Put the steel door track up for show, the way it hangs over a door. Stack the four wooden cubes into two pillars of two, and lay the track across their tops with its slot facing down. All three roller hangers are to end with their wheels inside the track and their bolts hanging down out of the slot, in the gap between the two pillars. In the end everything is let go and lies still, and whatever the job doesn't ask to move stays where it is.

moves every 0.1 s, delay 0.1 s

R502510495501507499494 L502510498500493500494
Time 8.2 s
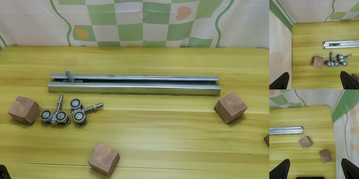C559 R580598333503588547600501492092 L403598346503587548600500493093

R504520490501513499494 L504520495500485500494
R505526485503519498500 L504527492500478500500
R507524482504523497500 L502526490502473500500
R508524480505526497500 L499526490503470500500
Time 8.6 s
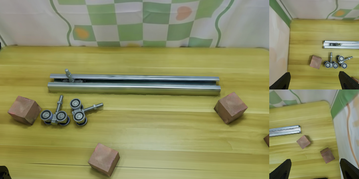C559 R580607331508588546598501482088 L406606345499589547600499503088

R511526481504527497500 L498527490502468500500
R512526481504528496500 L497527490502467501500
R512526482505528496500 L497527491503467501500
R513526482505528496500 L496527491504466501500
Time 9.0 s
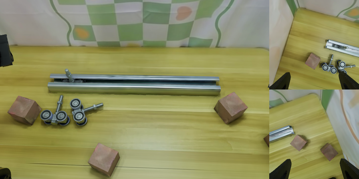C559 R581618325520587544591499460088 L408617342487589543596500528088

R514525482506529496500 L496526492505466501500
R514525482506529495500 L497525493506466502500
R513525482506529495500 L497526493506467502500
R514524483506529495500 L497527494505467502500
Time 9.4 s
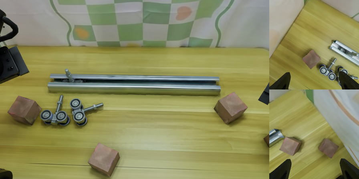C559 R583629319533586538579497439088 L410627338474589537584502554088

R514524483507529495500 L498529494505467502500
R514524484508529494500 L499530494505467502500
R513524484508529494500 L500530494505467502500
R513521485508527494500 L499528495506469502500
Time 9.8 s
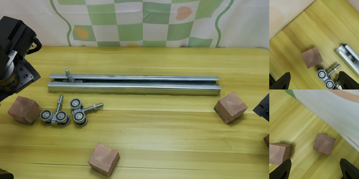C559 R585641313544585529561495421088 L411637335463589527565504576088

R513518488508525494500 L499525495506472502500
R512514491508521494500 L499520496506477502500
R511511495506515495500 L498517499506483502500
R510508498505511496500 L496515501505488502500
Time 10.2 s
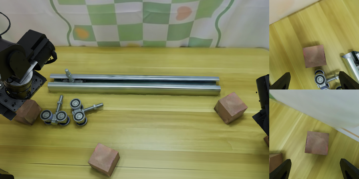C559 R587649308552583521542496409088 L413646333457589518544504590088

R509506500504507496500 L495513501504491502500
R508505500503505496500 L495511500502494503500
R508504499502504496500 L494510500502495503500
R509504499502504496500 L494509500502496503500
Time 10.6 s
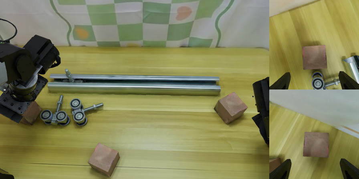C559 R588652308554582520537499407088 L413650333456588516537501593088

R509504499501504496500 L494509500502496503500
R509504499501504496500 L494509501501497503500
R508501500501503496500 L495506501501497503500
R507498500501503497500 L495503500501498503500
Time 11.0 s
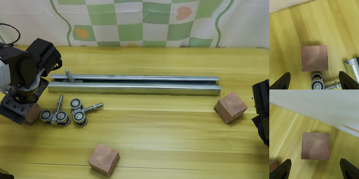C559 R588655308555581519536498407088 L412652333455588515534501594088

R506497500502503497500 L495501500501498503500
R506496500502502497500 L495501500501499503500
R506496500502502497500 L495501501501499503500
R506496501502502497500 L495501500501499503500
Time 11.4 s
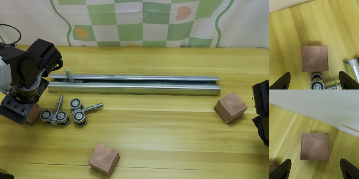C559 R589655308555581519535498406088 L412653333455588515534501594088

R505497501501502497500 L496501501
R503497500 L497501501
R502498500 L498500501
hold
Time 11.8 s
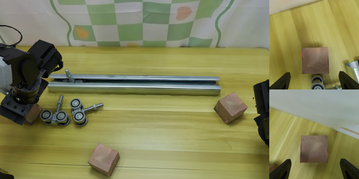C559 R590654308557580519533499406088 L411653333453587515533501594088

hold
hold
hold
R504511503 L496513502
R509523505 L492525504
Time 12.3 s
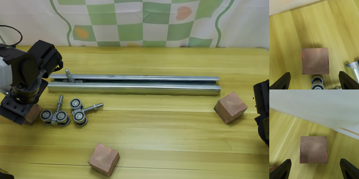C559 R590654308558579519532500405088 L411653333453587516533500594088

R512533502 L488533502
R511537499495498500500 L487534501497501501500
R507532499495496501500 L490527500497502501500
R504526497494496502500 L492520499496502501500
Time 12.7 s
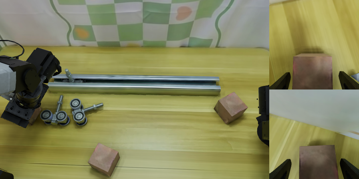C559 R595663311560578520529503404088 L408664335453587517530498595088

R500516497495496502500 L496510499497503501500
R497510498496496502500 L498505499498503501500
R497506499498496502500
R497505499498497502500
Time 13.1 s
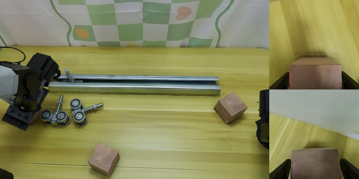C559 R596667310560578519530500405088 L406668335453587515531500595088

R497504499498497502500
R497504499498497502500
R497504499499498502460 L500500501499501500460
R498503499499499501460 L500500501500501500460
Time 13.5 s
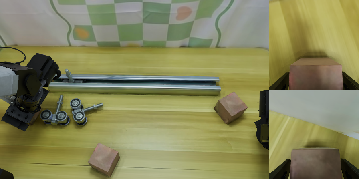C559 R596668310559579519532499405077 L406668335453587515532501595077

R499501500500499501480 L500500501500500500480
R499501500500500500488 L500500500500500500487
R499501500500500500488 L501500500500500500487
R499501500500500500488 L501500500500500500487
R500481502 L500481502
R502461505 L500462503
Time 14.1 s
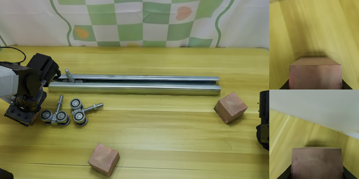C559 R596668310558579518532498405060 L406668334452587515532502595060

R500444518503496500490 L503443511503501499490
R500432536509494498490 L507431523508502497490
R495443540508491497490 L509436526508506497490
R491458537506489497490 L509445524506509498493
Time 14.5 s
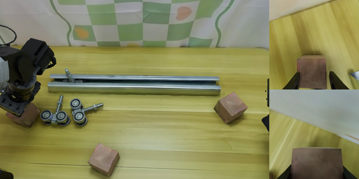C559 R595655312555581518536496407060 L407653336452587513534505594050

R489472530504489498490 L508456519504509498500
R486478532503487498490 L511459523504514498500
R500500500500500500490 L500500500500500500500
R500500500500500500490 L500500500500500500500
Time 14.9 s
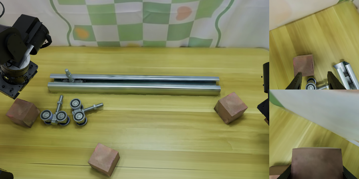C559 R591650320553581525546497411060 L409641342454587520542502591047

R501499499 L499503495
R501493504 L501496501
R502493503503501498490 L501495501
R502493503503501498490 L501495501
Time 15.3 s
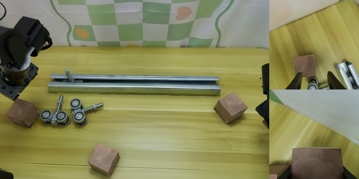C559 R590652319552582524547496412060 L408643341453587518542504591047

R495486513503496499490 L503499496502498499539
R489479522503491499490 L505502490502496499539
R483472532503487499490 L507505483503495498520
R480467539503484499490 L509507479503494498500
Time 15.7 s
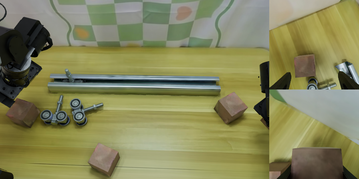C559 R588650321550582526551496414060 L408644340453587517540503591085

R478468540503483499490 L508509479504494498500
R478469539502482500490 L507511480504493498500
R477471539502482500490 L503515485504494498500
R476471539502481500490 L500517491504495498500
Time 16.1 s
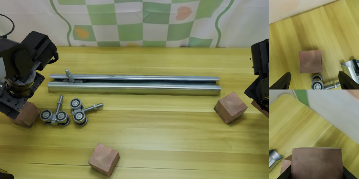C559 R582643332544582535565498424060 L410648334453587516536503593086

R475472540502481499490 L500511496503497498500
R474472540503480499490 L501505496
R474474541503480499490 L502500498
R473475542504480500490 L502500498
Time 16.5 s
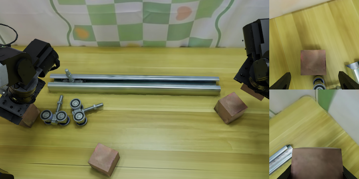C559 R574638343537583542578497437060 L410651332452587516534501594086

R472476544504479500490 L502500498
R471478544504478499490 L502500498
R470480544504478499490 L502499499
R470483544505477499490 L502499499
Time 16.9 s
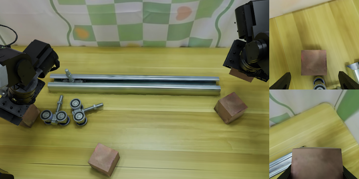C559 R567635355527582550589498454060 L410651332453587516533501594086

R470487544505477499490 L502500499
R470491543505477499490
R471500540505479499490
R473507537504480499490
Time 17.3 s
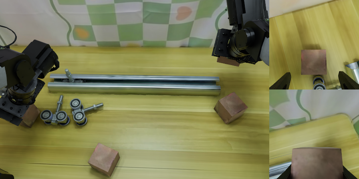C559 R559635368517581557596499474060 L410651332453587517533500594086

R477516531503484499490
R480521528503486499490
R484527522503489500490
R488536515501491499490
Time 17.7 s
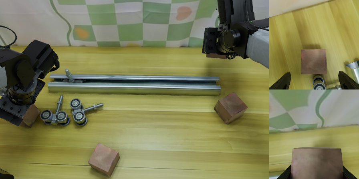C559 R554642378509578562599499488060 L410651332453587517533500594086

R491541507498494499490
R493537505498495500490
R494528504499497500490
R495515504
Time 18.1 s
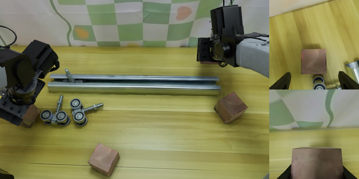C559 R552655381506578562600498493060 L410651332453587517533500594086

R496512503
R496511504
R496513504
R497514502
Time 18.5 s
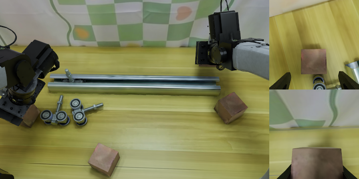C559 R552659381506578563600498493060 L410651332453587517533500594086

R497512502
R497510503
R496509503
R497510503
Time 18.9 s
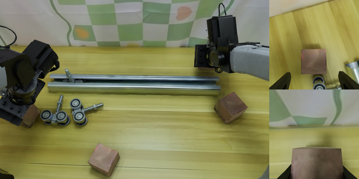C559 R552662382506578562600498493060 L410651332453587517533500594086

R497507502
R497505502
R496502502
R496501502
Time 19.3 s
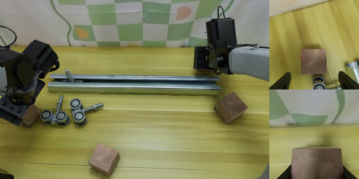C559 R552664382506578562600498493060 L410651332453587517533500594086

R496501502
R497501502
R498501502
R498500502
R498499501
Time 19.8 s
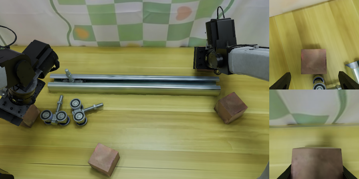C559 R551665382505578562600498494060 L410651332453587517533500594086

R499498502
R499498502
R499498502
R499498502
R499498501
R499498501
R499498501
R499498501
R500498501
R500498501
R500498501
R500498501
R500498501
R500498501
R500498501
hold
R498505500 L496514502
R497512500 L492529503
R498513498 L487537500
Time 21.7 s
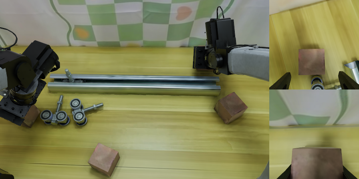C559 R551664383504577564600499495060 L411654333455587520533496594086

R500516493496500500490 L484540498495500503500
R502513491496501500490 L486533498494501503500
R502512492497501500490 L488526497495501503500
R502512492497501500490 L491514498496500502500
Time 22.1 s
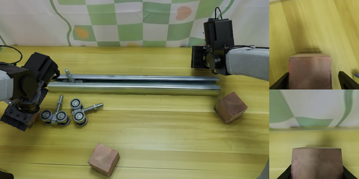C559 R550665384504576564600499495060 L408665334455587520533496594086

R502512492497501500490 L493508497496500502500
R502511492497500500490 L494505498497500502500
R502508494 L495504498497499501500
R501504498499500500526 L495504498497499501500
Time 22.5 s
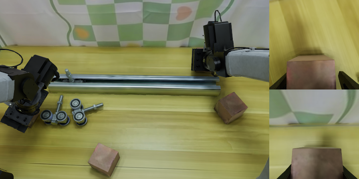C559 R550667382504578563600499495060 L407667334454587520534497594086

R501502499499500500526 L495504499497499501500
R501502499499500500517 L497503499498500501460
R501502499 L498502500499500501460
R500493496 L499500500500500500480
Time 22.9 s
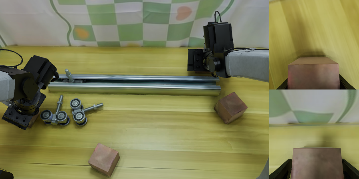C559 R550668382504578563600499495084 L406668333454587517534499594063

R499484493 L500500501500500500487
R499472490 L500500500500500500487
R499457492503500501500 L500500501500500500487
R498451494506499501500 L500485502
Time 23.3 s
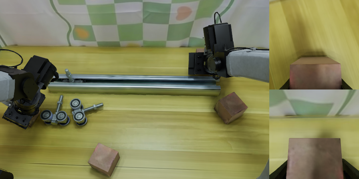C559 R551668378505581558600497495084 L406668333454587517534499594060

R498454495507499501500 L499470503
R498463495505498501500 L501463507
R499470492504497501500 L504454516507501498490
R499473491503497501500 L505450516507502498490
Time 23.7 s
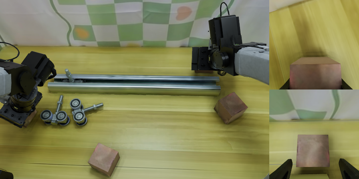C559 R551658376504580560600498496084 L405662332452587513534505594060

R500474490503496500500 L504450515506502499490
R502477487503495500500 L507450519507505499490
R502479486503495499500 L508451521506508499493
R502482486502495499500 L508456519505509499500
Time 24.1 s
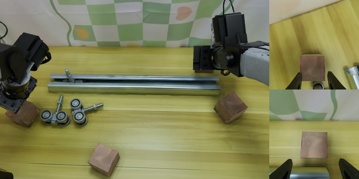C559 R551653372502579561600499499084 L406649336453587516536503593047

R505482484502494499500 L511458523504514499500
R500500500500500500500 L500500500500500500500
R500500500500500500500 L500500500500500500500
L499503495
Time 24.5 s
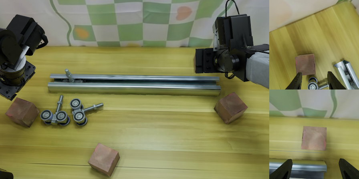C559 R551652369500580560600499502084 L408642340455587520543502590047

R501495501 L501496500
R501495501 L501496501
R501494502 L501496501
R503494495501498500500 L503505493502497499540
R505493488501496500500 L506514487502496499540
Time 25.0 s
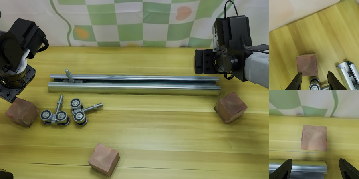C559 R551653369500580560600499502084 L407643339455587519543503590057

R507493481501493500500 L508524479503494499524
R509490478502491500500 L510526477505493499505
R509488478503490500500 L507516485505494499500
R508489477503489500500 L503506493505495499500
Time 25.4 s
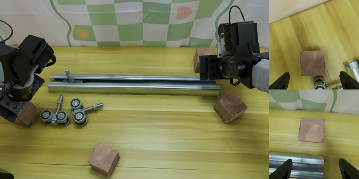C559 R554653364497581559600499506084 L409651333454587516538504592090

R507491476502488500500 L501502499505497499500
R507491476502488499500 L500504500504499499500
R506492475502488499500 L499507500
R505492475502488500500 L498508500
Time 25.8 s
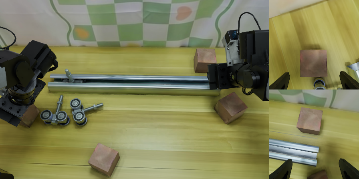C559 R557652357492580559599499514084 L409653333454587517536501593090

R505493476501488500500 L497510499
R505493476502487500500 L496511499
R505493476502487500500 L495512499
R505493475502487500500 L495513499
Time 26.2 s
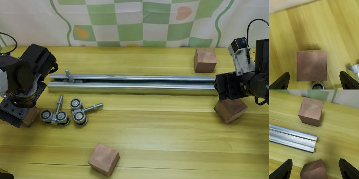C559 R560651349487580558597500523084 L409657334455587519535498594090

R504493476502487500500 L494515498
R504493476503487500500 L494516498
R503493477503486500500 L494515498
R503494477503486500500 L495514498
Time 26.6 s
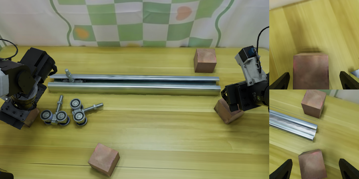C559 R564650341481581556595500531084 L407661334455587520535497594090

R500494484503489500500 L496510497
R499496485503489500500 L497509497
R499497485503490500500 L497508498
R500497485503491500500 L497508498
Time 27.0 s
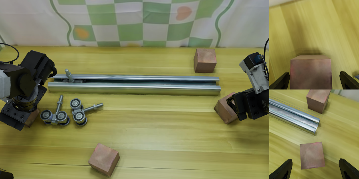C559 R566650336477580555592500539084 L407664335455587519535498593090

R498496489503492500500 L497506497
R497499494503493500500 L498505497
R496503496502494500500 L499505497
R496506496502496501500 L499505497
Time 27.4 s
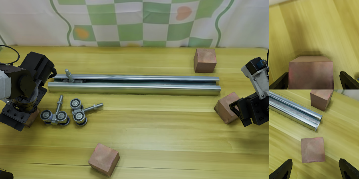C559 R566650333474580554590500544084 L406665335455587519536498593090

R497507498502496501500 L498505497
R498507498501497501500 L498504498
R498505499501497501500 L498503498
R498503499 L499503497
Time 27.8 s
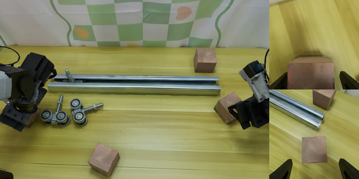C559 R566652333473580554589499546084 L406666335455587519536498593090

R498501499 L499503497
R498500498 L499503497
R498500498 L499503498499500501460
R499500499 L500502498499500501460
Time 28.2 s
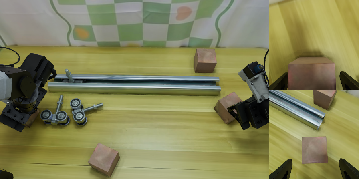C559 R565653332472580554588500547084 L406667334454587519536498593081

L500501499500500501476
L500501499500500500487
L500501499500500500487
L500501499500500500487
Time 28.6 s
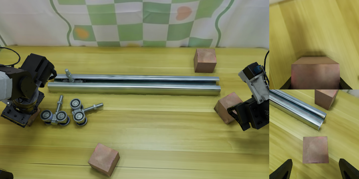C559 R565653332471579554588500548084 L406667334454587519536499593060

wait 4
R499505501 L500498499
R498511503 L500495499
R497517504 L500488499
R495522504 L500481500
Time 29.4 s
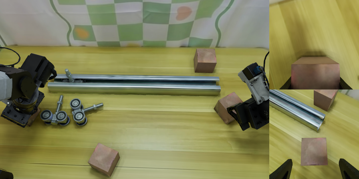C559 R566654334471578556588498548084 L405667334454587518536499593060

R494524503496501501500 L501468504
R494524503496501500500 L503456512505500499490
R496523504496501500500 L506446520508501498490
R496523504496502500500 L506444521508502498490
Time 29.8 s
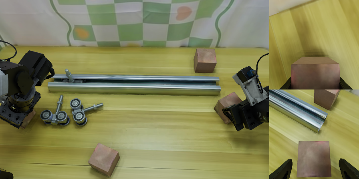C559 R564660336470577556587498549084 L405660331452587513536505593060

R496521503496502500500 L507444522508505498490
R496519502496502500500 L508445523507508498490
R498515501496502500500 L510448525507511498490
R498512500497502500500 L511452526506513498490
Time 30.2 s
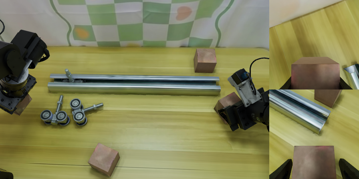C559 R563665337470578556587498549084 L406647336454587517539503592060

R499508499497502500500 L512458526505515498490
R499507499497501500500 L513463526504517499490
R499506499497501500500 L515470526502518499490
R499505499 L516474526501520500490
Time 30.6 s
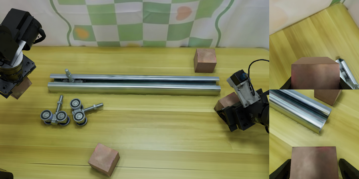C559 R563667338470578555588499548084 L409637344457587526551499586060

R499504500498501499462 L518478526501521499490
R499504500498501499462 L519479528502522499490
R500504500498501500482 L520480529502522499490
R500503499498501500490 L520482529502522499490
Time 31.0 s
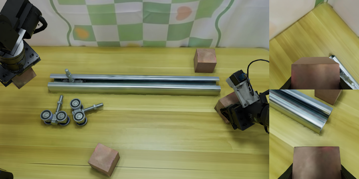C559 R563667338471578555588499548058 L412633350462587532566501575060

R500503499499501499489 L521484529502522499490
R500503499499501499489 L521484529503522499490
R501503499 L521485528503522499490
R501503498 L521485528503522498490
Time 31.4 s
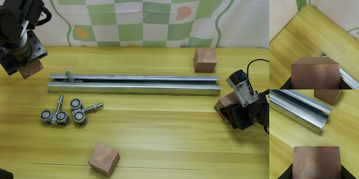C559 R563667338471578555588499547058 L417633358469587538579502561060

R501488500 L519486527503521498490
R500473501 L519486525503520498490
R500463505 L516486522503517498490
R501452515505501499490 L515487522503515498490
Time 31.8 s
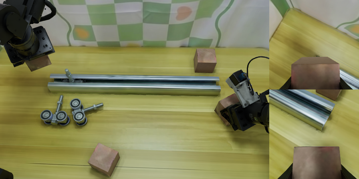C559 R562666335471582549588503547058 L422634364477587543590502544060

R501440525509502499490 L514487524504515498490
R500436528510502500490 L513488524504514498490
R498439531509505500490 L514490525504515498490
R496442534509508500490 L515491527504517497490
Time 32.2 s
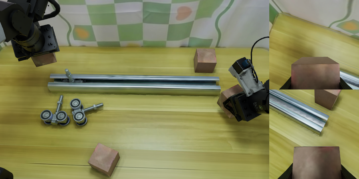C559 R562655338473583549589502546058 L425636369483588545595503532060

R497453529508507500490 L513490523504514497490
R497461532506511501490 L514492523504514497490
R495468535504513501490 L516495525505515497490
R493470542504516502490 L516500527505515497490
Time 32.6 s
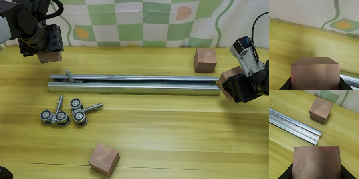C559 R560645347477581554592500540058 L428640374489588546598502519060

R494471546505518502490 L514504525504515497490
R495474549505520501490 L512508521503513497490
R495476550505521501490 L511512518502512498490
R495477550506522501490 L510517514501510498490
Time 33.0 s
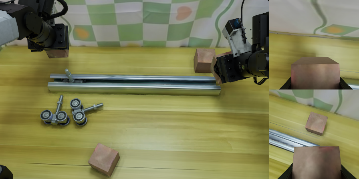C559 R555643359485582555596500527058 L431644382496586550600501507060

R496477551507522501490 L508521511500509498490
R496479550507522501490 L506523508500507498490
R496482550507522501490 L505523507500506498490
R498492540507518501490 L504521506500504498490
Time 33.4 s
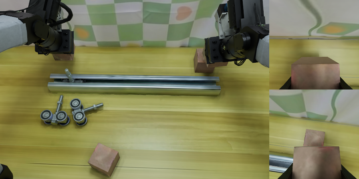C559 R552643372496583556600499509058 L433653385499586550600501500060

R501498529507514501490 L504518505500503498490
R503501520507510501490 L503513505501502497490
R503494515506506501490 L503505505501502497490
R502497509504504501490 L503502505501502497490
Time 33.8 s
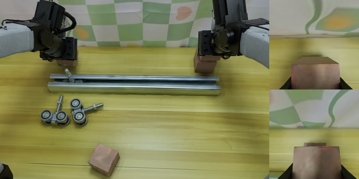C559 R551647380503581559600499496058 L433661385500587549600502498060

R502500506503502500490 L503502505502502497490
R502503505503502500490 L503503505502502497490
R502505503 L502503504
R502504503 L502502504
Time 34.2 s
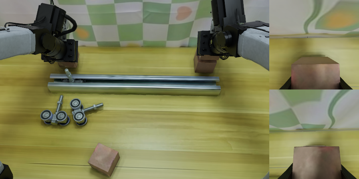C559 R551649381504580560600500495058 L434663386500587550600501498060

R501502503 L503500505501501497490
R501502503 L503501505501501497490
R501502503 L503501505501501497490
R502500503 L503499505501501497490
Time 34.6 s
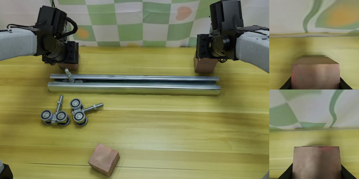C559 R551652382504580560600500494058 L433666386500587550600501497060

R502498502 L503496504501501497490
R501498502 L503495505502501497490
R501498502 L503494505502501497490
R502498502 L503494505502501497490
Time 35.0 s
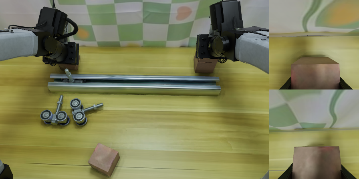C559 R551652382504580560600500494058 L434666386500587549600501497060

R501498502 L502494504
R501498502 L502494504
R501498501 L502495504
R501498501 L502495503
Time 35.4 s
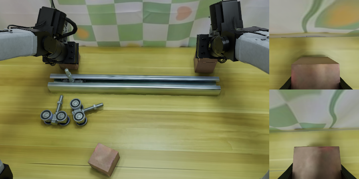C559 R551652382504579561600500494058 L434666386502587550600500497060

R501498501 L501495503
R501498501 L500495503
R501498501 L500495503
L500495503
L500495503
L500495503
L501496502
L501496502
L501496502
L501497502
L501497501
hold
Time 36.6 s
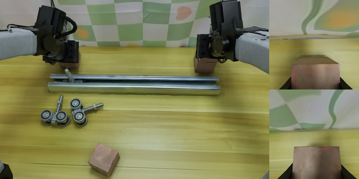C559 R551652382504579561600500494058 L434666387502586550600499497060

hold
R500499500501500500527 L500499500500500500525
R500499500501500500527 L500499500500500500525
R500501499500500500518 L500500499500500500517
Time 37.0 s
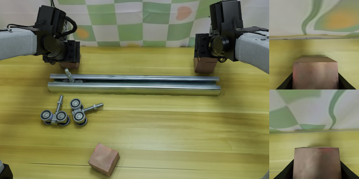C559 R551652383504579562600500493075 L434665387502586551600499497075

R500502498 L500501498
R500482493 L500484493
R500463489 L499467488
R499439488501497500500 L502451483499503501500
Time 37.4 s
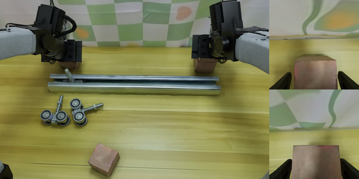C559 R551653380505582558600499493084 L434663386502587550600499497084

R497416494507495501500 L506443484499505501500
R497419492508488500500 L510452480497510504485
R497433486505481499500 L515464476494515506485
R496456482501475497500 L519480473491519508491
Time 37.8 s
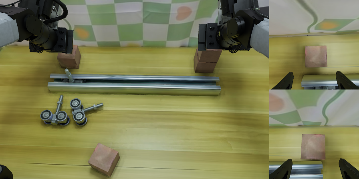C559 R552634374503582557600497498084 L433645380502588547600502493073

R498468483500472497500 L520488473490521508500
R498477484500470497500 L520494474490522508500
R497479484500468497500 L520496474490523508500
R496482484500468498500 L520497474490523509500
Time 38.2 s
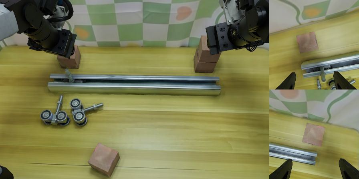C559 R554629367494586551598494521084 L438639371503593536596508473069

R495483485501467498500 L520499474490523509500
R495486485502467498500 L520502474489523508500
R495488485502467498500 L519506474488523509500
R496489485502467498500 L519509474488523509500
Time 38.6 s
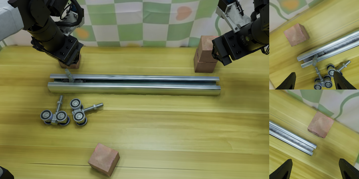C559 R555630361484589542588494548084 L444636362502596526586511451069

R496490486502468498500 L519513474487523509500
R496493487502468498500 L518518473486523510500
R497497487501468499500 L518519473485523510500
R498500488501468499500 L519519473485523510500
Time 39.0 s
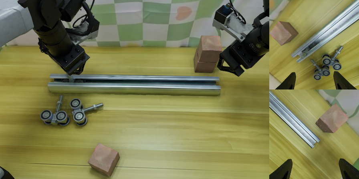C559 R556631354476592532570494571084 L449636353499599516572512432069

R498503489500468499500 L518520473486523509500
R498507489499468499500 L518524473486523509500
R499508489499468499500 L517528472485523509500
R499507490499470499500 L514534476487519509500
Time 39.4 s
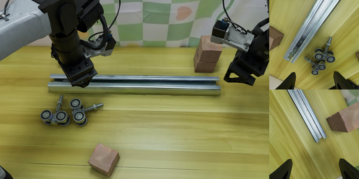C559 R557634348472594519547496588084 L455639345494600506554508416069

R499505493500473500500 L510537481489514507500
R499503495501477500500 L504538482489510507500
R499500499502484501500 L500533485490507507500
R499500499501487502500 L499532487491505506500
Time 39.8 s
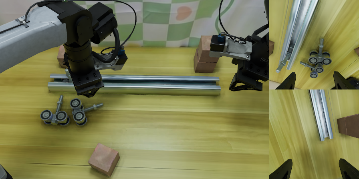C559 R557637345471595510524497597084 L459644342491600502541505409069

R499501498500489502500 L499531489493504505500
R500501498499490502500 L498532488492503505500
R499501498499491501500 L497531487492503506500
R500501499499492501500 L498529487492502505500
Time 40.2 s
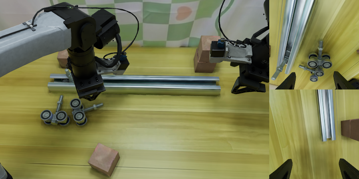C559 R557638343471595506515498599084 L459648342490600501539505408069

R500500499500492501500 L498529487492502505500
R500500499500492501500 L497529487492502505500
R500500499500493501500 L497528487492502506500
R500500500499495501500 L497525487492502506500
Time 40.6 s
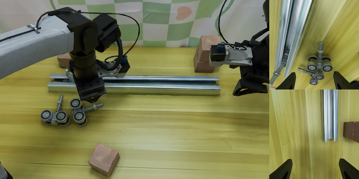C559 R558639342471596504508498600084 L459651342490600501538504408069

R499500501499497502500 L497522488493502505500
L497521488493502505500
R499498502 L496520488493502505500
R499498502 L496520488493502505500
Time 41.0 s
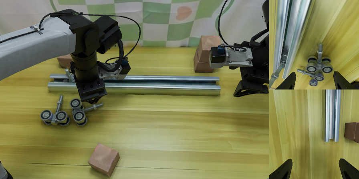C559 R558639342472596502505499600084 L459652341489599500538504408069

R499498502 L497516490494501504500
R498498502 L499509494497501502500
R498498501 L500503497
R498499500
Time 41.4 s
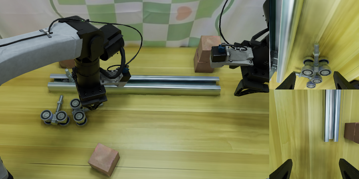C559 R558639342471596502504499600084 L459657339485599495536500407069

hold
hold
hold
hold
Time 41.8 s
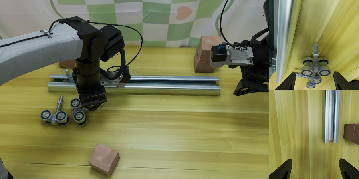C559 R557639342470595502504499600084 L459657338485599495536500407069

hold
L501502501500500500482
L502504501500500500482
L503507501500500500491
L503510500
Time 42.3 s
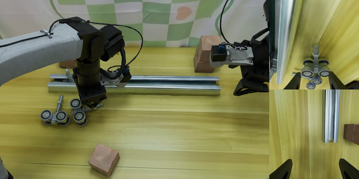C559 R557639342470595502504499600084 L459657339486599495536501407051

L503513500
L503513500
L503513501
L504513501
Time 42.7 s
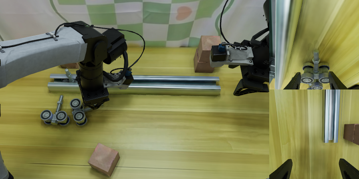C559 R557639342470595502504499600084 L461661339486599496535501406051

L504513501
L503513500
L503513500
L503513501
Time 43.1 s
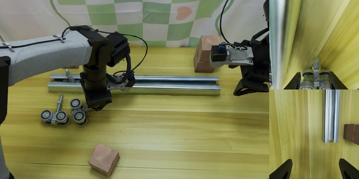C559 R557639342470595502504499600084 L462665340486599496535501406051

L504513501
L503513500
L503512500
L503511500
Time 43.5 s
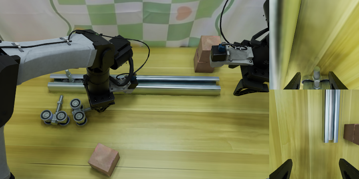C559 R557639342470595502504499600084 L464668340486599496534501406051

L501508500
L500505500
L500503499
L500502500
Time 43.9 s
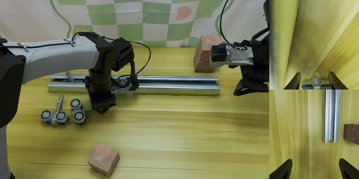C559 R557639342470595502504499600084 L464670341486599495534500406051

L500502500499498500460
L499503500499498500460
L500502500500499500470
L499501501500499500488
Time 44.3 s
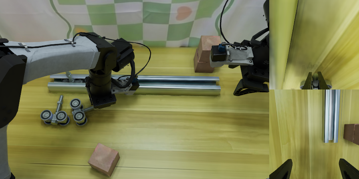C559 R557639342470595502504499600084 L464671340486599494535500406011

L499501501500499501491
L499501501500499501491
L499500501500499500491
hold
L502482501
L505463500
L506444504504497497491
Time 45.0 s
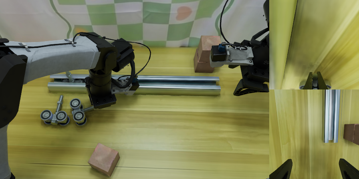C559 R557639342470595502504499600084 L464670339485599492536498407010

L508431512510496492491
L499432514515492487491
L491433515518489483491
L482445515520486482491
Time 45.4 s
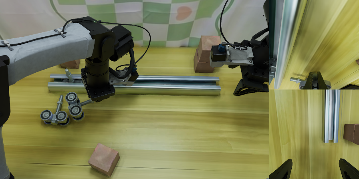C559 R557639342470595502504499600084 L464656340489599495541500409010

L472460513518484484491
L469472509516484486491
L469475508515485486491
L470473508516486486491
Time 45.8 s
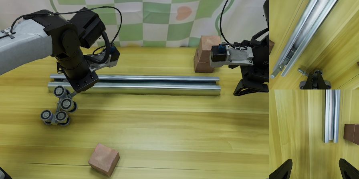C559 R557639342470595502504499600084 L457648345504599513557508418010

L471472509517486486491
L473474509518487486491
L476476507516489488491
L480478505513491490491
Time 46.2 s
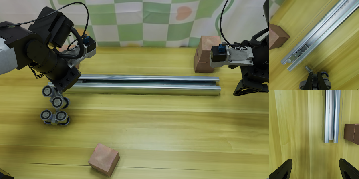C559 R557639342470595502504499600084 L447644348514594530571512430010

L488481503510495493491
L491481504510496494491
L491482504510497494491
L489480505510496494491
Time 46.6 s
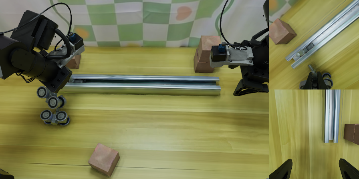C559 R557639342470595502504499600084 L443643349517591537576512436010

L489480504510496494491
L491480505511497494491
L491480505511497494491
L492481504510498495491
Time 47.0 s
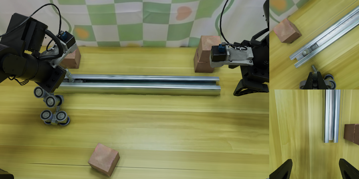C559 R557639342470595502504499600084 L440642350519588543580512441010

L495481503508499496491
L498482502507500497491
L499482502507500498491
L499482502507500498491
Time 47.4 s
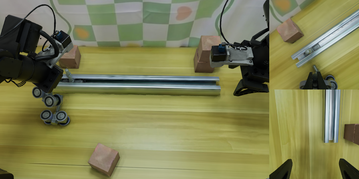C559 R557639342470595502504499600084 L439642350520587545581511443010

L499482503507500498491
L499485503506500498491
L499491502503500499491
L499496501
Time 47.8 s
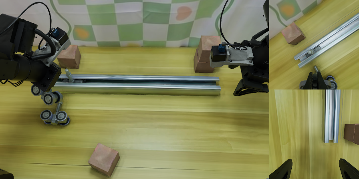C559 R557639342470595502504499600084 L439639350521584549582513444010

L500497501
L500498501
L500497501
L501497501
L501498501
L501497501
L501498501
L501498501
L501498501
L501498501
L501498501
L500498501
L500498501
L500498501
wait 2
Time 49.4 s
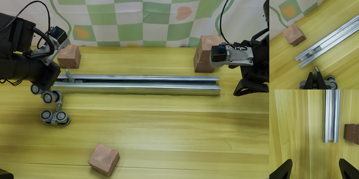C559 R557639342470595502504499600084 L439638351521584550582513444010

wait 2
L491499503505497497491
L482498506511493494491
L474500507515490492491
L470509501513490493491
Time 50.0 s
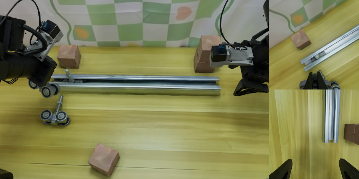C559 R557639342470595502504499600084 L435634354523576561585515449010

L470515500511490492491
L472515500511490491491
L473513501512490490491
L474513501512490489491
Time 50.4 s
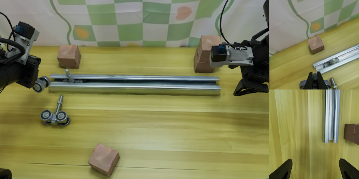C559 R557639342470595502504499600084 L424632357520560578592517464010

L474513501512490489491
L475514501511491488491
L476516501511491488491
L477517502512491487491
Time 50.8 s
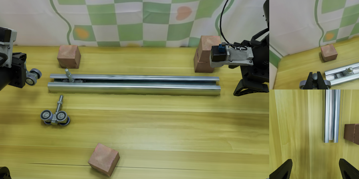C559 R557639342470595502504499600084 L414631361514540591597514479010

L479525503511491486491
L480537504509491486491
L489550501503494487491
L497555498498496489491
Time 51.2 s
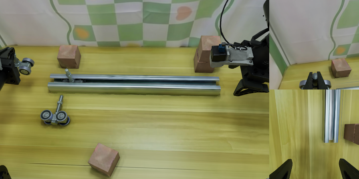C559 R557639342470595502504499600084 L406631365507515599599508492010

L501551496495497491491
L501537495495497493491
L502530493495498495491
L504526493496498497491
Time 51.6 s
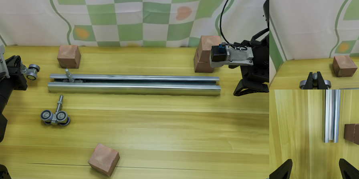C559 R557639342470595502504499600084 L405641366505514599600502494010

L505526493496499497491
L505527492495499497491
L505525491495499497491
L505524491495499498491
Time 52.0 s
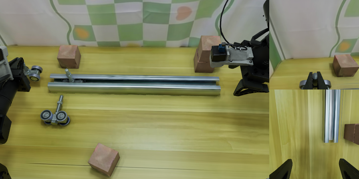C559 R557639342470595502504499600084 L405645367505513599600501495010

L505523491495499498491
L504522490495498498491
L503518490496499498491
L502515489496499498491
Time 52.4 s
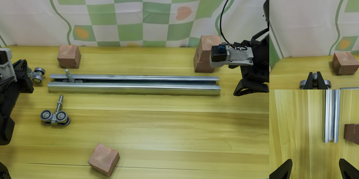C559 R557639342470595502504499600084 L406648368505514599600501494010

L502514489496499498491
L502513489496499498491
L502513489496499498491
L502513489496499498491
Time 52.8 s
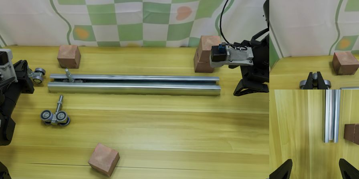C559 R557639342470595502504499600084 L406648367505514599600501495010

L502511492496499498491
L501505496
hold
hold
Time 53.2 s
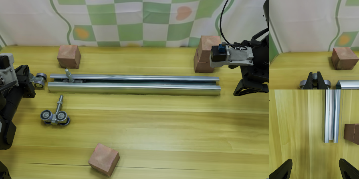C559 R557639342470595502504499600084 L407651365505517598600500495010

hold
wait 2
L500501498
L500502496500500499491
L500502497
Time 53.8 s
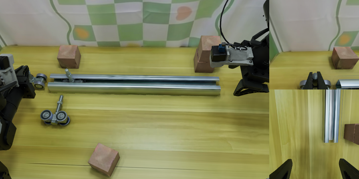C559 R557639342470595502504499600084 L407652365504517598600499496010

hold
hold
hold
hold
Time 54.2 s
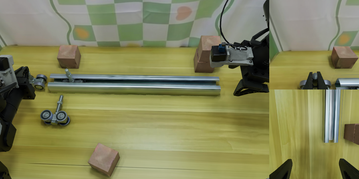C559 R557639342470595502504499600084 L407652364504517598600498496010

hold
hold
hold
L508499500
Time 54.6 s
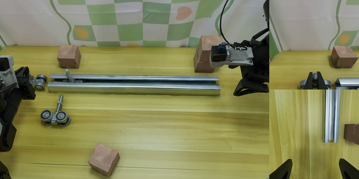C559 R557639342470595502504499600084 L407652364504517598600498496010

L518499499
L525499499
L525499498
L521498499501497499491
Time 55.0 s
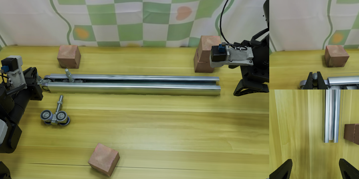C559 R557639342470595502504499600084 L414652364508518598600499492010

L521499499500496499491
L520499499500495499491
L521499500500495499491
L523499501500497499491
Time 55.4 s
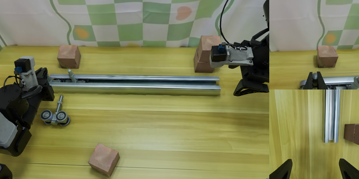C559 R557639342470595502504499600084 L423652363506517598600499494010

L524499502
L517499503
L510499504
L504499505
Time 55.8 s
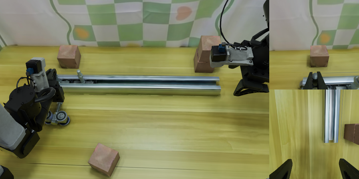C559 R557639342470595502504499600084 L429652362505517598600499495010

L504499505500500499533
L504499505500500499533
L503505506494501496523
L500514505486502493500
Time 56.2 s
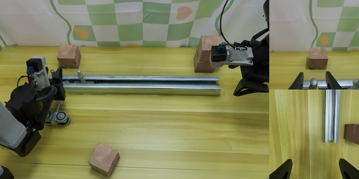C559 R558639342470595502504499600084 L430652363505518598600498495041

L499510505485502489500
L499500507489502487500
L500499506491503487500
L501498504495503491500
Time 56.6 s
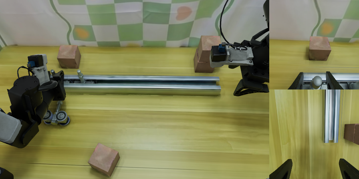C559 R558639342470595502504499600084 L429658364507535593599490496042

L502500504494503491500
L501503504492503492500
L500502504491503491500
L501500505493503492500
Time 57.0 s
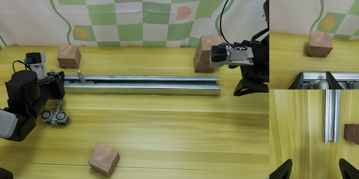C559 R558639342470595502504499600084 L429661364511544589598482497042

L502497504496502494500
L501496503499502496500
L500496501500501497500
L499496501
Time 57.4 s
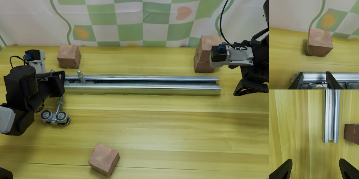C559 R558639342470595502504499600084 L429661365515548587597477496042

L499497501
L498497501
L498497501
L499498501
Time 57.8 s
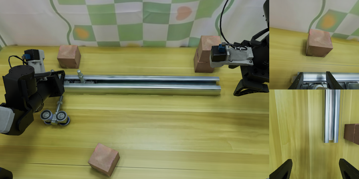C559 R558639342470595502504499600084 L429661365516548587597475496042

hold
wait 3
L510500499
L521500499
L533500498
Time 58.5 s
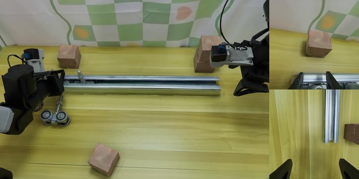C559 R558639342470595502504499600084 L431660366517547587597475495042

L537502498
L540505497
L545506496
L544507495497499499500
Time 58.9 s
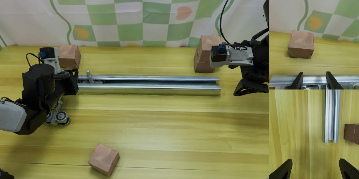C559 R558639342470595502504499600084 L442658366516546587597476495042

L543507495497498499500
L543507494498498499500
L545507494
L545507494
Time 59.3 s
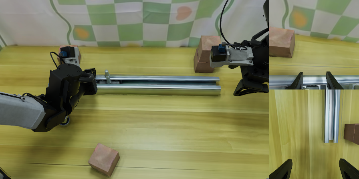C559 R558639342470595502504499600084 L456658365516547587597477495042

L545508494
L545508493498499499500
L546508493
L547508492
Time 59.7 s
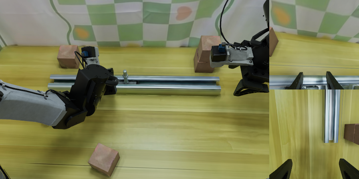C559 R558639342470595502504499600084 L470658365515547587597477496043

L548508492
L548508492
L548508491
L546508491
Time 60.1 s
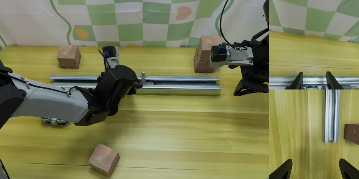C559 R558639342470595502504499600084 L484658365514548587597477497043

L544508491499500498500
L530509492
L518509492
L505503482
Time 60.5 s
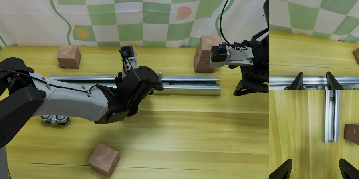C559 R558639342470595502504499600084 L495658365515548587597475497043

L499498473
L491493467494502502526
L482487464491503501526
L472489473487503501513
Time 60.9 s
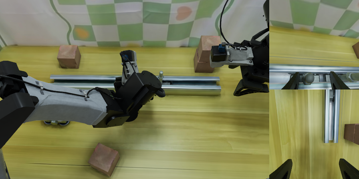C559 R558639342470595502504499600084 L494656358514552584598478497062

L465497480483503502500
L462507484479504504500
L459510488478504504500
L461510487477505504500
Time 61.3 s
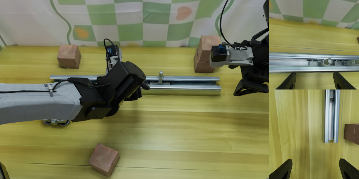C559 R558639342470595502504499600084 L482652353514568572598481499068

L463510486477506504500
L465508486477507504500
L468503489478508503500
L471498491479509502500
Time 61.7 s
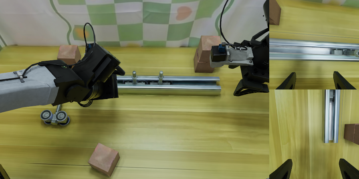C559 R558639342470595502504499600084 L466655348508586550599489503068

L472496492480509502500
L472497492480509502500
L471498492480509502500
L470500493480510502500
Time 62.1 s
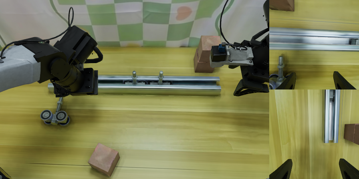C559 R558639342470595502504499600084 L453654345506596527600494502068

L470503493480510503500
L482507496485509502500
L485508496487508502500
L484507495487508502500
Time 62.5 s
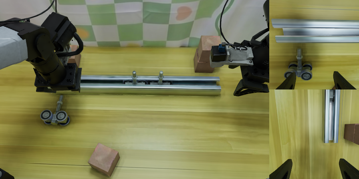C559 R558639342470595502504499600084 L442652343504600508600496499068

L481507496486506503500
L486507498489506503500
L490510499492505502500
L492512498493505502500
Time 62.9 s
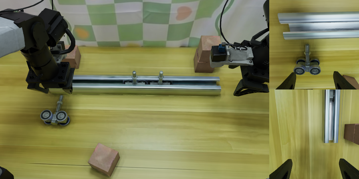C559 R558639342470595502504499600084 L437652342502600496600498496068

L492514497493504502500
L493514497493503502500
L493513497493503502500
L493513497493503502500
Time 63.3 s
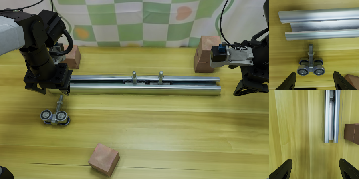C559 R558639342470595502504499600084 L434654342501600492600499494068

L493513497493503502500
L496510498495502501500
L498508498496502501500
L499507498497502501500
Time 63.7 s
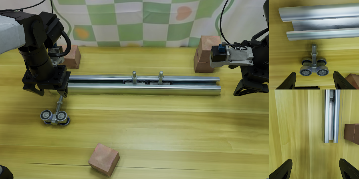C559 R558639342470595502504499600084 L433655342500599488600499493068

L500507498497502501500
L500507498497501501500
L499507498497501501500
L500506499497501501500
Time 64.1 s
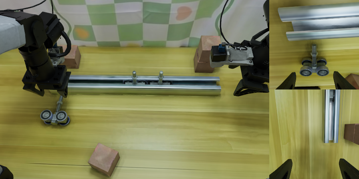C559 R558639342470595502504499600084 L432656342500599487600499492068

L500504499
hold
hold
hold
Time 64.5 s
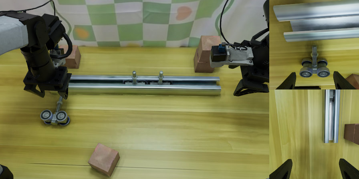C559 R558639342470595502504499600084 L432657341499599485600500492068

hold
L500502500500500500482
L500505501500500500482
L500508502500500500491
L500511501
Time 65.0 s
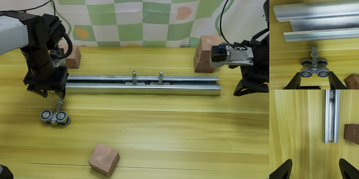C559 R558639342470595502504499600084 L432657341499599485600500492051

L500513503
L500514503
L499515502
L498516501
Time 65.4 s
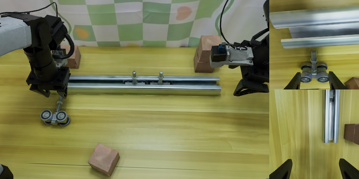C559 R558639342470595502504499600084 L433660343499599485600500491051

L498516501
L497517500
L497518499
L497518498
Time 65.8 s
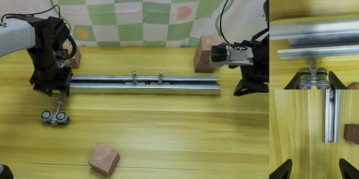C559 R558639342470595502504499600084 L434663346499599486600499491051

L497518497
L496518497
L496518497
L496517496
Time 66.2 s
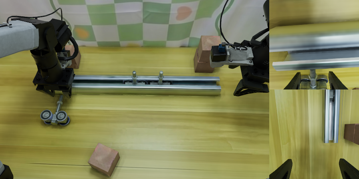C559 R558639342470595502504499600084 L434667347500599487600499491051

L496513494
L496510493
L496508494
L496508494
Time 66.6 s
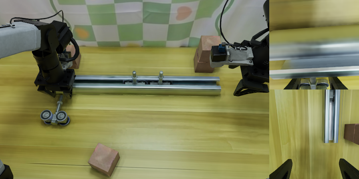C559 R558639342470595502504499600084 L434669348499599486600499491051

L496508494498500501460
L496508494498500501460
L497506494498500501470
L498504496499500500489
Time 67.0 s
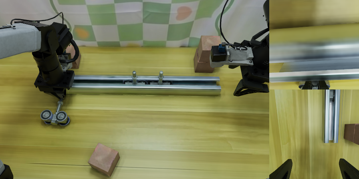C559 R558639342470595502504499600084 L433670347499599485600500491011

L499503497499500500491
L499503497499500500491
L499502497499500500491
L499502497
L498484498502500500491
L497465498505500500491
L492457502514499499491
L489452507524499498491
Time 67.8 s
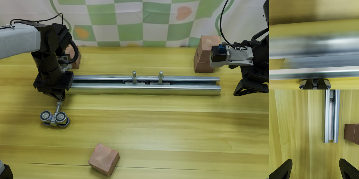C559 R558639342470595502504499600084 L433668346499599485600500491010

L485458510529499498491
L482467509528499499491
L480475506526499500491
L479477506526500500491
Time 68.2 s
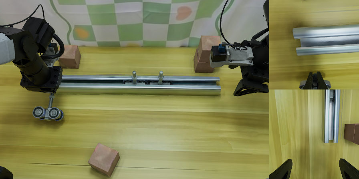C559 R558639342470595502504499600084 L429659348503599512600498493010

L480476506527500500491
L480475507528500501491
L481475507528500501491
L481476507527500501491
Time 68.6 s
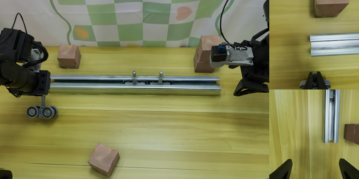C559 R558639342470595502504499600084 L423656349504592539600498494010

L482476506526500501491
L485477506523500501491
L488478506520500501491
L494480506514501500491
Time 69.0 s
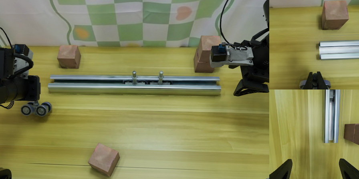C559 R558639342470595502504499600084 L417654350503580560600500495010

L495480506513501500491
L495479508515501499491
L495477508517501499491
L495477507517501499491
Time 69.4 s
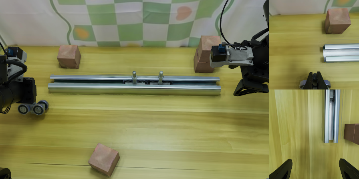C559 R558639342470595502504499600084 L414653350502573568600501496010

L497478506514502499491
L499479506511502499491
L502480507508502499491
L503479507508502500491
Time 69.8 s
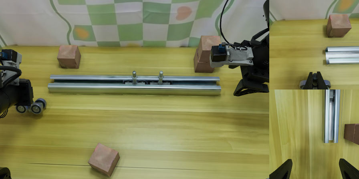C559 R558639342470595502504499600084 L412653350502568573600501496010

L502479507508501500491
L502479507508501500491
L502482506506501499491
L502488505504501500491
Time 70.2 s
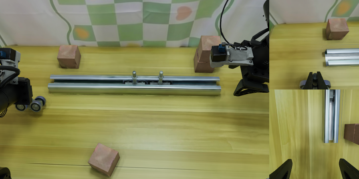C559 R558639342470595502504499600084 L412650351503565576600501496010

L502491504
L501491504
L501492504
L500493504
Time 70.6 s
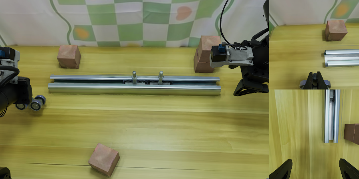C559 R558639342470595502504499600084 L412649351503564577600501495010

L500493504
L500494503
L500497502
hold
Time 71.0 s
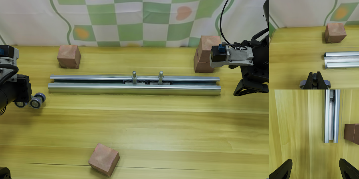C559 R558639342470595502504499600084 L412648352503563578600501495010

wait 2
L495497501507500499491
L490493502514499498491
L486498498517499498491
L486513492514500498491
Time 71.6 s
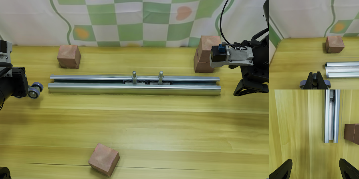C559 R558639342470595502504499600084 L410640356502548588600501497010

L488521493512501498491
L491521495513502497491
L497529502511503497491
L502539505506503496491
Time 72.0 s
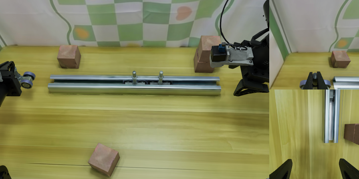C559 R558639342470595502504499600084 L404635358500520598600502499010

L504544501498503495491
L505544497492502495491
L506534496492502496491
L507527497494501497491
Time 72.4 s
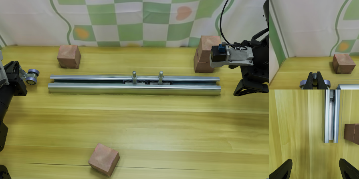C559 R558639342470595502504499600084 L404642362502513599600501498010

L506524498495501497491
L506521498495500497491
L505520499495500497491
L504516500496499497491
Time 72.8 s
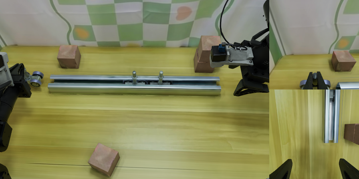C559 R558639342470595502504499600084 L406647363504514599600500496010

L503514500497499498491
L501511499497499498491
L500509498497499498491
L500508497497499498491
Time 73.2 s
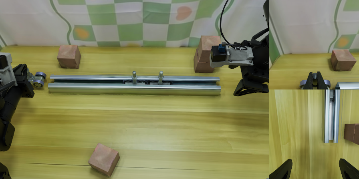C559 R558639342470595502504499600084 L407648364504515599600500496010

L500509496497499498491
L501509496497499498491
L501509496497499498491
L501508496497499498491
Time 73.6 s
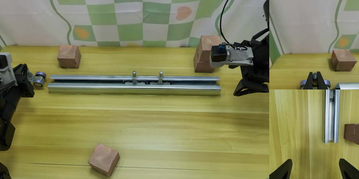C559 R558639342470595502504499600084 L407649364504515599600499496010

L500506496
L500505496
L500505496
L501505496
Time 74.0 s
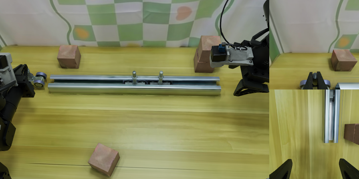C559 R558639342470595502504499600084 L407649364503516599600498497010

L501504496
L500503497
hold
hold
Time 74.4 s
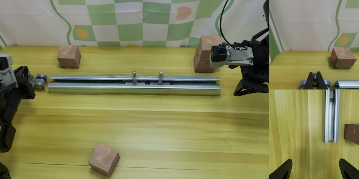C559 R558639342470595502504499600084 L407650363503517598600498497010

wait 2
L500503500
L500505499500501501491
L500505499
L500503499
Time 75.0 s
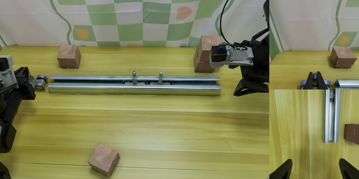C559 R558639342470595502504499600084 L407651363503518598600498497010

hold
hold
hold
hold
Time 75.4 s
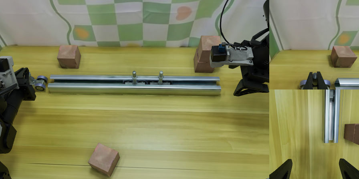C559 R558639342470595502504499600084 L407652363503518598600498497010

hold
hold
L509500500
L517500499
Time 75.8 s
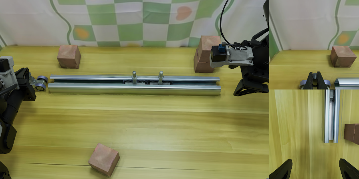C559 R558639342470595502504499600084 L408652363504518598600498496010

L524500499
L525500499
L522500499500496498491
L521501499500495498491
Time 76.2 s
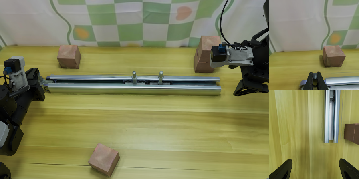C559 R558639342470595502504499600084 L416651363507517598600500493010

L522501499499495497491
L520501500499494498491
L520500502500494498491
L521500502500496498491
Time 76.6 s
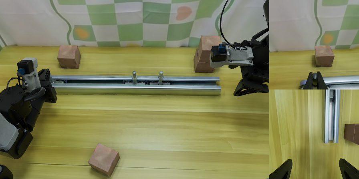C559 R558639342470595502504499600084 L425651362507517598600500493010

L513500503499496498491
L505500504499496498491
L500500504500496498533
L500501503500497498533
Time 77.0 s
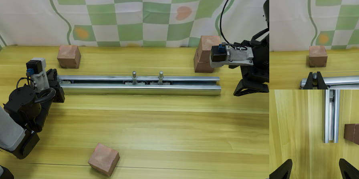C559 R558639342470595502504499600084 L430651362506517598600499494015

L500507504493498495523
L500515506485500492500
L499508507485501488500
L501498509490501485500
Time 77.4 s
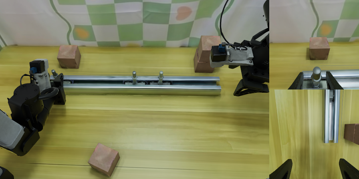C559 R558639342470595502504499600084 L429657362505530595600497496042

L503498508492502486500
L504498506495502490500
L504499505495502491500
L503500505493502491500
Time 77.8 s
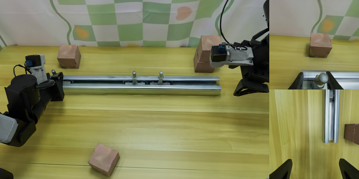C559 R558639342470595502504499600084 L429659363509540591599487496042

L501501506492502491500
L502499507493502490500
L503496506496502492500
L503496504498501495500
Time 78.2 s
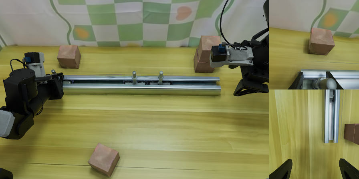C559 R558639342470595502504499600084 L428661364513548587598480497042

L503497502500501497500
L502497502
L501497502
L501497502
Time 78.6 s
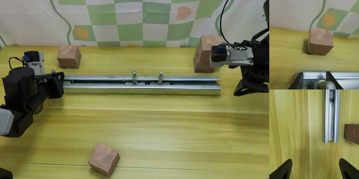C559 R558639342470595502504499600084 L429661364514548586597477496042

L500497502
L500497502
L499498501
L499498501
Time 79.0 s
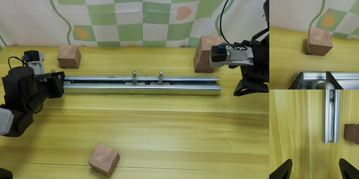C559 R558639342470595502504499600084 L429661364516548586597476496042

hold
hold
hold
hold
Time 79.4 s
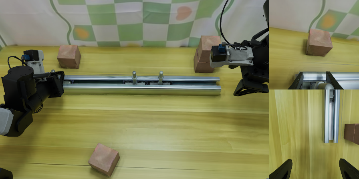C559 R558639342470595502504499600084 L429660365516548587597476496042

hold
L510500500
L520500499
L532500498
L536503497499498500500
L537506497498497500500
L538507497498497500500
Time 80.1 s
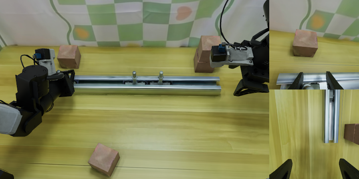C559 R558639342470595502504499600084 L440658365518546587597475493042

L537507497498496500500
L537507496498496500500
L536507496498496500500
L537507496499496500500
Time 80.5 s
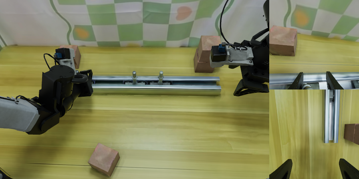C559 R558639342470595502504499600084 L454658364518547586597475493042

L537508496499496501500
L538508496499497501500
L535508496499497501500
L534507496499497501500
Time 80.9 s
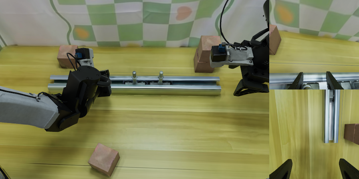C559 R558639342470595502504499600084 L467658364518547586597475494042

L521508496499497501500
L510507497
L499502486
L495496476
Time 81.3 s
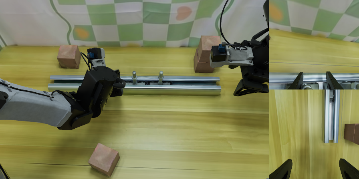C559 R558639342470595502504499600084 L474658363517548586596474496042

L493489466500500502540
L491486460500501502540
L490493457499503504523
L489500456498504506505
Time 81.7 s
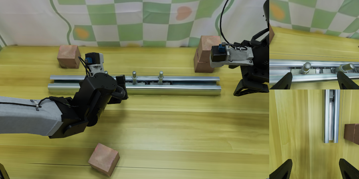C559 R558639342470595502504499600084 L474653354519549585597475493083

L489504455497505507500
L489505456498505508500
L490504457498505507500
L489505457498505508500
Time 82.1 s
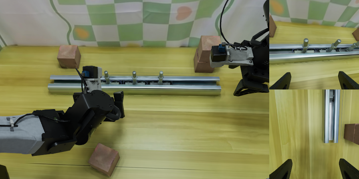C559 R558639342470595502504499600084 L473651339523554581597480486086

L489505458498505507500
L489505458499505507500
L489505459499505507500
L489504460499505506500
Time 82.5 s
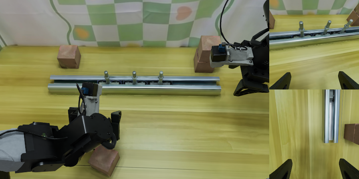C559 R558639342470595502504499600084 L472651325527560576596487476086

L490503461499504505500
L492501462499504505500
L494498463500504504500
L499493466500503501500
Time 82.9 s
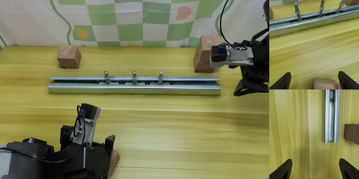C559 R558639342470595502504499600084 L468653310527567570594496467086

L502491478501501497500
L502492482501500497500
L499494482502501499500
L500495481502502500500
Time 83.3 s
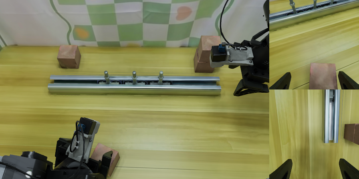C559 R558639342470595502504499600084 L468651300528569566593498463086

L501495485502501499500
L502497492
L502501495503500500500
L501505496503501502500
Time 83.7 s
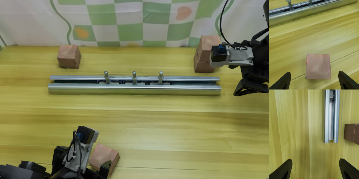C559 R558639342470595502504499600084 L468650295531570564592496461086

L501507496503501503500
L501508496503502503500
L501509495503502503500
L501509495503502502500
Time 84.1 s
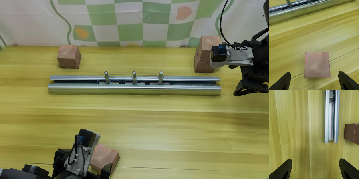C559 R558639342470595502504499600084 L468651294530571564592497460086

L501508496503502502500
L499507499503501502500
L498506500503501502500
L498506500503501502500
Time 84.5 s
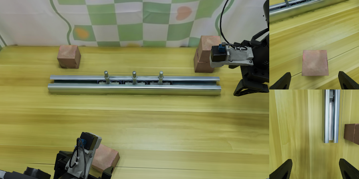C559 R558639342470595502504499600084 L469652293531571563591497459086

L498506500503501502500
L498506500503501502500
L497506501503500503500
L496505502503500502500
L497503502
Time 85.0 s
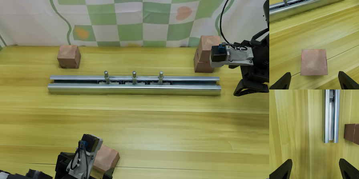C559 R558639342470595502504499600084 L469653292531571564591498458086

L498501502
hold
hold
hold
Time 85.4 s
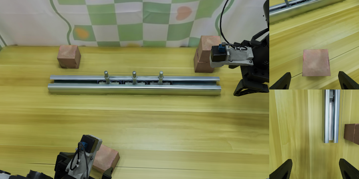C559 R558639342470595502504499600084 L468654293530570565591500458086

hold
L501504502
L503508503
L503514506
L502518509501500503500
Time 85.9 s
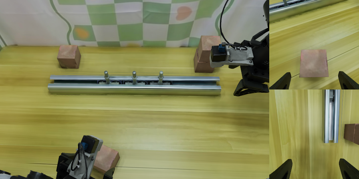C559 R558639342470595502504499600084 L470655293533569565591497458086

L500519511501500504500
L500519511500501505500
L500519510500501504500
L500520509500502505500
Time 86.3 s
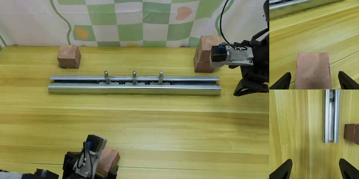C559 R558639342470595502504499600084 L471660296533568566591496459086

L499519507499502505500
L499517506499502505500
L500513504499502504500
L499511503499501504500
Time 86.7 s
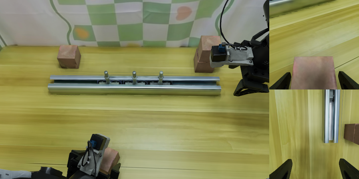C559 R558639342470595502504499600084 L472665298532568566591497458086

L499507502498501504500
L498505502498501503500
L499504501498501502500
L499504501
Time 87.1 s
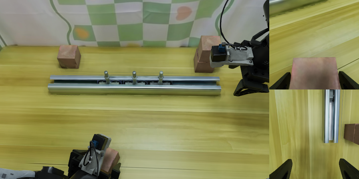C559 R558639342470595502504499600084 L472667298531568566591499458086

L500503500498500502460
L499503500498500502460
L500503500498500501481
L500502500498500501487
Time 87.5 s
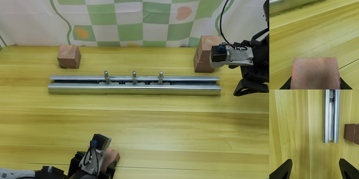C559 R558639342470595502504499600084 L472667299531568566591499458060

L500502499498500501487
L500502498498501501487
L500502498
L500502498
L503484502
L506467506
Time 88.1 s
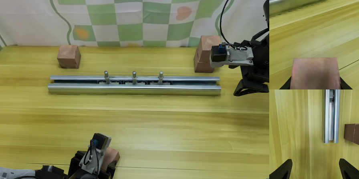C559 R558639342470595502504499600084 L472667299530569566591500458060

L505457519499499498490
L507449532502497493490
L500457540504496494490
L494468541504497496490
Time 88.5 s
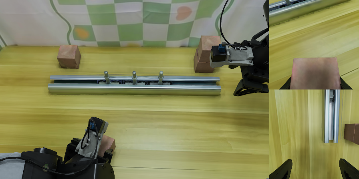C559 R558639342470595502504499600084 L469659306525572564593501463060

L494476536504499498490
L494478535504499498490
L491479536504499498490
L492479535504499498490
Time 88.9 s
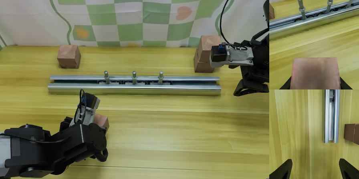C559 R558639342470595502504499600084 L464654319521572566595501469060

L492478536504499498490
L492479537504499498490
L494476537505499497490
L495474538505500497490
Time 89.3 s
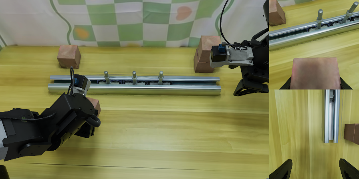C559 R558639342470595502504499600084 L457653330517573566597501474060

L496473540505500497490
L496475539505499498490
L496475540505499498490
L495474542505499498490
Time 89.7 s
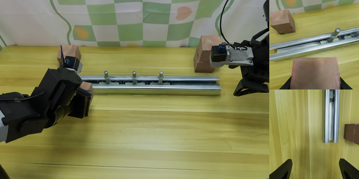C559 R558639342470595502504499600084 L452651341514573567598501478060

L495474541506499497490
L495473542506498497490
L494474542506498498490
L494473542506498498490
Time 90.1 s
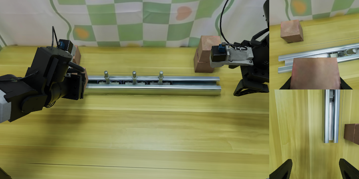C559 R558639342470595502504499600084 L447648353511573567599501483060

L493472543506498498490
L492472545506497498490
L493473543506497498490
L492473542506497498490
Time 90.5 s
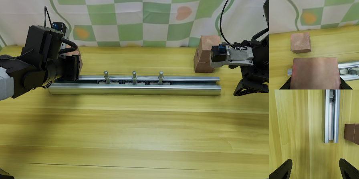C559 R558639342470595502504499600084 L442645365508573568599501488060

L491473544506497498490
L491473542506497498490
L491483541506497499490
L491491539505497499490
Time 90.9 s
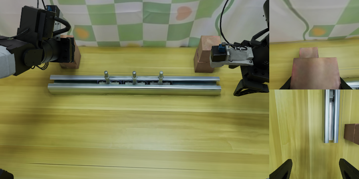C559 R558639342470595502504499600084 L437643378505572569600500493060

L493495535505497499490
L498497526505499499490
L503496518506500499490
L504496513506500499490
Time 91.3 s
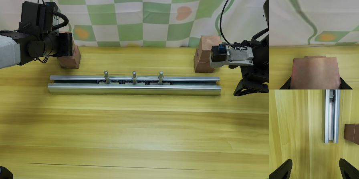C559 R558639342470595502504499600084 L434648385502573568600501496060

L503498509506500499490
L502501506504500499490
L501506503
L501507502
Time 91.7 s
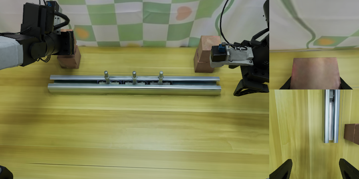C559 R558639342470595502504499600084 L434648387504570571600499495060

L501506502
L501505502
L501503503
L501501502
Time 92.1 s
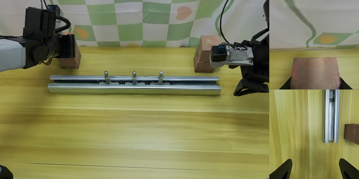C559 R558639342470595502504499600084 L434652387504571571600499495060

L501498502
L501497502
L501497502
L501497502
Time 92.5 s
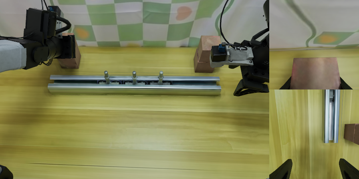C559 R558639342470595502504499600084 L434652388504570571600499495060

L501497502
L501498501
hold
hold
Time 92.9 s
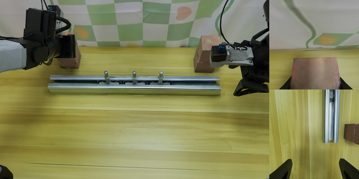C559 R558639342470595502504499600084 L434652388504570572600499495060

hold
hold
L501499500500500500525
L501499500500500500525
L500500500500500500517
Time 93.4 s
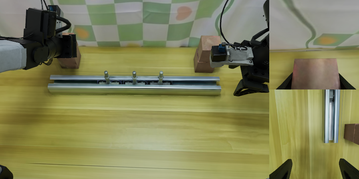C559 R558639342470595502504499600084 L434652388504569572600499495075

hold
L500482494
L500464488
L502443485
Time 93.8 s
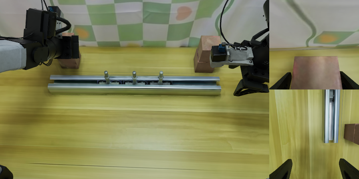C559 R558639342470595502504499600084 L434653386503572569600500495084

L506422489506499499500
L515425489505499498500
L519437486502499498500
L525457484498498498472
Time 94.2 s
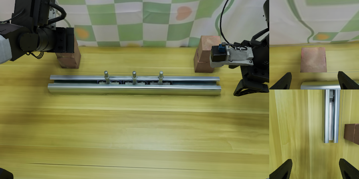C559 R558639342470595502504499600084 L436636379503575566600501494084

L529469483496497498472
L533478485495497497485
L534488487494496497500
L534500489492496498500
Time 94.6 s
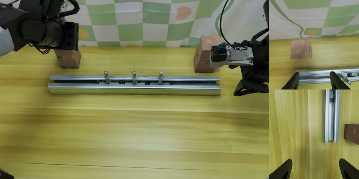C559 R558639342470595502504499600084 L446628372504580560600501493056

L534508488490496499500
L534509489490496499500
L534508489491496499500
L535508489491496498500
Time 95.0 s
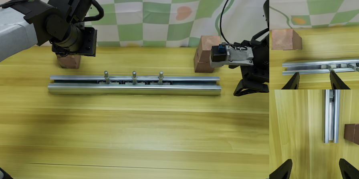C559 R558639342470595502504499600084 L457632366503587548600501493056

L535508488491496498500
L536509488490496498500
L537510487490496498500
L539511486489497498500
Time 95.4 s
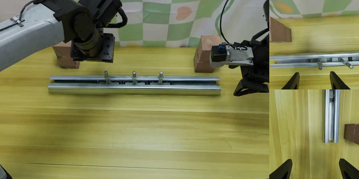C559 R558639342470595502504499600084 L468637362500592538600502494056

L539512485489497497500
L528507490492497497500
L525506490492497497500
L524505490493497498500
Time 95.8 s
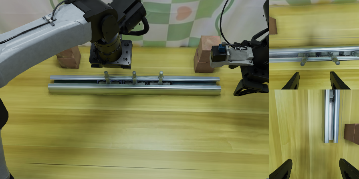C559 R558639342470595502504499600084 L478641358500596528600502495056

L526506490493498498500
L519506491494499498500
L516505493495499498500
L514502494495499498500
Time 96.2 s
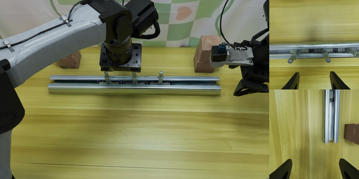C559 R558639342470595502504499600084 L484643355500598522600501496056

L515503493495499499500
L514504493495499499500
L513504493496499499500
L512503494496499499500
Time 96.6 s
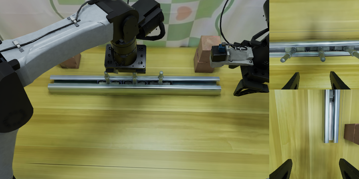C559 R558639342470595502504499600084 L487644354500598519600500496056

L512502494496499499500
L512502494496499499500
L509502495497499499500
L506501496
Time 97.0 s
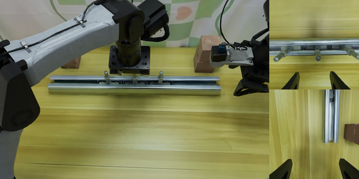C559 R558639342470595502504499600084 L490645353500599516600500497056

L504500497
L504500497
L504500498
L504500498
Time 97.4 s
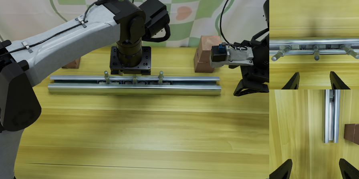C559 R558639342470595502504499600084 L490645353501599515600500497056

L502501498
hold
hold
hold
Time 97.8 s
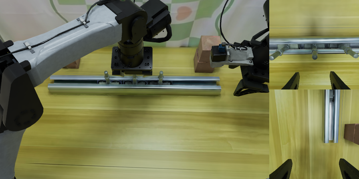C559 R558639342470595502504499600084 L491645352501599515600499498056

hold
L500508505496501501485
L500515510493501501485
L501522515491501500492
L498523517490501500500
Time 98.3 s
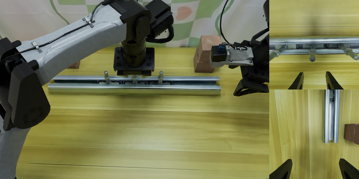C559 R558639342470595502504499600084 L492648353500599510600500497041

L497516516492500499500
L498511514494501498500
L499504509497501498500
L499501506
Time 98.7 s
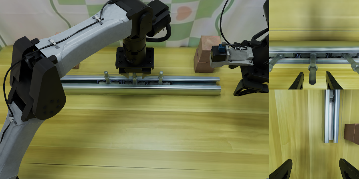C559 R558639342470595502504499600084 L492654357500600501600500498041

L497499504
L497499504
L496500504
L497500504
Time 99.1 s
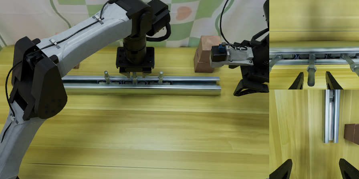C559 R558639342470595502504499600084 L493654357501600501600499497041

L497500503500501500460
L499500502500501500460
L500500501500500500485
L501500500500500500492
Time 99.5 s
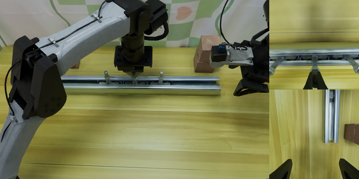C559 R558639342470595502504499600084 L491654358500600500600500497010

L501500500500500500491
L501500500500500500491
hold
hold
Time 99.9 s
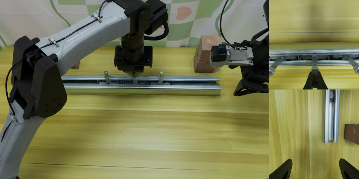C559 R558639342470595502504499600084 L491654358500600500600500497010

L500499497504500500491
L500498494508500499491
L499498489514499499491
L498497486519499501491
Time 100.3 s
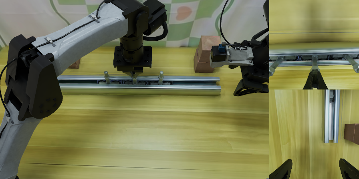C559 R558639342470595502504499600084 L491654357502600504600498497010

L498498482523499502491
L498498480524499502491
L497500478525498502491
L497501478526498501491
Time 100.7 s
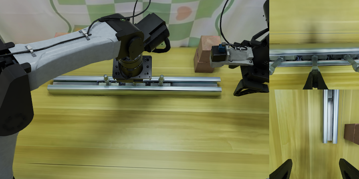C559 R558639342470595502504499600084 L491653353503596528600498497010

L496503478526498501491
L496504477526499501491
L495506478525498501491
L495508478525498501491
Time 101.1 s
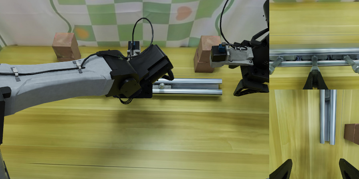C559 R558639342470595502504499600084 L491654348503584555600499497010

L495509479525498500491
L494511479525499500491
L493512480525499500491
L493513480524499500491
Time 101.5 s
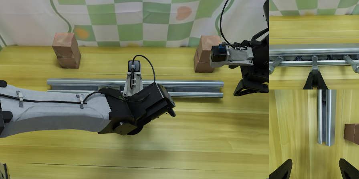C559 R558639342470595502504499600084 L492656342503564577600499496010

L493515481524498500491
L493516483523498502491
L491512487517498503491
L490511490514499503491
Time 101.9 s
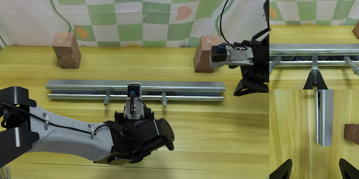C559 R558639342470595502504499600084 L493659338504541591600497497010

L490511490513499503491
L490512490513499504491
L490510492510499504491
L490510492508500505491
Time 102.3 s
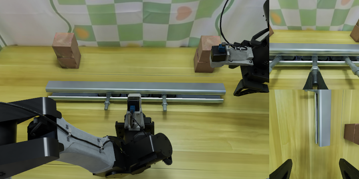C559 R558639342470595502504499600084 L493662336504527596600496497010

L490511493508500505491
L490512493509500505491
L490510494505500506491
L490508495502500508491
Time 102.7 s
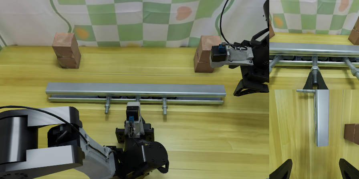C559 R558639342470595502504499600084 L493663334504516599600493497010

L491506496500501507491
L491506496500500506491
L491506497500500506491
L491505497500500505491
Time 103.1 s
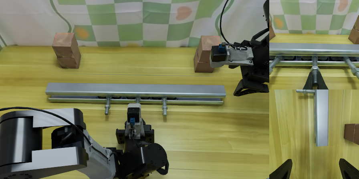C559 R558639342470595502504499600084 L493664334504515599600495497010

L491505497500500505491
L491505498500500504491
L493504498
L494503499
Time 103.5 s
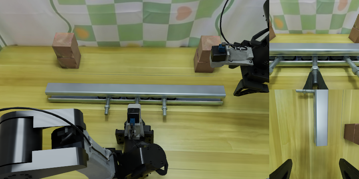C559 R558639342470595502504499600084 L493664334504516599600497496010

L495502499
L495502499
R493501502 L495502499500499501540
R485503503 L495503499500499501540
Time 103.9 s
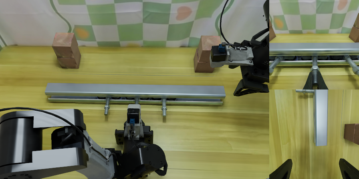C559 R558639342470595502504499600084 L492665334504516599600499496016

R479504503 L497500500501499499528
R474506504 L502496501501499497500
R475507502 L500481498500500499500
R477509501 L499467496499502500500
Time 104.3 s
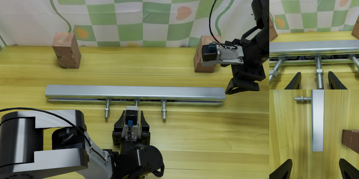C559 R551639344470595503503498600084 L490666333503517599600503496050

R482509500497502500500 L502457495499503496500
R481510500497502500500 L502456498496509496530
R478511501497501500500 L497465501492515502530
R474512501497501500500 L494476504489520508515
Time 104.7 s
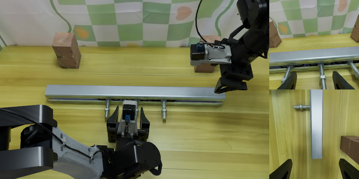C559 R545639345469595504503497600084 L488656332506519598599506492072

R474514501496501500500 L495481507488522510500
R474514502496502499500 L496488507487523511500
R475514502496502499500 L498491506487525511500
R475513503497502499500 L499491506487526510500
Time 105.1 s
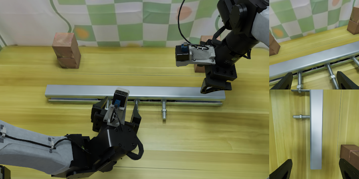C559 R536641345469595503502497600084 L482651335519533593595516475080

R476512504498502499500 L500492505487527510500
R478516505498502499500 L500492504488527510500
R481520505498502499500 L501492503488528509500
R488526503498502499500 L502491502488528508500
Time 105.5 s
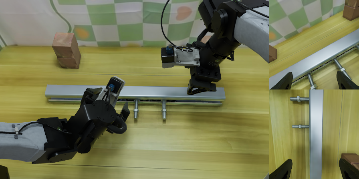C559 R528644347468595503502498600084 L476651338530550581585524454080

R493531499497502498500 L504486503489529507500
R498526496496502498500 L508479504490529504500
R499518495496501498500 L510473506491529503500
R499511497497501498500 L509472507492529502500
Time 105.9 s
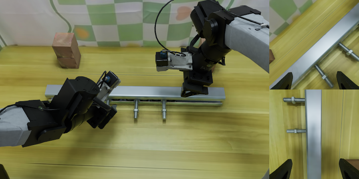C559 R526650348468595503504498600084 L470654340534569563570526433080

R499509498 L508471507492529502500
R499509498 L507472508493529502500
R499509498 L507475508493529503500
R499508498 L505479509492528504500
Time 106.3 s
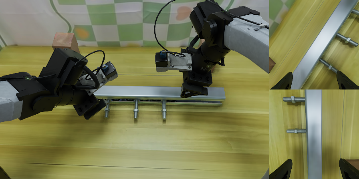C559 R526651348469595503504499600084 L466651342538582544551521417080

R500505498 L504479510493528503500
R500502499 L503478512494528502500
L502478513494527502500
L501481514494527503500
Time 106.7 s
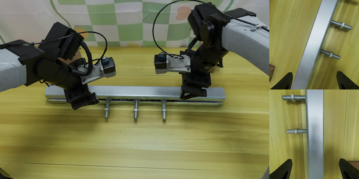C559 R526652347470595502504500600084 L462650343534592520529510405080

L500485515494526503500
L504487513498520499500
L507492511501514496500
L507494508502510495500
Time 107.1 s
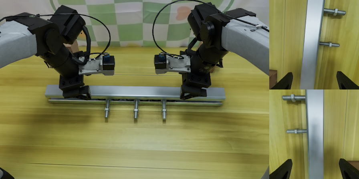C559 R526652347470595502504500600084 L459650345528596504508501400080

L506496507501507495500
L506496507500506495500
L506496507500505495500
L506496507500504495500
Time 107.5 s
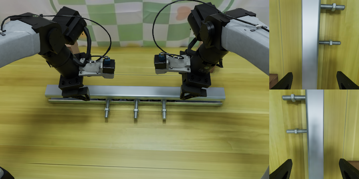C559 R526652347470595502504500600084 L458652346527596501501501400080

L506496508500504495500
L507494508500503495500
L507491507501502495500
L508489507501501494500
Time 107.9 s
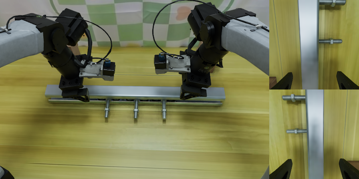C559 R526652347470595502504500600084 L458655346526597498498499400080

L508488507501501494500
L508488507501500494500
L508488506501500494500
L506491504501500495500
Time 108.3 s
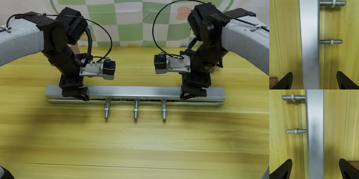C559 R526652347470595502504500600084 L458654347527596498497499400080

L505494502501500496500
L503496501
L502497501
L501497502
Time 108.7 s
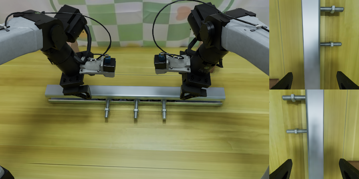C559 R526652347470595502504500600084 L460653347530595498497499400080

L500497502
L500497502
L500498502
L500498501
L500498501
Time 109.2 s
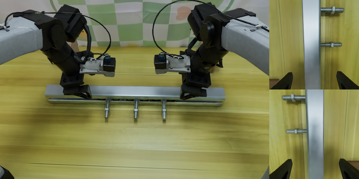C559 R526652347470595502504500600084 L460653348531595498497499400080

L499498500
L499498500
L500498500
hold
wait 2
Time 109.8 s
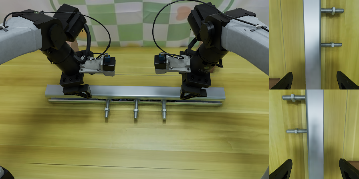C559 R526652347470595502504500600084 L460652348531595499497500400080

hold
R500509501 L498509502
R501518501 L496517504500501501500
R501526500500501500500 L494528501
R502529499 L491539496496502503500
R502528498 L492545491494502503500
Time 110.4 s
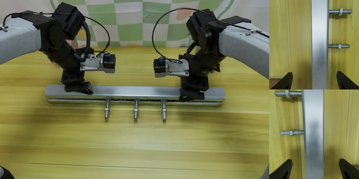C559 R526658348469595503504498600084 L460653351533594505497506400080

R502527498 L493547490493501504500
R502523499 L494544488492501504500
R502520499 L494540488492501504500
R502511500 L494532488493501503500
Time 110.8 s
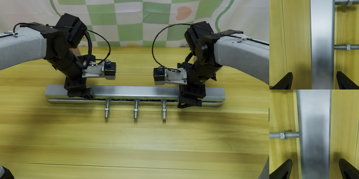C559 R526667347470595503504499600084 L460662352533594504496506400080

R502505500 L494525488493501503500
R501500501 L494520489494500503500
L494519489494500503500
L494519489494500503500
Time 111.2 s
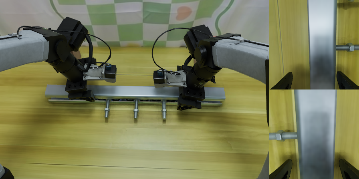C559 R526669347470595502504499600084 L460664352533594504496506400080

L494519489493500503500
R501500501500501500460 L495516491494500503460
R501500501500501500460 L497510494497500502460
R501500501500501500462 L498504496498501501467
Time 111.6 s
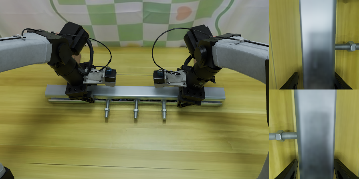C559 R526669347470595502505499600055 L459668349531595499496500400050

R501500500500500500481 L500501501500500500486
R500500501500500500488 L500501501500500500487
R500500501500500500488 L500500501500500500487
R500500501500500500488 L500500501500500500487
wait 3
R500484502502500500490 L500485502503500500490
R500469502504500500490 L500470502505500500490
R499457507513500499490 L500458506513500499490
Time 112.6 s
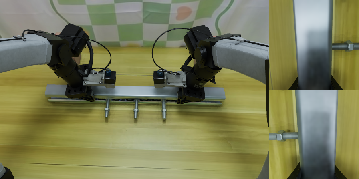C559 R526669347470595501505500600040 L458669349531595498496499400040

R499446512522500499490 L501447513522500499490
R501440519531501499490 L502442518531500498490
R502438522536501500490 L503441521535500496490
R503444520535501499490 L502446519535499496490
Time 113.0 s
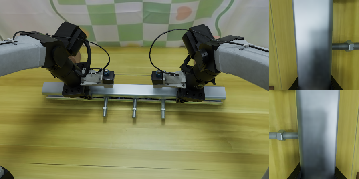C559 R525664347471595513505488599040 L458663349530595510495512401040

R502449516533500499490 L501451515532500496490
R502450516533500499490 L502452514532500496490
R503447518535500499490 L502449517534500496490
R503444519536500499490 L502446518535500496490
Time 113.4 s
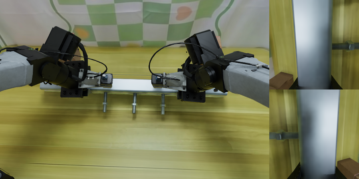C559 R525659349473589537505463593040 L457658352531589534495537407040

R503442520537500499490 L502444519536500496490
R503442520537500498490 L502444519536500496490
R503441520537500498490 L502443518537500496490
R502439519537500498490 L502442517537500496490
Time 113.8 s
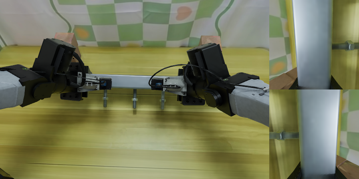C559 R525655351473576559504440580040 L457655355532577555495560420040

R502438519538500498490 L502439517537500496490
R503437518538500498490 L502438517538500496490
R503436517539500498490 L502437517538500496490
R503435516539500497490 L502437515538500496490
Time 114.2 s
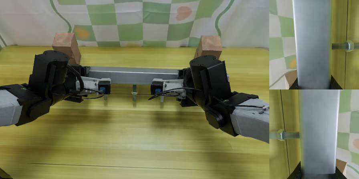C559 R525651355474558577504421561040 L457651358534559574496579439040

R502435515538501497490 L501436514538500496490
R502437515538501497490 L501438513537500497490
R502442515536501497490 L502443513536500497490
R503449513534502497490 L501450511534499498490
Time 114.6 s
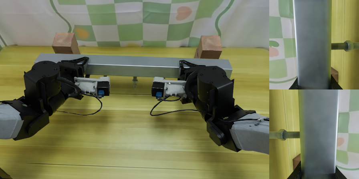C559 R525643358473531591502406533040 L458642361537532588497594467040

R502452511533502497490 L501453509532499497490
R501457508525502498490 L501457507525499498490
R500460506518501498490 L501461505517499498490
R500460505515501499490 L502461503514500498490
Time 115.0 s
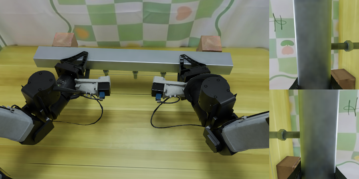C559 R525640360474513596501401513040 L458639364537513592498599487040

R500459505515501499490 L502459503514500498490
R500458504515501499490 L502459503514500498490
R500458504515501498490 L502459503514500498490
R500462504513501498490 L502462502513500498490
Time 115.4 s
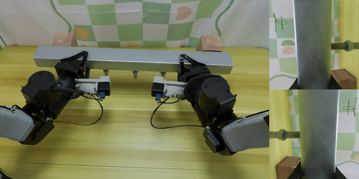C559 R525639361474511596501401511040 L458638364537511592498599489040

R500467504511501499490 L502468502510500498490
R500472504509501499490 L502473502508500498490
R499479504506501499490 L502480502506500499490
R499486504504501499490 L503488503503500499490
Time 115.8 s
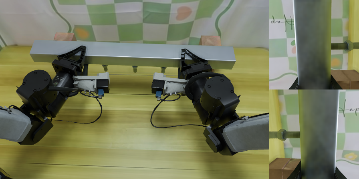C559 R525633361474503596501400503040 L458632364537504593498600497040

R500492503 L503493503
R500497503 L502497502
R501499501
hold
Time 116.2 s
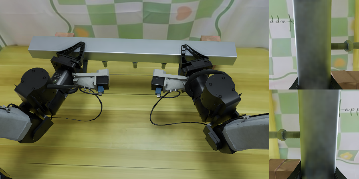C559 R525630362475500597500400501040 L458629365536501593498600499040

hold
hold
R500499511 L501499511
R501498523 L502498522
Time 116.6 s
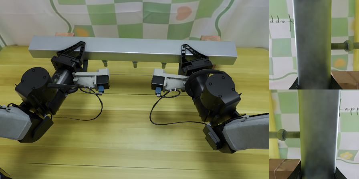C559 R525630362475501597500400501040 L458629365536501593498600499040

R500496533 L504496533501500499490
R501501539500499500490 L504501539
R500510540 L504510539
R499515539497498500490 L503514539497501500490
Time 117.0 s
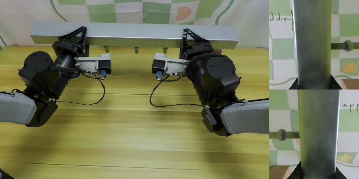C559 R526625372476497597500400497040 L459624376536498593499600503040

R499526530497498500490 L503525530497501500490
R498533520497498500490 L503532520497501500490
R497537511496498500490 L502536511496501500490
R497535506496498500490 L502534506496501500490
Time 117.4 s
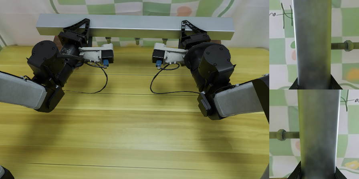C559 R527629382476497597500400497040 L459629385536498593499600503040

R497528503498498500490 L501527503
R497523502 L501522502
R497521501 L501520501
R497521500498498500490 L501521500
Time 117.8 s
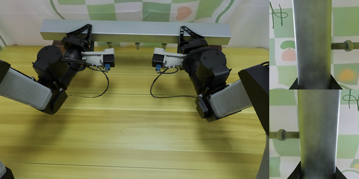C559 R527635383476497597500400497040 L459634386536498593499600502040

R497521500497498500490 L500521500
R497522500497498500490 L500521500
R497522500497498500490 L500521500
R497519499497498500490 L500518499
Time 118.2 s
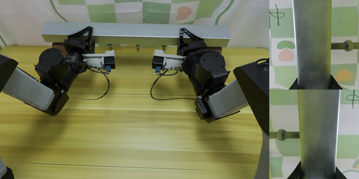C559 R527637383476497597500400497040 L459637386536498593499600502040

R497517499497498500490 L500515499
R497514499498498500490 L500513499
R497514499498498500490 L500513499
R497514499498498500490 L500513499
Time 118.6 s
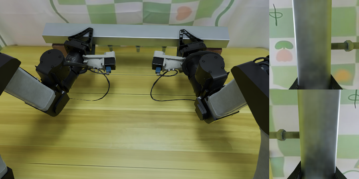C559 R527638383476498597500400497040 L459638386536498593499600502040

R497514499497498500490 L500513499
R498512499497498500490 L500512499497501500490
R498508499 L500507498
R498507499 L500506498
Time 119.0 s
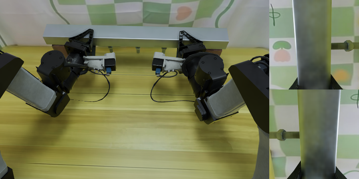C559 R527640383476498597500400498040 L459639386536499593499600502040

R498507499 L500506498
R498507499498499500540 L500506498498501500540
R498507499498499500540 L500507498498501500540
R500512498496499502534 L499512498496501500534
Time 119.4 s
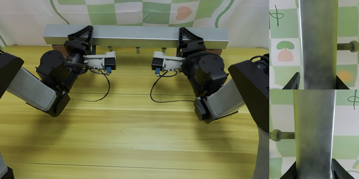C559 R526637384476494597498400493066 L460636387536494593500600506066

R502523495491499503511 L497521496492500501510
R502523495491500503505 L496521496492499501505
R502523495491500503500 L496519496493499500500
R503519495493501503500 L496514496495499500500
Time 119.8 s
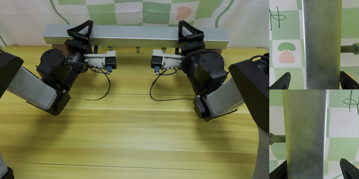C559 R526636384474493596498400492088 L460637387537496593499600505087

R503516496495501502500 L497511498497499500500
R501512486496501501500 L497508488
R500509477 L497506478
R500503468 L497502468
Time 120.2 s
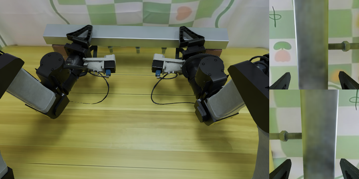C559 R526642381474499597500400499088 L459641384537500593499600501087

R498491465 L499493465
R499478467504502501500 L500482466503499498500
R500472473505502501500 L500480471502499498500
R502472479505502502500 L499480478503499498500
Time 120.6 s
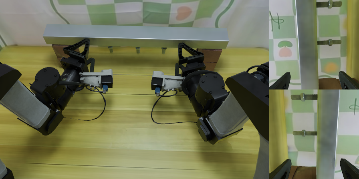C559 R525644370473502596499400502088 L458642373537502593498600499087

R502469478504503501500 L499475478
R501465475503503500500 L499472475
R502466482504502501500 L500472482502499499500
R504474492505503502500 L500480491503498498500
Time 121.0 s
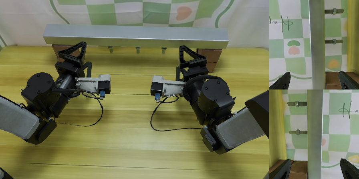C559 R524637362473502596499400502088 L458635365538501593498600499087

R504489498503503500500 L500494498
R503495499 L500500498
R502495499 L501499498
R501495498 L501499498
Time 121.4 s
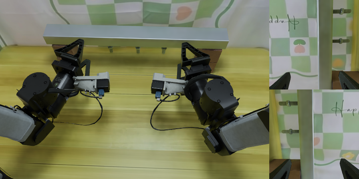C559 R525633361474500597500400500088 L457632364536500593499600500087

R501495499 L501498499
R501494499 L500498499
R501494499 L501498499
R501495500
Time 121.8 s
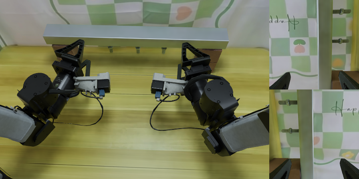C559 R525633361475499597500400499088 L458632364536500593499600501087

R500499500
hold
hold
hold
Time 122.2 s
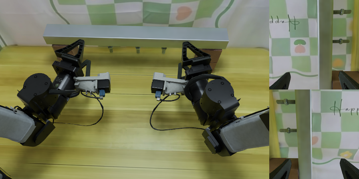C559 R525632361475498597500400498088 L458632364536499593500600501087

hold
hold
hold
hold
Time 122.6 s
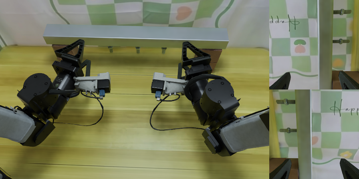C559 R525632361475498597500400498088 L458632364536499593500600501087

hold
hold
hold
hold
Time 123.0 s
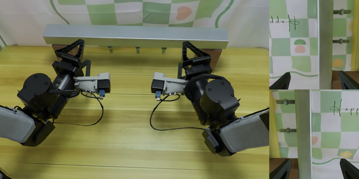C559 R525632361475498597500400498088 L458632364536499593500600501087

hold
hold
hold
hold
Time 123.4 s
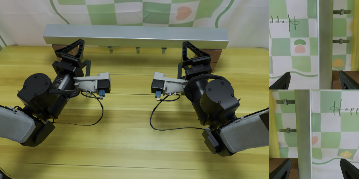C559 R525632361475498597500400498088 L458632364536499593500600501087

done
